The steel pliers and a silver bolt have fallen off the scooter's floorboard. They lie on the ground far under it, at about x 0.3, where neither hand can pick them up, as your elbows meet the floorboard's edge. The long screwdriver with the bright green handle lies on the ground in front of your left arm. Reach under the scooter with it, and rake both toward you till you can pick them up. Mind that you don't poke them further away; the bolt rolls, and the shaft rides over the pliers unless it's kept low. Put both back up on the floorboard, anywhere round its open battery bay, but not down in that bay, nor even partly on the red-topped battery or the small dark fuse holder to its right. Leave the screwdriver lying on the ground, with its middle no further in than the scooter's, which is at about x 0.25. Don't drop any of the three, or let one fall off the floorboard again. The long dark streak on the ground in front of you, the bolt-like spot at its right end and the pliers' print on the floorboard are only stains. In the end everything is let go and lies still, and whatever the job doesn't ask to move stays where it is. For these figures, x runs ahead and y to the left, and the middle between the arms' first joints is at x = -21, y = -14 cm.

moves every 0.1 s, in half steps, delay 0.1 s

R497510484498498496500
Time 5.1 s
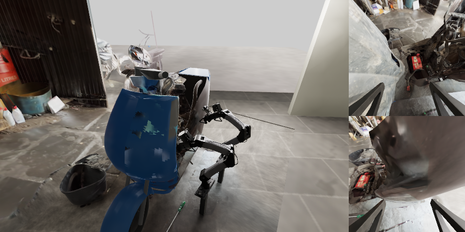C529 R564720632429553546555500584092 L493724530433557547557500582092

R492520469497496493500
R482546426491490482500
R480566394486488476500
R482584371484490468500
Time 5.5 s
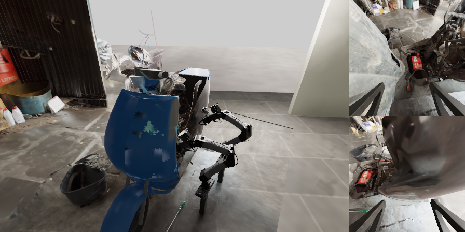C529 R560724625428558539548499588092 L493724530433557547557500582092

R491592371483496464500
R496604382486500462500
R500612394488504461500
R500622402492504464500
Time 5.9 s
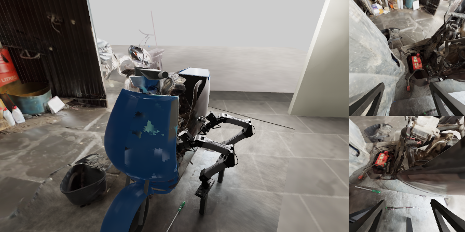C529 R555737598433571521530500595092 L493724530433557547557500582092

R497628406493502468500
R499630410495498476500
R490624410495494485500
R480612412494490492500
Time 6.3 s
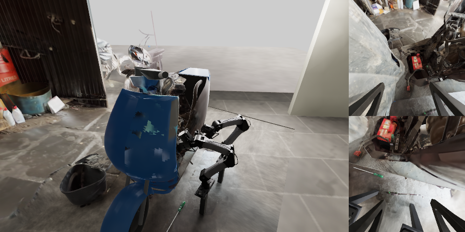C529 R556761580451586513520497598092 L493724530433557547557500582092

R473608411494488496500
R471578430494492501500
R473554444494494505500
R474520468493500508500
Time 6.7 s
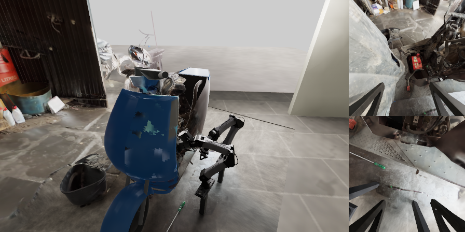C529 R555779567458591508510496599092 L493724530433557547557500582092

R482506482495502507500
R489500492496504506500
R496502495
R498502496
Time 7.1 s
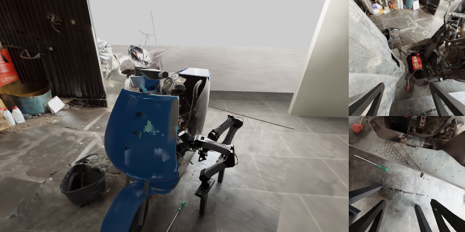C529 R553780564455589506509498600092 L493724530433557547557500582092

R501504497
R502504499
hold
hold
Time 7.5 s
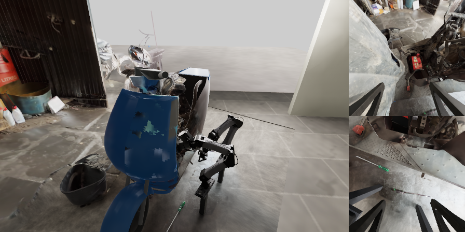C529 R553781563455589505510499599092 L493724530433557547557500582092

hold
hold
R501514497502498499500
R501530493502496499500
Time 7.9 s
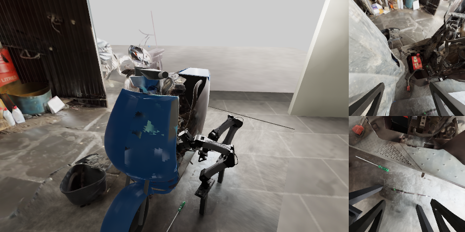C529 R553781563455589505510499599092 L493724530433557547557500582092

R503566479501490497500
R501594466501488497500
R496618455498484501500
R487624446496482506500
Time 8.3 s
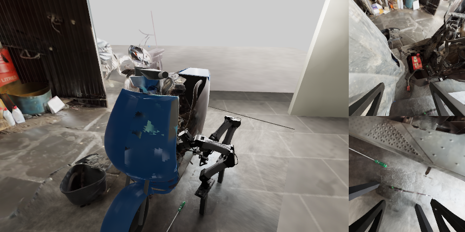C529 R556794561460591506505496600092 L493724530433557547557500582092

R474618446491482513500
R459606442488484521500
R447594446485484529500
R440586445485484534500
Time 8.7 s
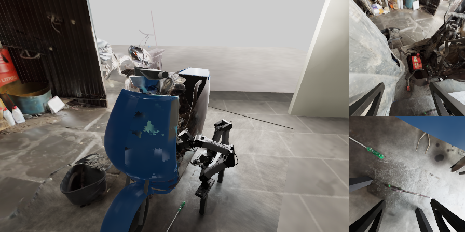C529 R558818557463593505498493600092 L493724530433557547557500582092

R435580452484484536500
R429576454486484540500
R426572458487486542500
R424570457488486544500
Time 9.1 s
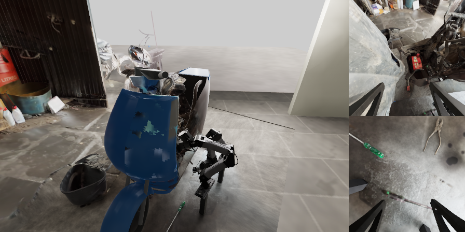C529 R556837554456590501493495600092 L493724530433557547557500582092

R423546455487486542500
R432524460487488537500
R446498466490492529500
R459488475494494520500
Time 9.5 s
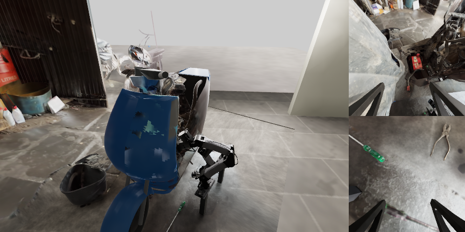C529 R550848551445583496489498599092 L493724530433557547557500582092

R472488484498494514500
R482492491500494509500
R486496494501494506500
R489500496502496504500
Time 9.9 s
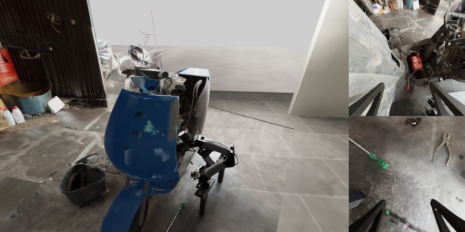C529 R547847549440580493488500599092 L493724530433557547557500582092

R492502497
R496502500
hold
hold
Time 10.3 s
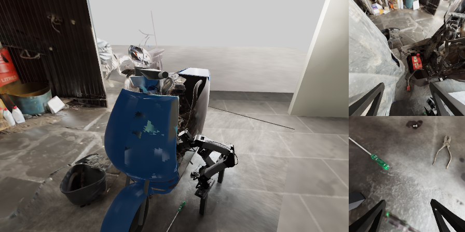C529 R546847548439579492486499599092 L493724530433557547557500582092

hold
R490508489500496500500
R482514480500490500500
R458532454499478503500
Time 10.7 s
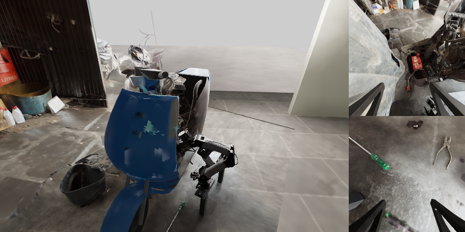C529 R545847547438578492485499599092 L493724530433557547557500582092

R444546434498468501500
R431564411497456499500
R428574401498448496500
R437578406501444493500
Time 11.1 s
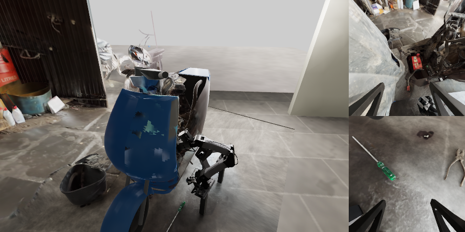C529 R532853537434573483473498596092 L493724530433557547557500582092

R449578412502444490500
R472566433503454488500
R492556451504462485500
R514540473503474483500
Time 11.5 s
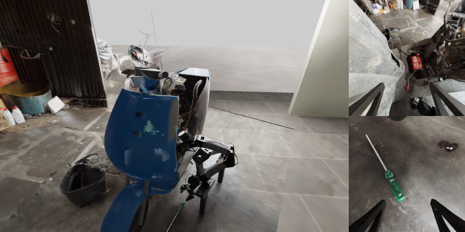C529 R518861523436571470453496588092 L493724530433557547557500582092

R521530488501482484500
R522522496500488487500
R520518495498492487500
R516514497497492488500
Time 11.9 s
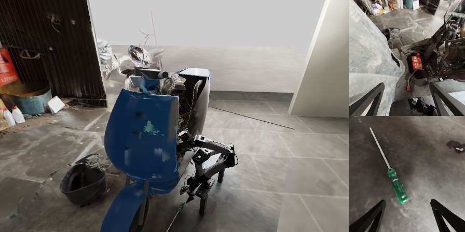C529 R519864521440573467448495585092 L493724530433557547557500582092

R515512495497494488500
R512510497497494490500
R507508497497496495500
R505504496
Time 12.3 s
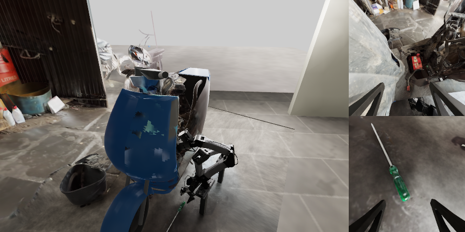C529 R520865521444575465445498584092 L493724530433557547557500582092

hold
hold
hold
hold
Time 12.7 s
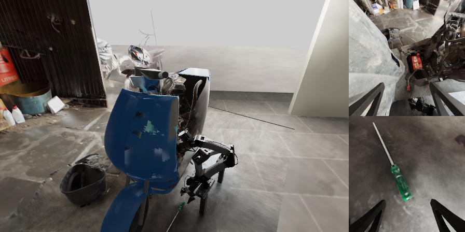C529 R521866521445575464444499583092 L493724530433557547557500582092

R496502497504494498500
R496506495505488497500
R493512490510474493487
R494518487514464489487
R498524486517456485484
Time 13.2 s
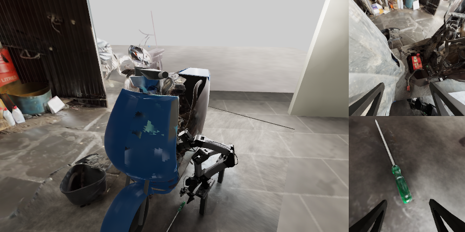C529 R519867520448577462439498579083 L493724530433557547557500582092

R504528485518452482491
R514532487520452482487
R520538490521452479491
R527546496517462481490
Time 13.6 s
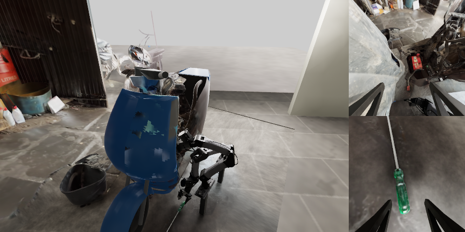C529 R515868516459581458424495565065 L493724530433557547557500582092

R529550500514472482494
R529550504509482487493
R526546503506490488500
R519530502503494492500
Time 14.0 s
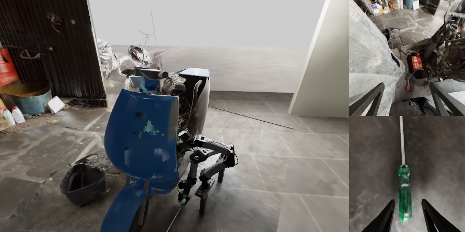C529 R516875515469586459416496554055 L493724530433557547557500582092

R511514499502496495500
R505502497
R505500496
R505500497
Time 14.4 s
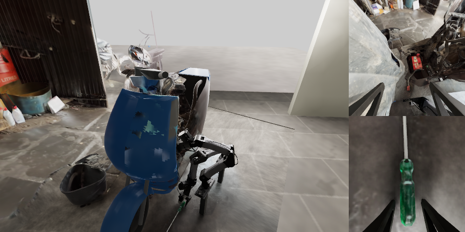C529 R517877516471587459415497553054 L493724530433557547557500582092

R505500497
R505500496
R503500496
hold
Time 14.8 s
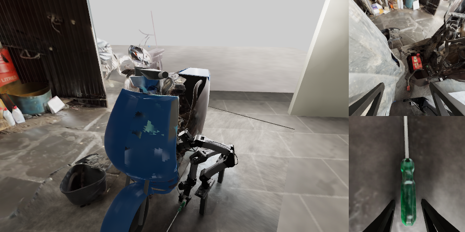C529 R518877516472587459415497552054 L493724530433557547557500582092

hold
hold
R499500498500500500460
R500500500500500500460
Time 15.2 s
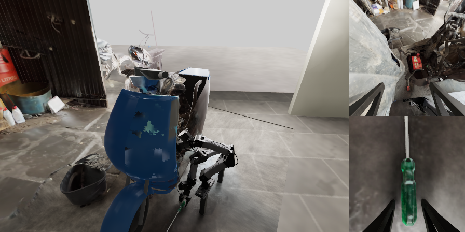C529 R518877516473587459415498552044 L493724530433557547557500582092

R500498500500500500466
R500498500500500500475
R500498500500500500475
R500498500500500500475
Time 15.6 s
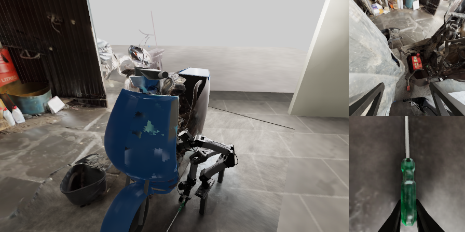C529 R518877515473587459415498552027 L493724530433557547557500582092

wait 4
R501482502498500505490
R502464504494500512490
R499444521498510523490
R487424533499518536490
R457424549511534550490
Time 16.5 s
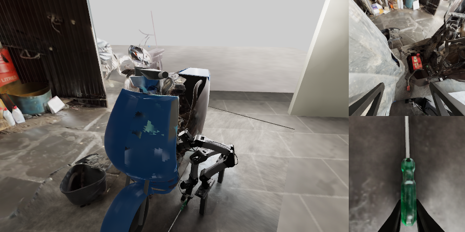C529 R525877519473587460415498552027 L493724530433557547557500582092

R423426561521548561490
R401430572529560568490
R401432581534566570490
R407434589537568567490
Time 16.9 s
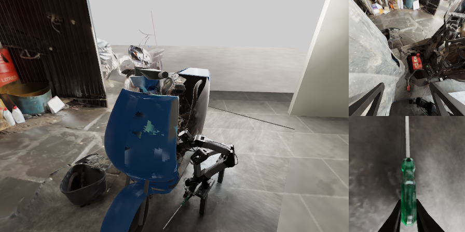C529 R526876531455587477425477562027 L493724530433557547557500582092

R419440595540570565490
R432450604544570559490
R447460612548572554490
R454464616551572551490
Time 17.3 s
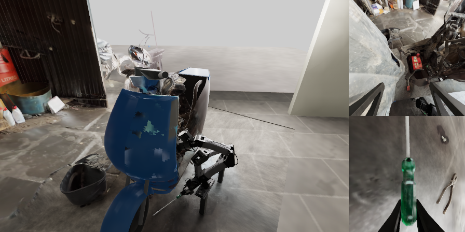C529 R518873544436576510449448569027 L493724530433557547557500582092

R461462621556572546490
R471462619557570539490
R480464620559568534490
R490464605551558527490
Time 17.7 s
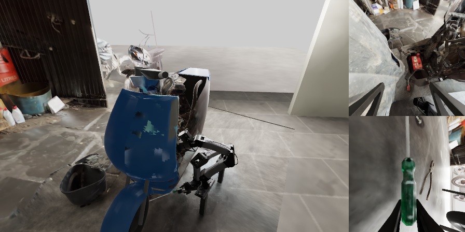C529 R512873556433561543474427563027 L493724530433557547557500582092

R499464596543550524490
R506464573532538520490
R506466550523528520490
R503468534517520521490
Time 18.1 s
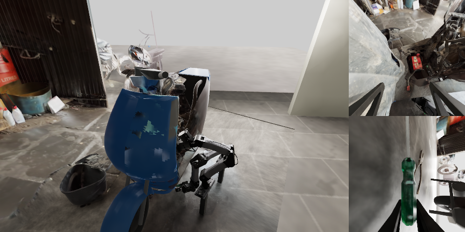C529 R511872566440551562486417554027 L493724530433557547557500582092

R500468527515516522490
R496468524513516523490
R498468523513516523490
R496470520510514522490
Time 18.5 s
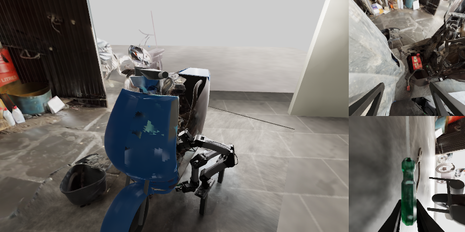C529 R512872567441549564488416552027 L493724530433557547557500582092

R497472517510512517490
R496478515509508514490
R496484511507506510490
R496488506503504507490
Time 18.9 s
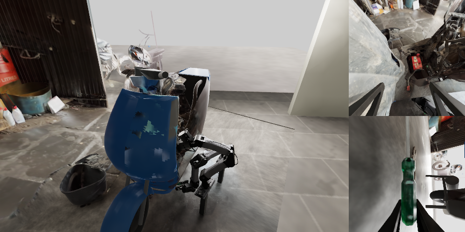C529 R512869569441543569495413550027 L493724530433557547557500582092

R497494504
R496496502
hold
hold
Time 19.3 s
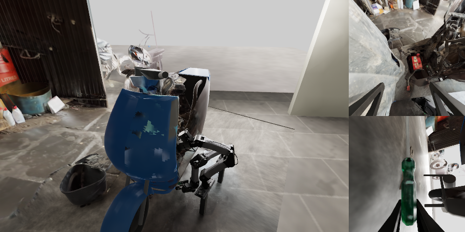C529 R512868570441540570498413549027 L493724530433557547557500582092

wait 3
R499512498499498489490
R497522499500498482490
R496532502501498475490
R504544505503498465490
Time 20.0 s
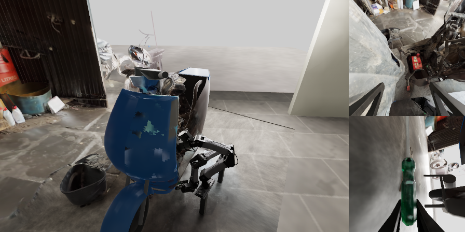C529 R510868569442540570499413549027 L493724530433557547557500582092

R516544506503496465490
R523538507503496470490
R527530505501496475490
R521524501499496480490
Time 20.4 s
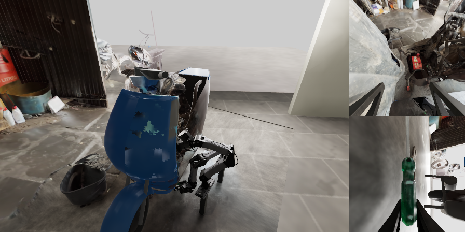C529 R509870570445543571493412548027 L493724530433557547557500582092

R515522499498492483490
R513520498498490486490
R512518501498486487490
R510512502499482489490
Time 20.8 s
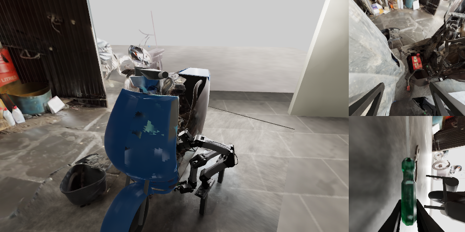C529 R510872570446546570488413548027 L493724530433557547557500582092

R503508501497480495490
R496506495497478495490
R493504490497472493490
R492504484497466493490
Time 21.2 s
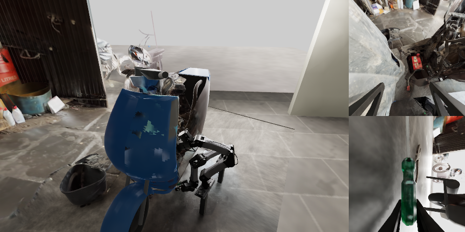C529 R511873572442546567485413547027 L493724530433557547557500582092

R494506478497460493490
R491506473496456491490
R494506465493452490490
R499508461491450491490
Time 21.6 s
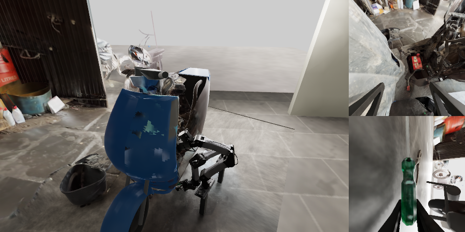C529 R511873572435547560479414546027 L493724530433557547557500582092

R502510454491448491490
R504510449489446492490
R510510446490444489490
R512510447490444489490
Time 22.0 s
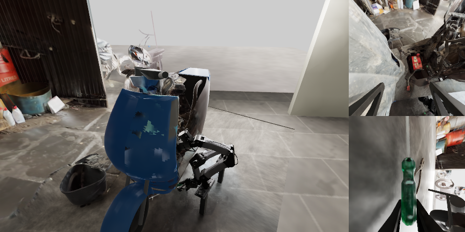C529 R512873569427550546471416545027 L493724530433557547557500582092

R516510446492444488490
R520508444492442488490
R528510442490442485490
R533510440490442483490
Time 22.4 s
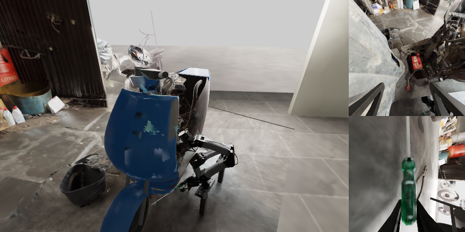C529 R514873566422554531461419543027 L493724530433557547557500582092

R537508438489444481490
R537506433488442479490
R540502432488440479490
R539500430490438480490
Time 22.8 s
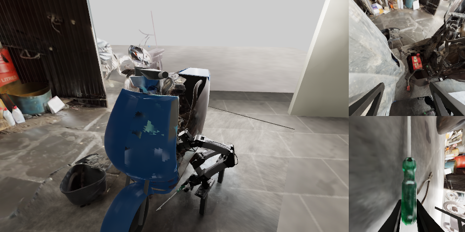C529 R518874562421560515450424541027 L493724530433557547557500582092

R541496429494438483490
R542494426497436484490
R544492430495440480490
R544492434494442478490
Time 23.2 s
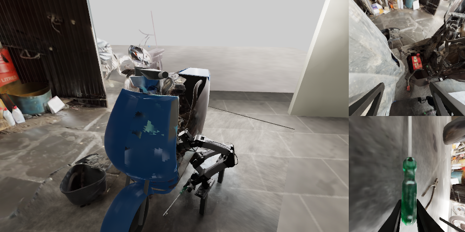C529 R524875559424565500440429536027 L493724530433557547557500582092

R540492441494448478490
R539494443494452478490
R528492453493464481490
R523490460491476482490
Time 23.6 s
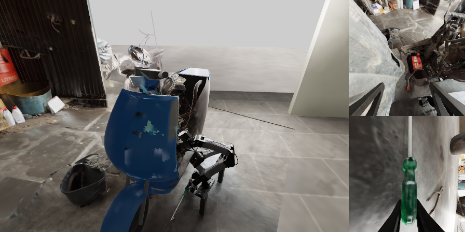C529 R528875554429570488430434529027 L493724530433557547557500582092

R517484465484494481490
R512478470476508478490
R508472471465524477490
R499464474456536479490
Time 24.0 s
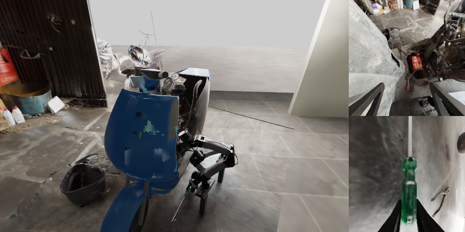C529 R531875554435575487426442534027 L493724530433557547557500582092

R491454471447542483490
R480444468441544488490
R474440464437540495490
R471440463437534499490
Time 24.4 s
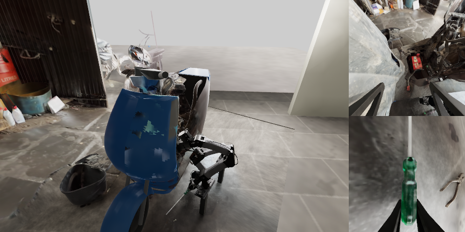C529 R534874555441580489432458560027 L493724530433557547557500582092

R471444463444524503490
R469444459452516506490
R462442454461504512490
R459440451468496516490
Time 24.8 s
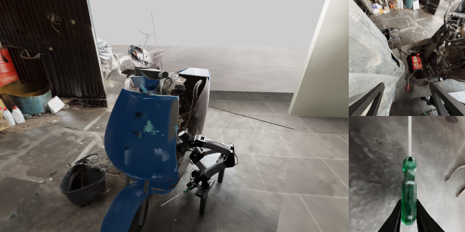C529 R536874556443581486442473577027 L493724530433557547557500582092

R457440452473492517490
R456442455477492518490
R457442456480490518490
R457442456480490518490
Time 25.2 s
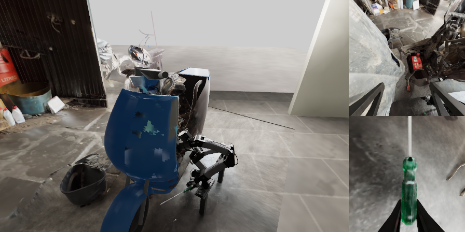C529 R536873555444581484444476580027 L493724530433557547557500582092

R458446458482490518490
R466460467485492516490
R483478479491494509490
R500496491496496502490
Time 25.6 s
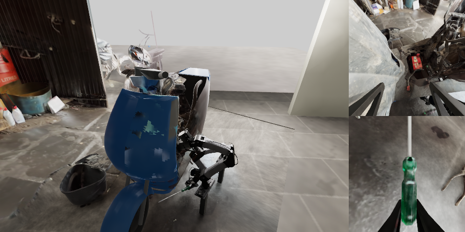C529 R530866551438575477444478580027 L493724530433557547557500582092

R507504497
R507506501
R505504502
R504504503
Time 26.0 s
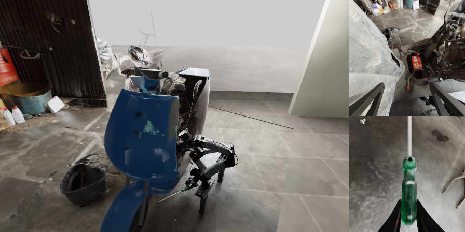C529 R530866550438574475443479579027 L493724530433557547557500582092

R504504503
R504504503
R503504501
R503504501
R504504503
R503504505
R502504504
R504504503
R505504502
R504504505506504495490
R503504507509506491490
R509506529518522496490
R510502544526536503490
R514500566534550510490
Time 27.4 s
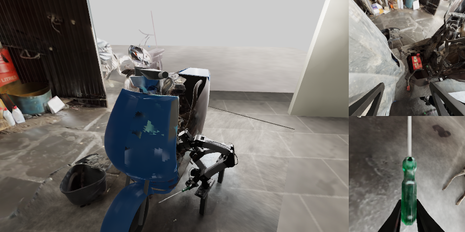C529 R531867551439577480445477580027 L493724530433557547557500582092

R518500583540560514490
R520500597545568514490
R527504607548574512490
R544512614552576506490
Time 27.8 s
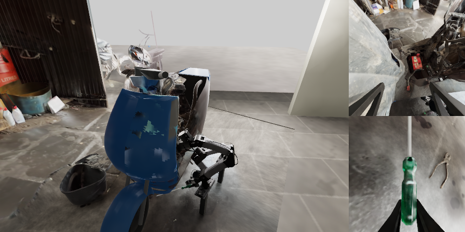C529 R533866558433574506465462586027 L493724530433557547557500582092

R552514617555576504490
R557512614558574501490
R567510616560572496490
R577508614560568491490
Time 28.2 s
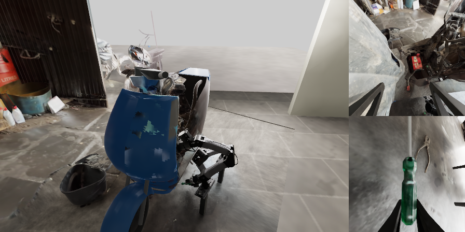C529 R535867568439569539493447584027 L493724530433557547557500582092

R583504613561562488490
R591500610561556484490
R596498607561552479490
R600494607562546477490
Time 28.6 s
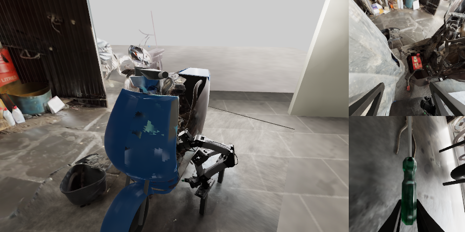C529 R538870576455564563516437576027 L493724530433557547557500582092

R600488605562542472490
R593480595559530474490
R583472589552522475490
R572466576547512477490
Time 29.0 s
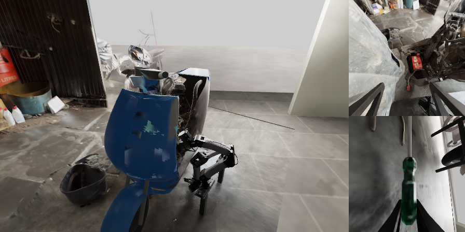C529 R544873582474559577526428564027 L493724530433557547557500582092

R557468563542504482490
R547470555539498484490
R542472551537496484490
R540474550535496485490
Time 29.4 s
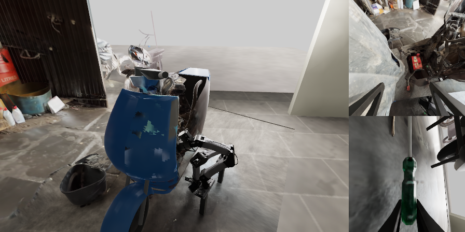C529 R547872584480556580527425560027 L493724530433557547557500582092

R539474548535494485490
R537474544532494484490
R525472534527494487490
R514474524522496490490
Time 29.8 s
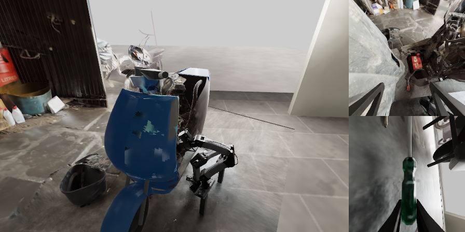C529 R551872588481551584525420554027 L493724530433557547557500582092

R507478514516496492490
R504486509510498493490
R504492505504498494490
R504498503
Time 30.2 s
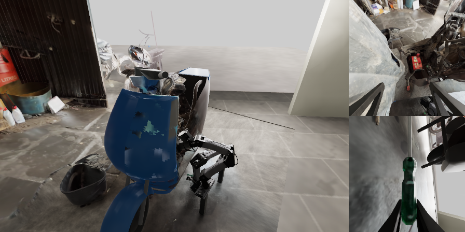C529 R551869590481544587522415548027 L493724530433557547557500582092

hold
hold
hold
R498502496
R498502496
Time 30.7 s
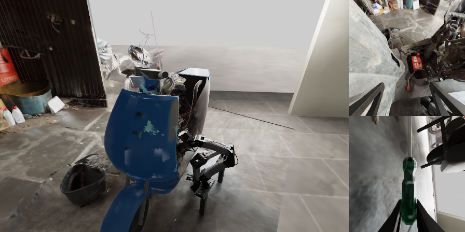C529 R551868591481544588521415548027 L493724530433557547557500582092

R498502496
R498502496
R498502496
R497502495
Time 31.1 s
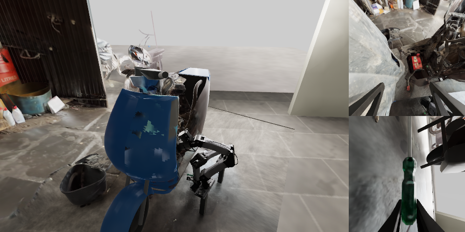C529 R552868591481544588520414547027 L493724530433557547557500582092

R496502495
R494514496494502496490
R494524496491502486490
R493532499490502478490
R496540500488502475490
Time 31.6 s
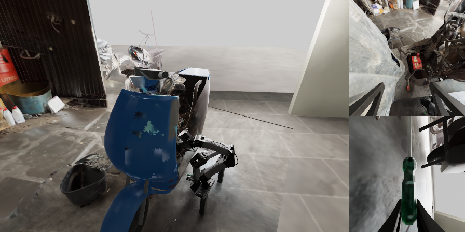C529 R552869591483546587517414548027 L493724530433557547557500582092

R499534498490500480490
R506526499493500486490
R513522500497500488490
R514520502497500493490
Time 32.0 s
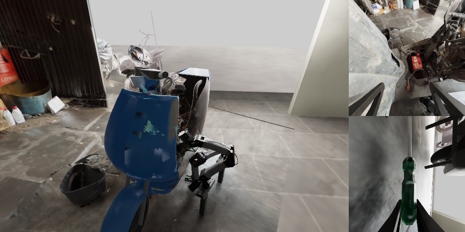C529 R550871591486550585511415552027 L493724530433557547557500582092

R508518503497496495490
R503516505497492495490
R498514505497488495490
R492512506498484496490
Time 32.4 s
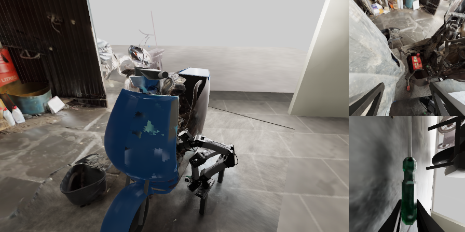C529 R549873590485551584508416553027 L493724530433557547557500582092

R485508505499482498490
R479504501500478496490
R476502496500476496490
R474500492497476495490
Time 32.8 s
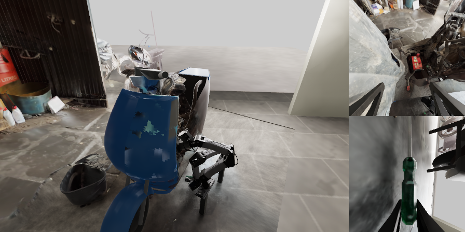C529 R549874592480552583506416554027 L493724530433557547557500582092

R470500488497474495490
R466500485495472494490
R459498480493468495490
R457498476490466494490
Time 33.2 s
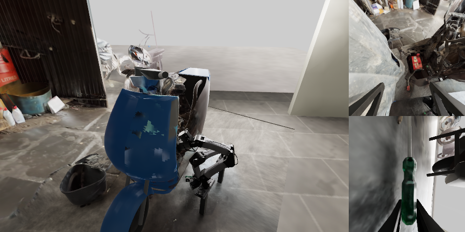C529 R548874593472551581501416554027 L493724530433557547557500582092

R452498470488464494490
R447500463486462494490
R443502456486460494490
R442504453484458494490
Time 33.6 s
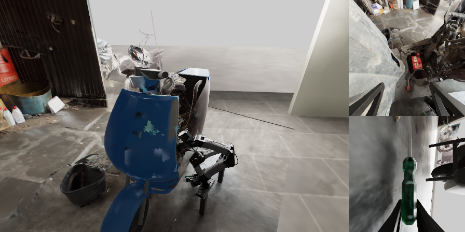C529 R546873595464551578495415553027 L493724530433557547557500582092

R445506451484454494490
R447508450487452495490
R454508451490450494490
R460512450495446494490
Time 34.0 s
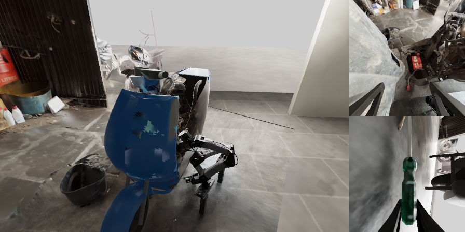C529 R541872592453553571486416553027 L493724530433557547557500582092

R471514449496444495490
R479514448496444495490
R486514443491442491490
R490512434486440489490
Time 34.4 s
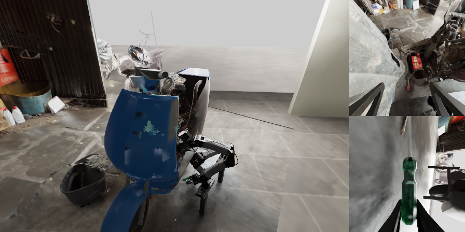C529 R538872589441551563478415548027 L493724530433557547557500582092

R498514426480438485490
R504516420474440484490
R508518421473442480490
R512520423472444478490
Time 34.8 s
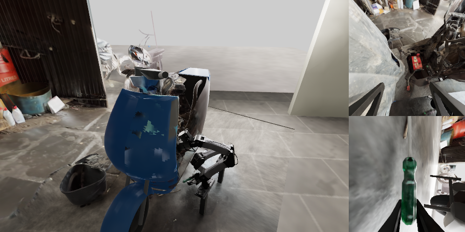C529 R538871585433556549468419548027 L493724530433557547557500582092

R515520424473446475490
R516518423474448475490
R517518425476450474490
R515516426478450473490
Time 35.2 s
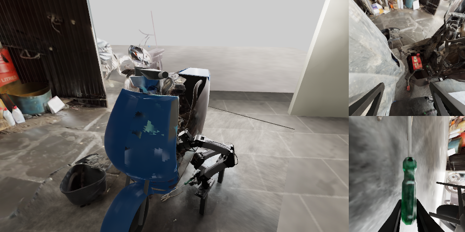C529 R540872580431563535458425552027 L493724530433557547557500582092

R510512433478462477490
R510508442478474477490
R510504446468494480490
R507498450457512481490
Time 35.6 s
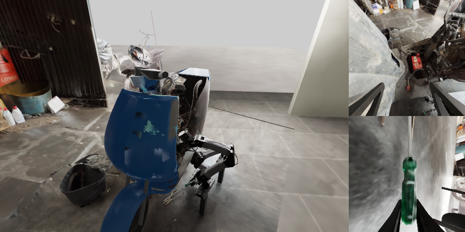C529 R541872576432569526452432555027 L493724530433557547557500582092

R505492451445526482490
R502486454438538486490
R494478456429546494490
R484472452422550504490
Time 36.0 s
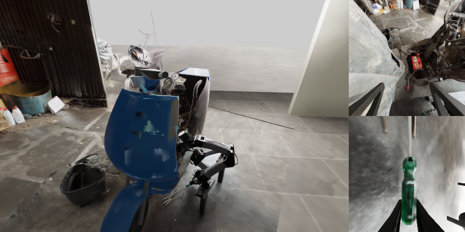C529 R545873573444580520453449572027 L493724530433557547557500582092

R470464452418550515490
R460458450417546522490
R452456447428536526490
R440450445438526532490
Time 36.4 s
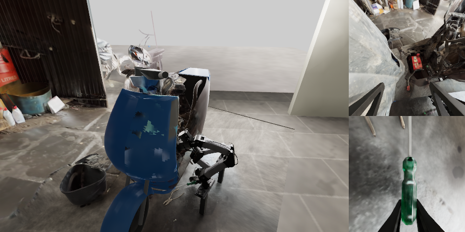C529 R549873573451586512474472592027 L493724530433557547557500582092

R434452445453514532490
R438456450464506531490
R444460458473500526490
R448462461476498525490
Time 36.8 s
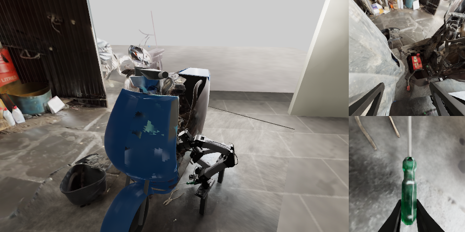C529 R548871571449586506485484598027 L493724530433557547557500582092

R451462464479496521490
R451464464479496521490
R453464467482496522490
R454466473485498520490
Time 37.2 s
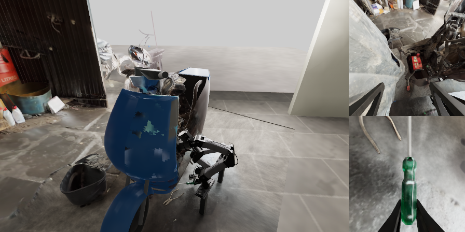C529 R547871569447585503485488598027 L493724530433557547557500582092

R457470481491498518490
R467476487494498514490
R480486494498500510490
R494496501
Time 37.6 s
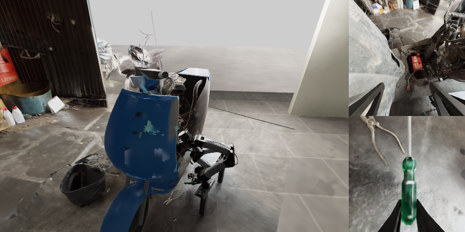C529 R542867566441581498485492599027 L493724530433557547557500582092

hold
R504502503
R504504503
R504504503
R504504503
R505504502
R504504503
R503504501
R504504503
R504504503
R512506507507500497490
R522508514511500495490
R549514532527502491490
R576518552541502489490
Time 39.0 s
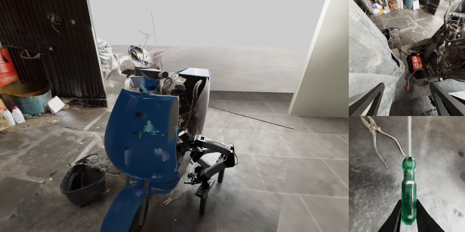C529 R541866567440580498486491599027 L493724530433557547557500582092

R606526569558500487490
R627532583569500487490
R624530591571500490490
R611518593570502493490
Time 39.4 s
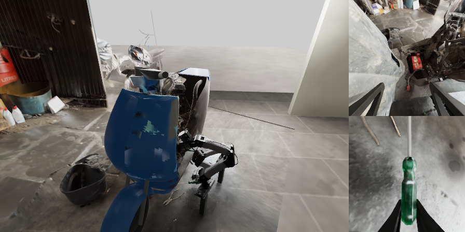C529 R555870573444582515482471594027 L493724530433557547557500582092

R579506582557504499490
R558498570546506502490
R541496558532508502490
R531498550524510499490
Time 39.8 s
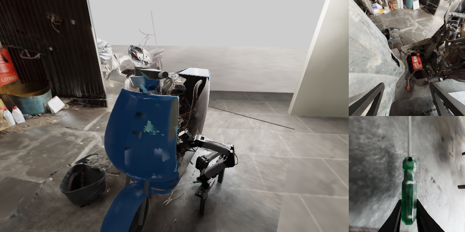C529 R566872579444577530479451585027 L493724530433557547557500582092

R524498540520510499490
R521498534517508498490
R523500533516508497490
R524502531516506497490
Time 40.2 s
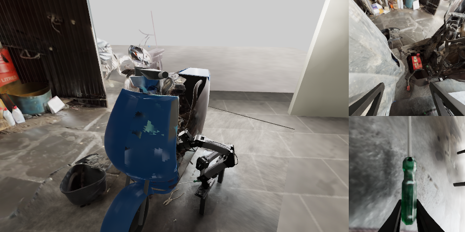C529 R566872581444576534481449584027 L493724530433557547557500582092

R523502529513504496490
R520504524511504495490
R515504517507502497490
R507502510
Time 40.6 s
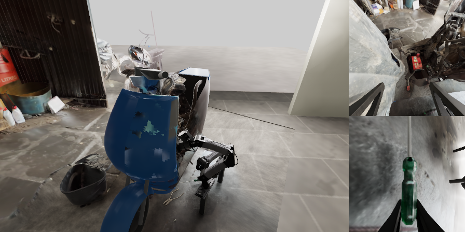C529 R568872584445574539482444581027 L493724530433557547557500582092

R504500503
hold
R496500497
R496500497
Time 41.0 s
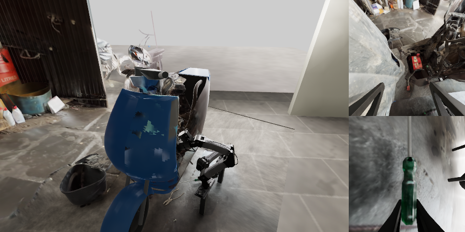C529 R569872585446574540482443580027 L493724530433557547557500582092

R496500497
R496500497
R496500497
R496500497
R498500496
R498500496
R500506496500498496490
R503512496502496490490
R505516497504496485490
R510518497504494480490
R509514496502494481490
R505510493498496487490
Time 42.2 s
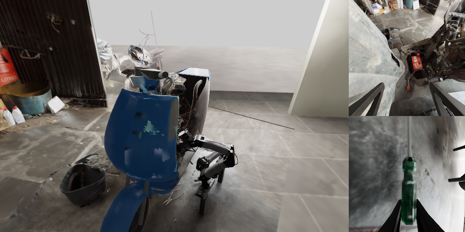C529 R570874585448575541479442579027 L493724530433557547557500582092

R499506489496496491490
R497504488495496494490
R498504486497492493490
R498504481497486493490
R499504479497480490490
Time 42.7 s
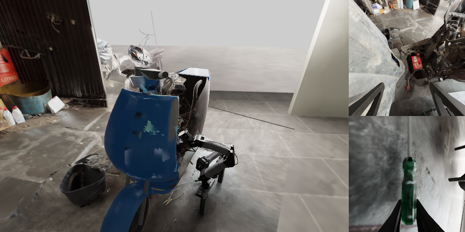C529 R571874586450576542477442578027 L493724530433557547557500582092

R499504476497474490490
R499504470497470488490
R499504465497466488490
R497504457494466487490
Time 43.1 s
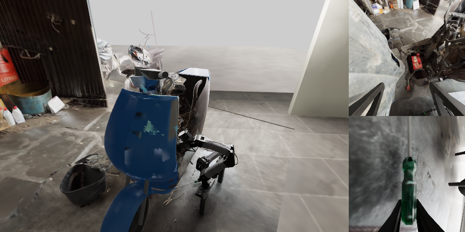C529 R569874584447576538472442576027 L493724530433557547557500582092

R493506448490464485490
R490506443488464484490
R487506435485462483490
R490506434484462481490
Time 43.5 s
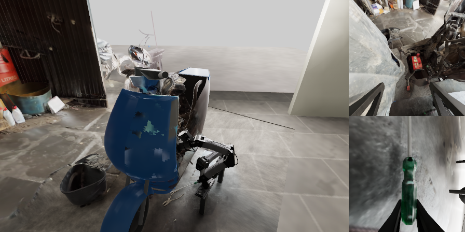C529 R566874580444577532465443574027 L493724530433557547557500582092

R496508440484464481490
R497504453484476485490
R500498467482490491490
R488488470472510498490
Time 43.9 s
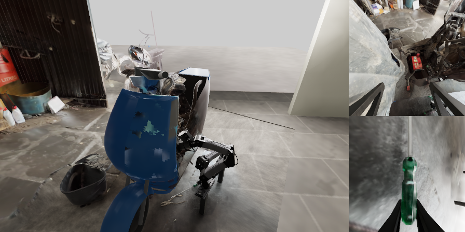C529 R563874573444580522456449574027 L493724530433557547557500582092

R476478469462528505490
R453468463450542511490
R432462455440554518490
R424464452435554522490
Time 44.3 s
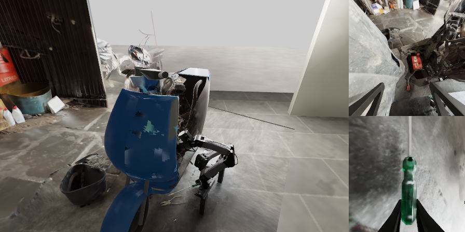C529 R559872570445582516465460585027 L493724530433558547557500582092

R422468449434552525490
R435476453443540521490
R442476457454532520490
R457476465466520516490
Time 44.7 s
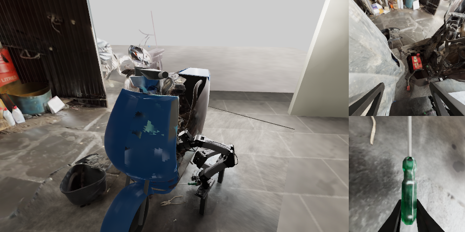C529 R551869566441580510490480597027 L493724530433558547557500582092

R464480471476512514490
R473482475481506511490
R473482475485504510490
R473480477485502510490
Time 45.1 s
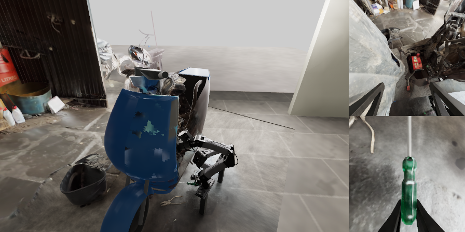C529 R549869565440580509496486599027 L493724530433558547557500582092

R473480477487502511490
R474482479489500510490
R480484485491500509490
R483488488495500507490
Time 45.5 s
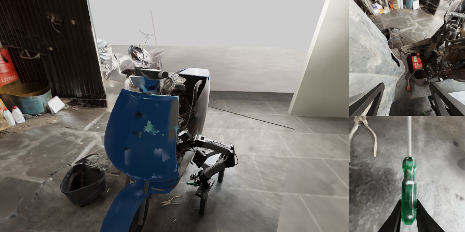C529 R547867563439579507497490599027 L493724530433558547557500582092

R488492494496500506490
R494496496
R497498499
hold
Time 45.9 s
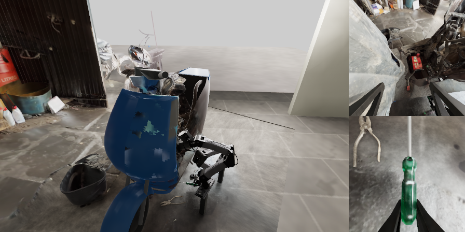C529 R546866562437577505498492600027 L493724530433558547557500582092

hold
R504502503
R504504503
R504502503
R504504503
R504504503
R504504503
R504502503
R506506504501494493490
R506512504501490488490
R511522504503476479490
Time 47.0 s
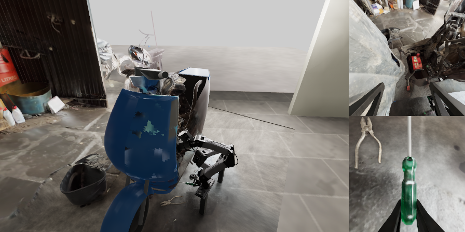C529 R545866562436577504498493600027 L493724530433558547557500582092

R515532504505462469490
R520536499505454464490
R522536494506450462490
R518536487504458467490
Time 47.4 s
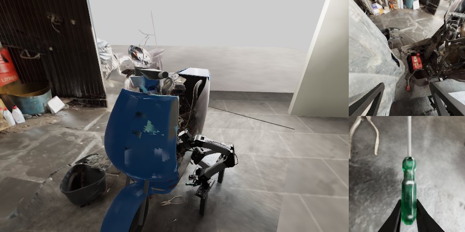C529 R545870565445583499486492599027 L493724530433558547557500582092

R519538484505466473490
R522540485505476478490
R524540491506484480490
R530534494504490480490
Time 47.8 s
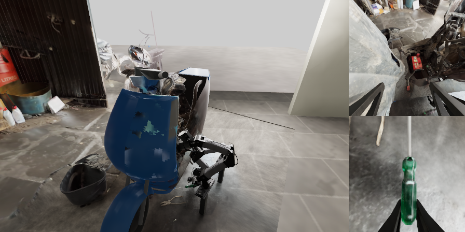C529 R544874564451587495474491596027 L493724530433558547557500582092

R538530500502492481490
R544526503502492481490
R541524502503492483490
R540522501501492484490
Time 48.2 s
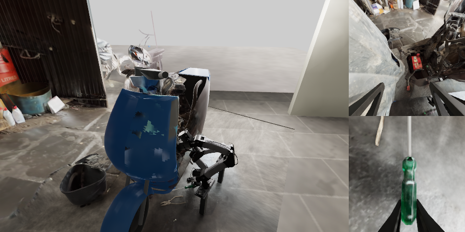C529 R543875563453588495473490596027 L493724530433558547557500582092

R540522501501492484490
R536520501502494486490
R529518501501496488490
R521512503501498493490
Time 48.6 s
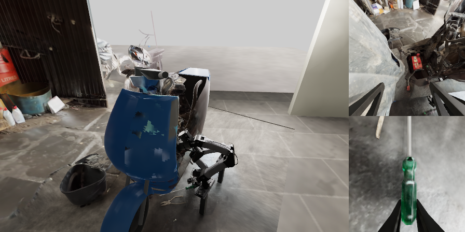C529 R546876563457590495470491595027 L493724530433558547557500582092

R511506499
hold
hold
R504502498500500500528
R504502498500500500528
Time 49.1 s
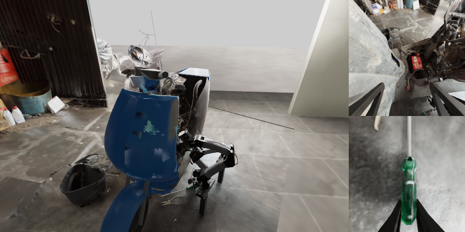C529 R548877564459591495470492595028 L493724530433558547557500582092

R502500499500500500524
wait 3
R497484499
R498470496
R492438488
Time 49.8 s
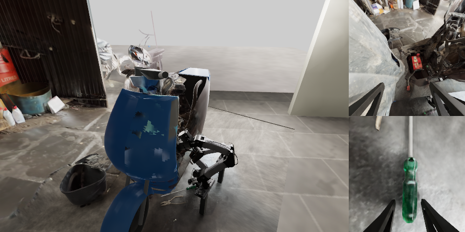C529 R548878563459591495469492595053 L493724530433558547557500582092

R480406476498502505500
R423410451495510518507
R385436436492520526507
R372474433494526525509
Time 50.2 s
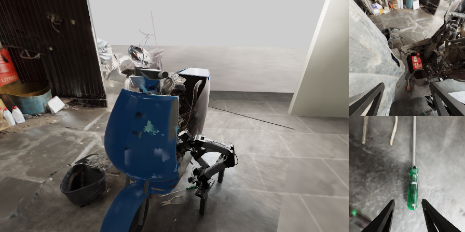C529 R545868558456589491468493594058 L493724530433558547557500582092

R366490438496534524506
R364494443496536524509
R372502451498538523507
R385518460500538518510
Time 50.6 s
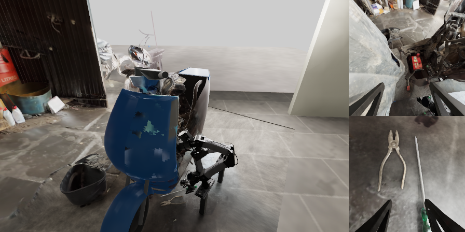C529 R519864542439578488477497597069 L493724530433558547557500582092

R397530465501540515507
R403530469502538514508
R406524472502536514505
R431520486505532511500
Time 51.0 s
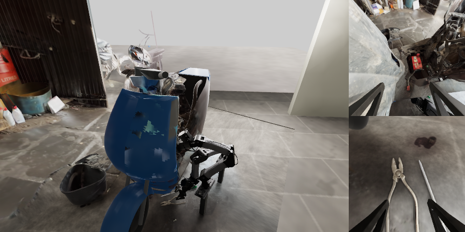C529 R499866529428569492490500599081 L493724530433558547557500582092

R454518502505528506500
R484518521509522500500
R500518527508518498500
R505514529507514497500
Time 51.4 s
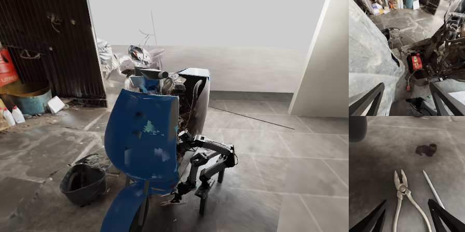C529 R490867525424565497497501600082 L493724530433558547557500582092

R502508523506512499500
R501506521506512499500
R499504521506512499500
R500504518504510500500
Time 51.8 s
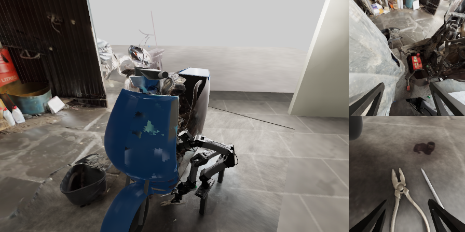C529 R491868527425566499499500600082 L493724530433558547557500582092

R499502512504506500500
R499502507
hold
hold
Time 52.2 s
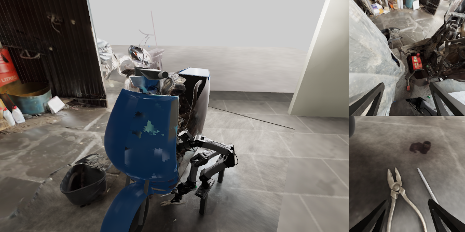C529 R491868528425566504503498600082 L493724530433558547557500582092

hold
hold
R491506486500496500495
R482512476499494498495
R474524464499490498486
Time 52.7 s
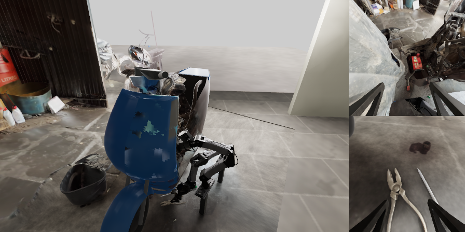C529 R490868528425566504503498600079 L493724530433558547557500582092

R472534456500484496489
R484536463501484493492
R498538472502484490500
R504534480504486489500
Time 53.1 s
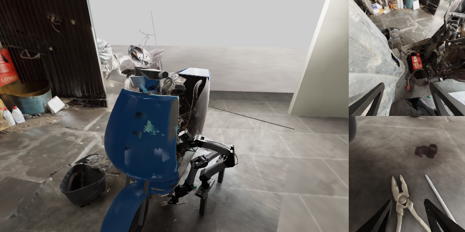C529 R483872524423564502502499600066 L493724530433558547557500582092

R502532481503488492500
R501528484501488493495
R499526485499488494495
R502518486499488494500
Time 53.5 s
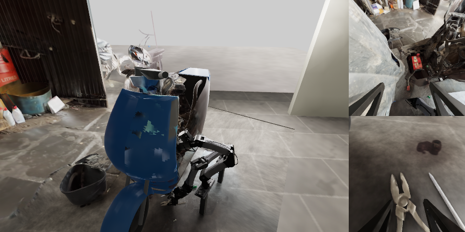C529 R483876523424565502501498600062 L493724530433558547557500582092

R503510488500488496500
R504506489500490496500
R504506489500490496500
R504506489500490496500
R504506489500490496500
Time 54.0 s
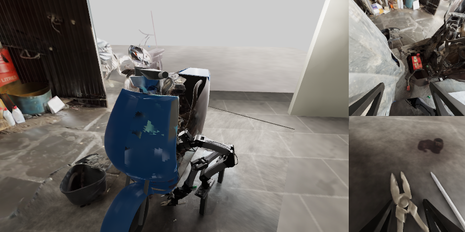C529 R482877523425566502501498600061 L493724530433558547557500582092

R504506489500490496500
R504506494498492496500
R505506496
R505506497
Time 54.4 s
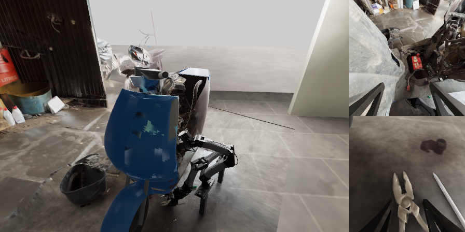C529 R482877522425566500498498600061 L493724530433558547557500582092

R505506497
R504506500
R505506502
R505504502
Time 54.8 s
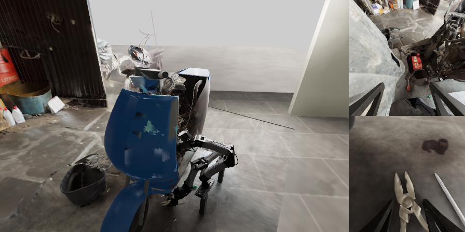C529 R482877521425566498496498600061 L493724530433558547557500582092

R505504502
R504504505
R506504504
R505504502502500499460
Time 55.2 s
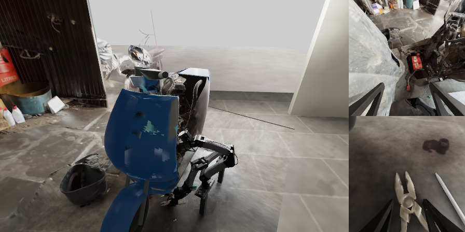C529 R482877521425567498496499600061 L493724530433558547557500582092

R505504502502502499460
R503504507504502498460
R504504509504504498460
R504504509502504499460
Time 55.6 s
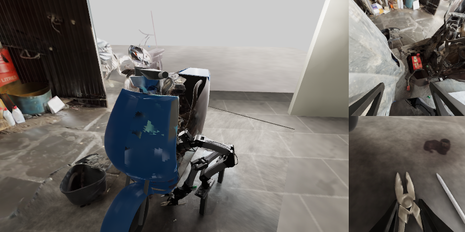C529 R482877520425566497495499600043 L493724530433558547557500582092

R505506506
R503504507
R503506507
R503506507
R503504507
R503504507
R504504505
R504504505
R503504505
R503502505
R502502504
R501502502
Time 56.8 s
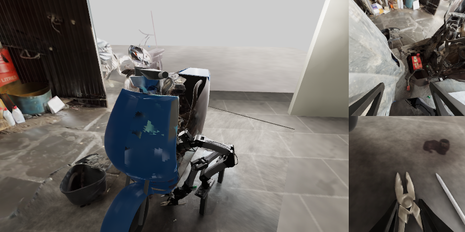C529 R483877521425566497495499600043 L493724530433558547557500582092

hold
hold
R507492501
R512482501
R521462501501498497490
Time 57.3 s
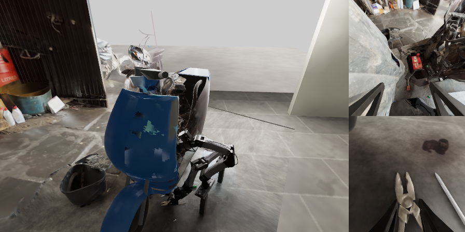C529 R483877521425566498496499600043 L493724530433558547557500582092

R523442498
R538432491498484501490
R541420480495474507490
R562414472491454509490
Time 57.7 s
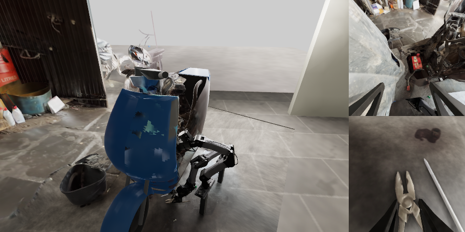C529 R495877528432573502497494600043 L493724530433558547557500582092

R575404462486436513490
R582392454483424515490
R574382447478418519490
R555356444474424524490
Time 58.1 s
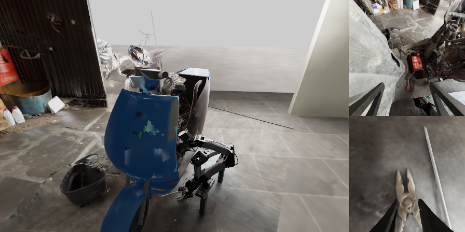C529 R523876537444583492475492596042 L493724530433558547557500582092

R532332442472430529490
R496298446470444534490
R463276447469454542490
R440262445471462541490
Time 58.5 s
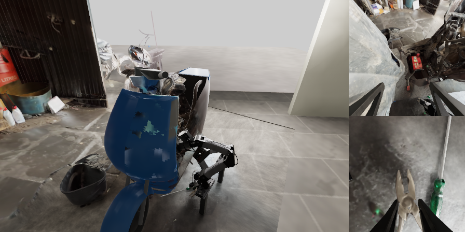C529 R549864543462590480450498587042 L493724530433558547557500582092

R438264450474466539490
R438276454480470532490
R450292462486470522490
R462312472491472513490
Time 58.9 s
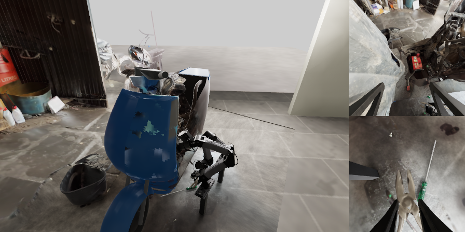C529 R548834543458586471442499581041 L493724530433558547557500582092

R474322479495472507490
R484334490496474502490
R480334494498474501490
R465324501498474501490
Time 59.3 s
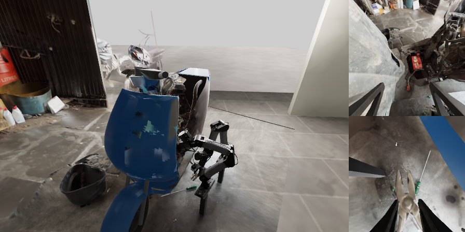C529 R547811544462588470437499577041 L493724530433558547557500582092

R458314509499472503490
R440324531497472504490
R427338551497470504490
R410382566495472507490
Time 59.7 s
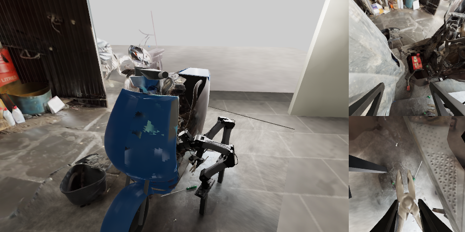C529 R542791551470591473434500575041 L493724530433558547557500582092

R399420567493472512490
R414456543491472513490
R426462522488472517490
R437446495487474524490
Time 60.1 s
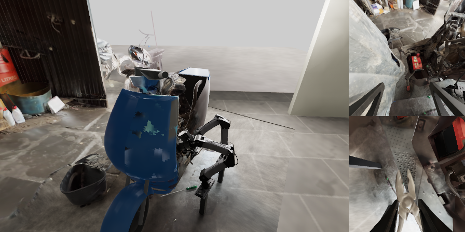C529 R532787566477594474432504573041 L493724530433558547557500582092

R439436480488478530490
R447436477488482530490
R447438477488486530490
R445436478486488531490
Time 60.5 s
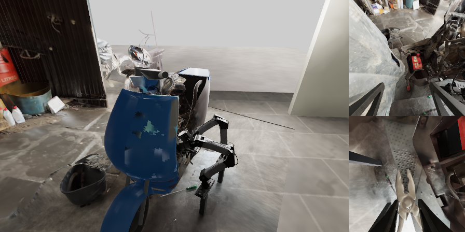C529 R531787567480594473429505570041 L493724530433558547557500582092

R444436476486488531490
R448440480487490528490
R457450485490492525490
R471464492493496519490
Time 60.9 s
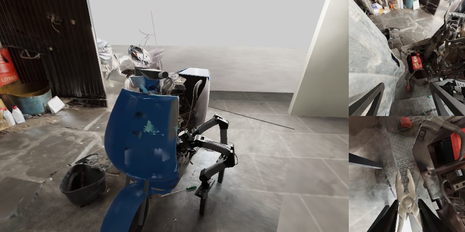C529 R528783565476592468425504566041 L493724530433558547557500582092

R482474495497498512490
R487480500498500510490
R489488501501502506490
R495494503
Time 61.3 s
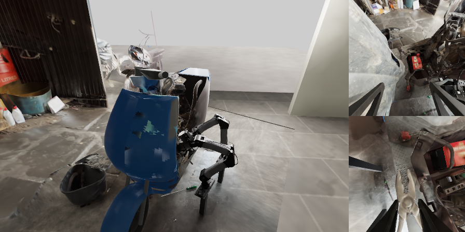C529 R525780564472590466424501565041 L493724530433558547557500582092

hold
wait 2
R497516504502498499490
R494532505502494499490
R493546508502492499490
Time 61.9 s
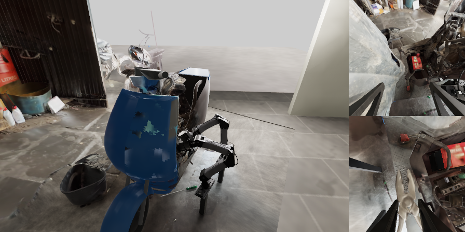C529 R525779564470589466424499565041 L493724530433558547557500582092

R495560507501490497490
R504570503501492493490
R513578498499494489490
R521576497498496487490
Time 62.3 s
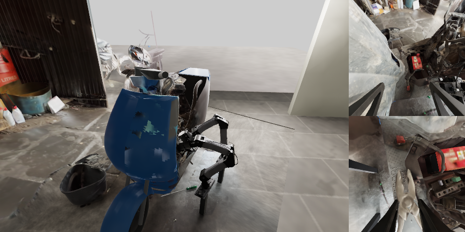C529 R521781565466588466423495563041 L493724530433558547557500582092

R521576497498496486490
R521566497498496486490
R521558497498496486490
R523552498498496486536
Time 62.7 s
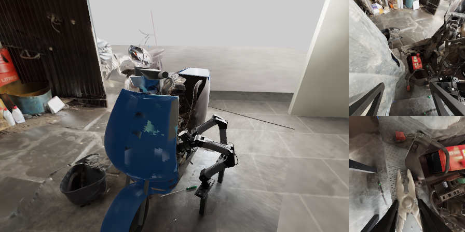C529 R521785565466588466422495563041 L493724530433558547557500582092

R526552499498498486536
R526552499499498485531
R530554499500498482500
R531552500500498482500
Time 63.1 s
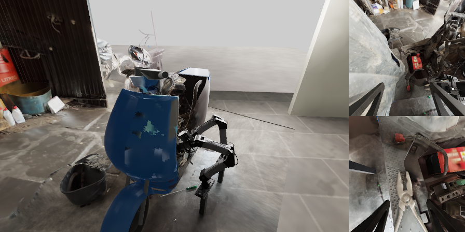C529 R520785565466587465422494562076 L493724530433558547557500582092

R527540500500498487500
R515520499500498491500
R504504500
hold
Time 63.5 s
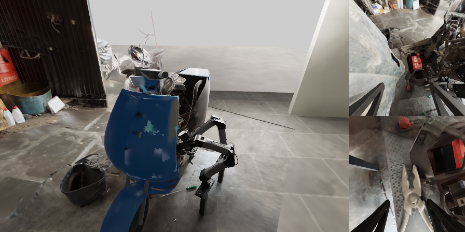C529 R524791565472589464421499561076 L493724530433558547557500582092

hold
hold
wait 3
R498496501
R498496501
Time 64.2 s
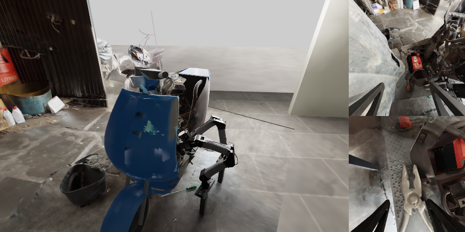C529 R524791565472589464421500561076 L493724530433558547557500582092

hold
hold
hold
R499482498
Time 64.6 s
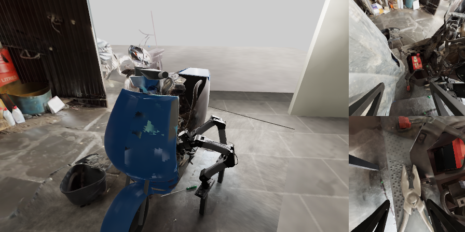C529 R523791565472589464421500561076 L493724530433558547557500582092

R499466498
R503432496
R508402494
R547410464498502505500
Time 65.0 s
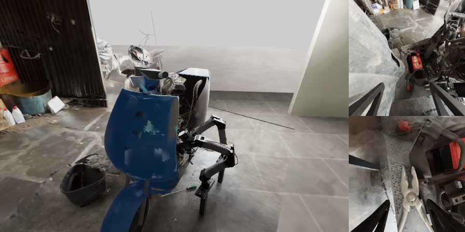C529 R523787565474590464421501561076 L493724530433558547557500582092

R582426436497504508500
R618474408495508504500
R629516398496514502500
R587570423495524504500
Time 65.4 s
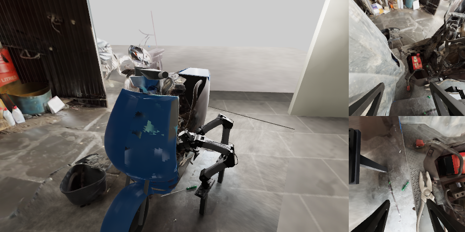C529 R536778554473588461419502559076 L493724530433558547557500582092

R536600445494532514500
R487614464492538524500
R460616468492538529500
R442612463489532532500
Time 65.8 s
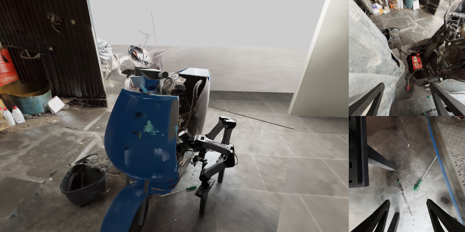C529 R551797545476589462424507564076 L493724530433558547557500582092

R433604461489530537500
R424602457486526540500
R419602452486524540500
R413602449484520541500
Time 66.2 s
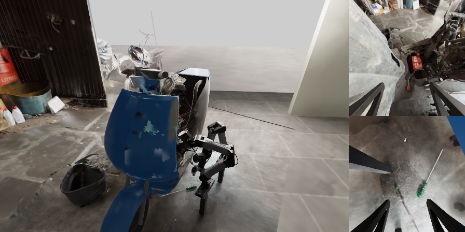C529 R549822540471588463429506570076 L493724530433558547557500582092

R402598443482518542500
R384586425480514545500
R384580416479510544500
R386562397478502542500
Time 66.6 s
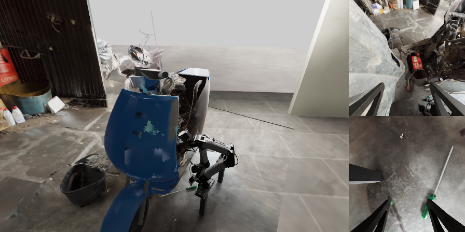C529 R541846532464584460431505572076 L493724530433558547557500582092

R393552388480496536500
R395534375480490532495
R402524370480484527495
R414524368481478520495
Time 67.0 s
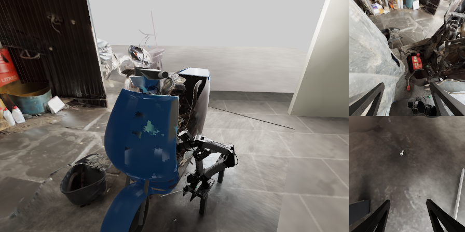C529 R524858514454573450427501568073 L493724530433558547557500582092

R433534370484474512500
R453544383490472507500
R467550394494472505500
R488544424498478501500
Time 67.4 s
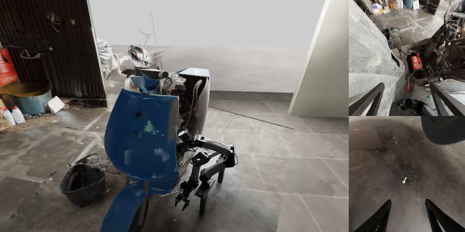C529 R506861493453561437419499559070 L493724530433558547557500582092

R502538448499484498500
R517528476503490496500
R518520487504494498500
R519514493
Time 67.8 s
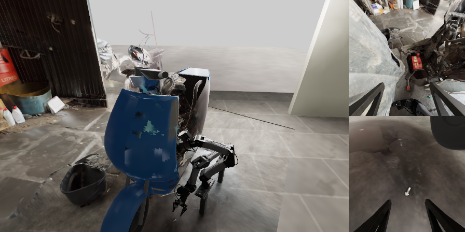C529 R503865485458560433415500553070 L493724530433558547557500582092

R515508490
R513506489
R512504488
R511504490
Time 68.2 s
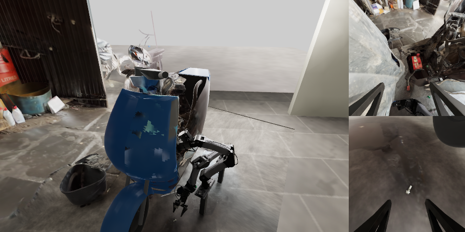C529 R505866485459562433415500552070 L493724530433558547557500582092

R505502493
R497498499
R492494502
R489492501
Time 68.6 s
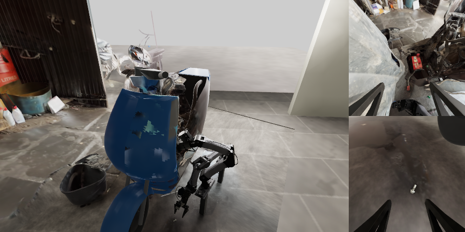C529 R507867484460562433414500551070 L493724530433558547557500582092

R490492503
R493496503
R495498504
R495500504
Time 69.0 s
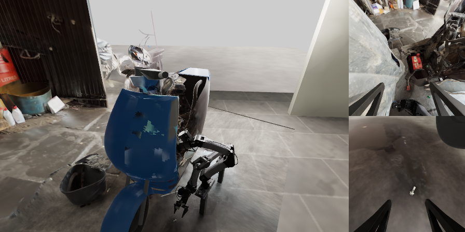C529 R506866483459561432414500551070 L493724530433558547557500582092

R498502505
R498502505
R499502503
R492510497500500500493
R485516492500500500493
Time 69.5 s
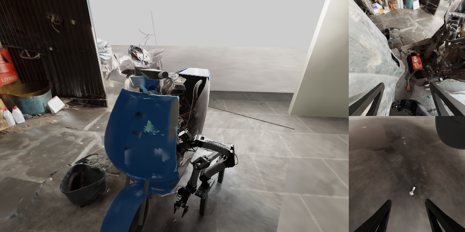C529 R506866483459561432414499551068 L493724530433558547557500582092

R473528482498498501492
R472538478499498498495
R482540486502498495500
R496540495504496489500
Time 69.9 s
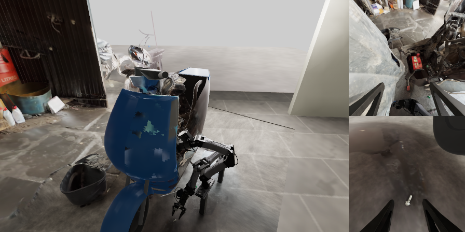C529 R500868479456556430414496551059 L493724530433558547557500582092

R505536502506496488500
R504528500504496489500
R504524500504498489495
R502524499503498492495
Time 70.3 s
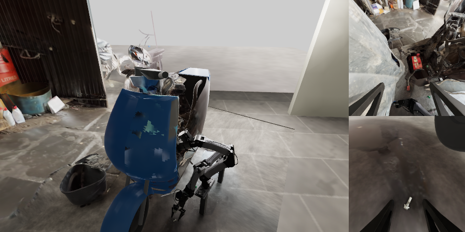C529 R499872479456557430414497551058 L493724530433558547557500582092

R502524499503498492500
R504524500502498490500
R505524502504498489500
R506522499504498489500
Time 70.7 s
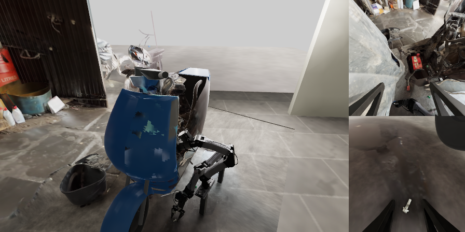C529 R498874478456557430414497551055 L493724530433558547557500582092

R507516501502498490500
R507512501503498492500
R508510503503498492500
R508510503503498492500
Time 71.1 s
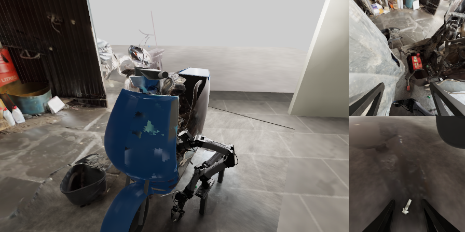C529 R498875478456557430414497551055 L493724530433558547557500582092

R507510501503498492500
R507506501501498493500
R504504500
R504502500
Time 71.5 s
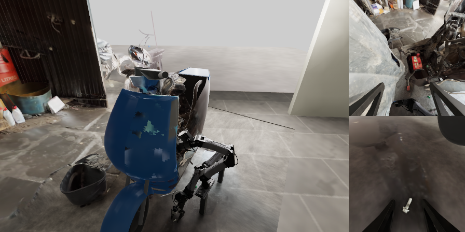C529 R499876478458559431414498551055 L493724530433558547557500582092

hold
hold
hold
hold
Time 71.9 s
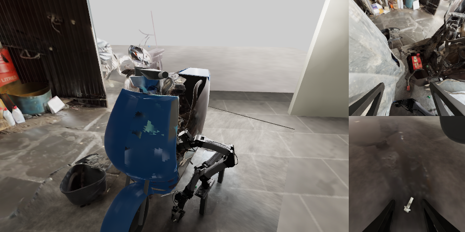C529 R499876478459560431414499550055 L493724530433558547557500582092

hold
hold
hold
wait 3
R499498498500500500460
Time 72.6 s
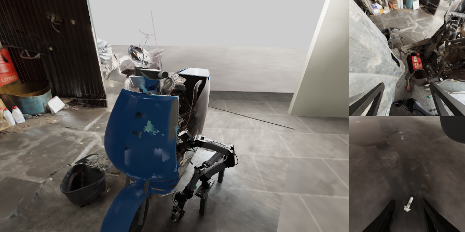C529 R499876478459560431413499550055 L493724530433558547557500582092

R499498498500500500460
R499498498500500500466
R499500498500500500485
R500500500500500500490
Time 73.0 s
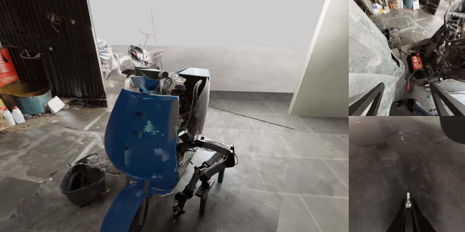C529 R499876478459559431413499550012 L493724530433558547557500582092

R500502500500500500490
R503504501500500500490
R503502501
hold
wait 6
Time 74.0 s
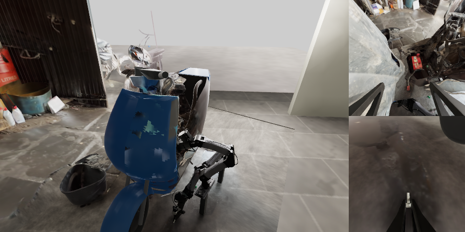C529 R499876478459559431413499550012 L493724530433558547557500582092

hold
hold
hold
hold
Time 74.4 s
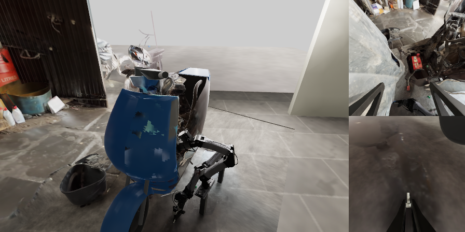C529 R499876478459559430413499550012 L493724530433558547557500582092

R503496501501500497506
R504490503
R508478507
R511464508
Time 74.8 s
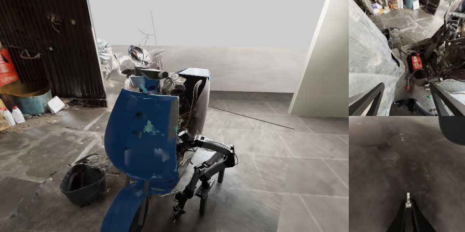C529 R500876479459558430413499550012 L493724530433558547557500582092

R511454513
R507442514501504502500
R512432534502510504500
R516422552503514505500
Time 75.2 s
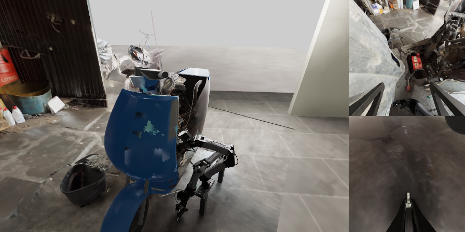C529 R508876484463564433413503550012 L493724530433558547557500582092

R519410575503522507500
R514398589503530512500
R509388598503534516500
R505382598502536519500
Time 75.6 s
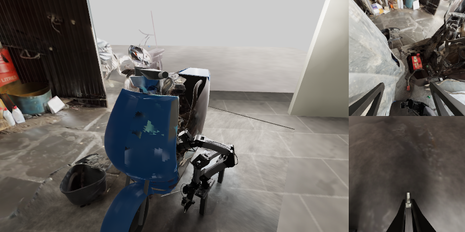C529 R525873502467574442418507556012 L493724530433558547557500582092

R500368593503534521500
R500360591503532521500
R492336575501526521500
R485322561498522523500
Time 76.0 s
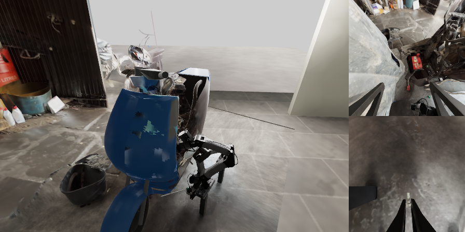C529 R538860521463580453426506567012 L493724530433558547557500582092

R476308543498516523500
R476306534497512521500
R476308525500506518500
R485320525504502509500
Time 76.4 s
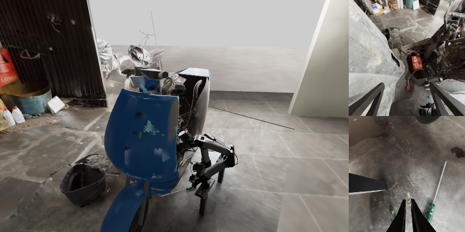C529 R540832529455576453430503572012 L493724530433558547557500582092

R487334524508496503500
R493344523510492497500
R484358521511484495500
R465360510506478495500
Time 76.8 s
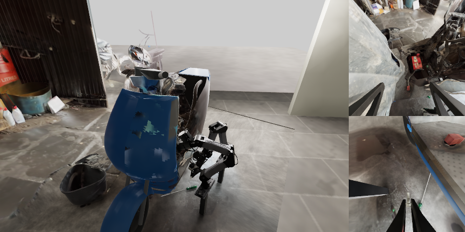C529 R535802531449571452431499572012 L493724530433558547557500582092

R436374511504474498500
R424392512500472500500
R417438522499472498500
R414478524499474498500
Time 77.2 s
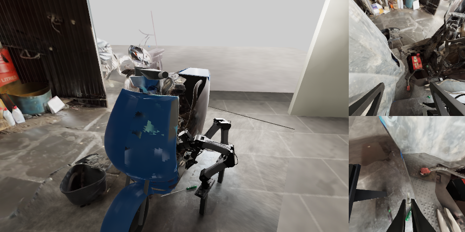C529 R521782534450569448426498568012 L493724530433558547557500582092

R436530520502478495500
R459548511502480495500
R479544497500482500500
R480534490498486505500
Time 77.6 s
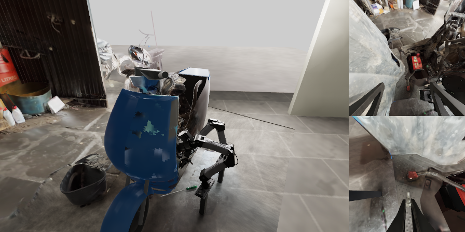C529 R511788538457572445423502563012 L493724530433558547557500582092

R480516490498490510500
R475504490497492512500
R478498491498494514500
R481504493499494512500
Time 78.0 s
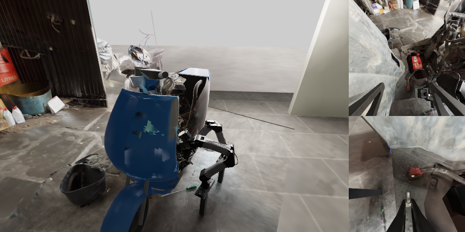C529 R511793538459572444421503561012 L493724530433558547557500582092

R486502494500494509500
R489502496501494506500
R494502496500496504500
R495502498500496504500
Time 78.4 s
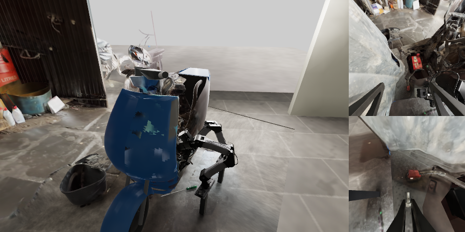C529 R509793537458570443421501561012 L493724530433558547557500582092

R495502498500496504500
R495502498502496504500
R496502497
hold
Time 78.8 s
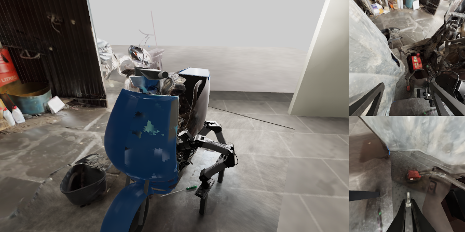C529 R509794537457570443420500560012 L493724530433558547557500582092

hold
hold
hold
hold
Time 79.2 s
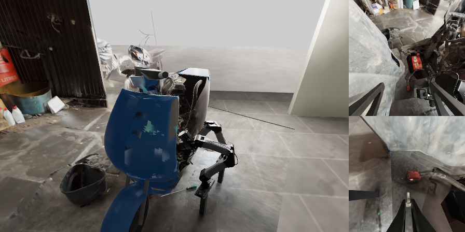C529 R509794537457569442419499559012 L493724530433558547557500582092

R498504501
R498506501
R501506502
R502506504
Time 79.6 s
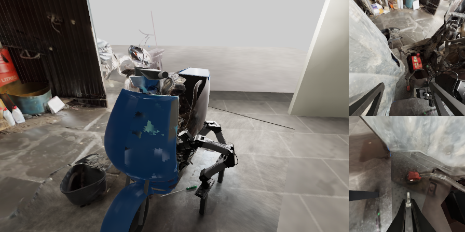C529 R508794537457569442419499559012 L493724530433558547557500582092

R502506504502500499518
R502506504502500499518
R502504504502500499511
R504502503
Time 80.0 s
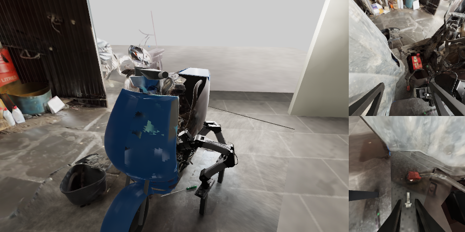C529 R508794537457569442419499559028 L493724530433558547557500582092

R504502503
R504502503
R504488503
R504474505
R508450507
R511428510
R529400524507502497523
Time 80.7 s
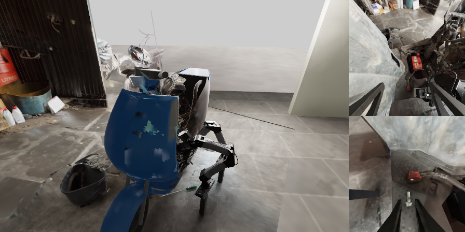C529 R510794537460571442419501558028 L493724530433558547557500582092

R535372536510502497523
R544354545515502499533
R551358551517502498522
R552392544515502495519
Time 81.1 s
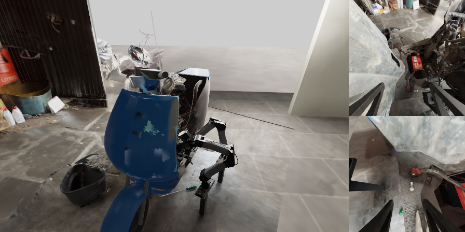C529 R515780541463575446419502558067 L493724530433558547557500582092

R549424536514502493508
R533454526511502495500
R519466517506502499500
R505462511503502505500
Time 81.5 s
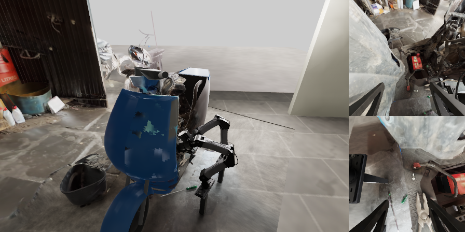C529 R522773546468581451419503558080 L493724530433558547557500582092

R496458506501502511500
R492454506500502513500
R489454505500502513500
R489456505500502513500
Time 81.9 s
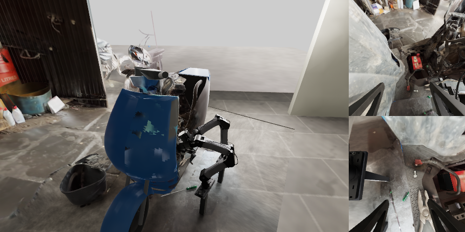C529 R523772546469582452419504558080 L493724530433558547557500582092

R492468502500502509500
R498488501
hold
R500506500
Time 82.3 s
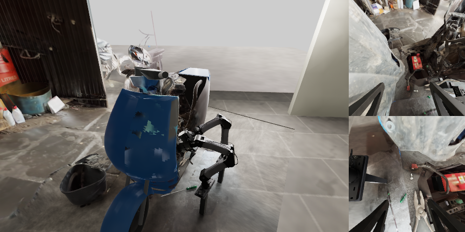C529 R522767547464580452419499559080 L493724530433558547557500582092

R502506499
R502506499
R500506500
R500506500
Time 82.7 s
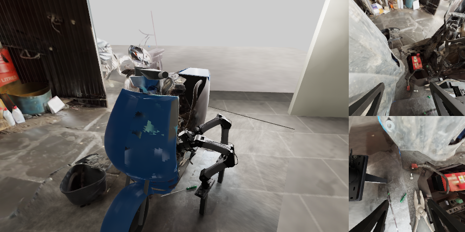C529 R522767547464580452419499559080 L493724530433558547557500582092

R500506500
R500506500
R501506497
R502504499
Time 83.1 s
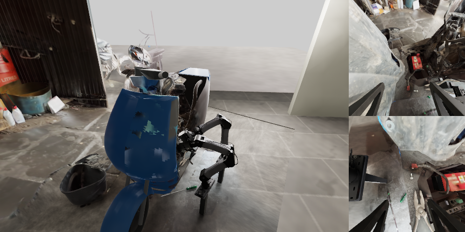C529 R522767547464580452419499559080 L493724530433558547557500582092

R500504500
R500504500
R500504500
R500504500
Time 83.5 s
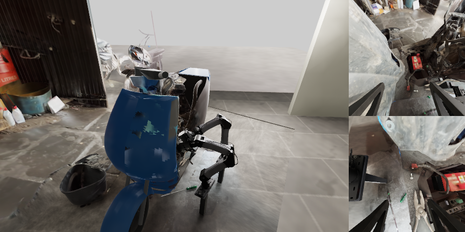C529 R522767547464580452419499559080 L493724530433558547557500582092

R500504500
R500504500
R500504500
R499504498
R500504500
R500504500
done
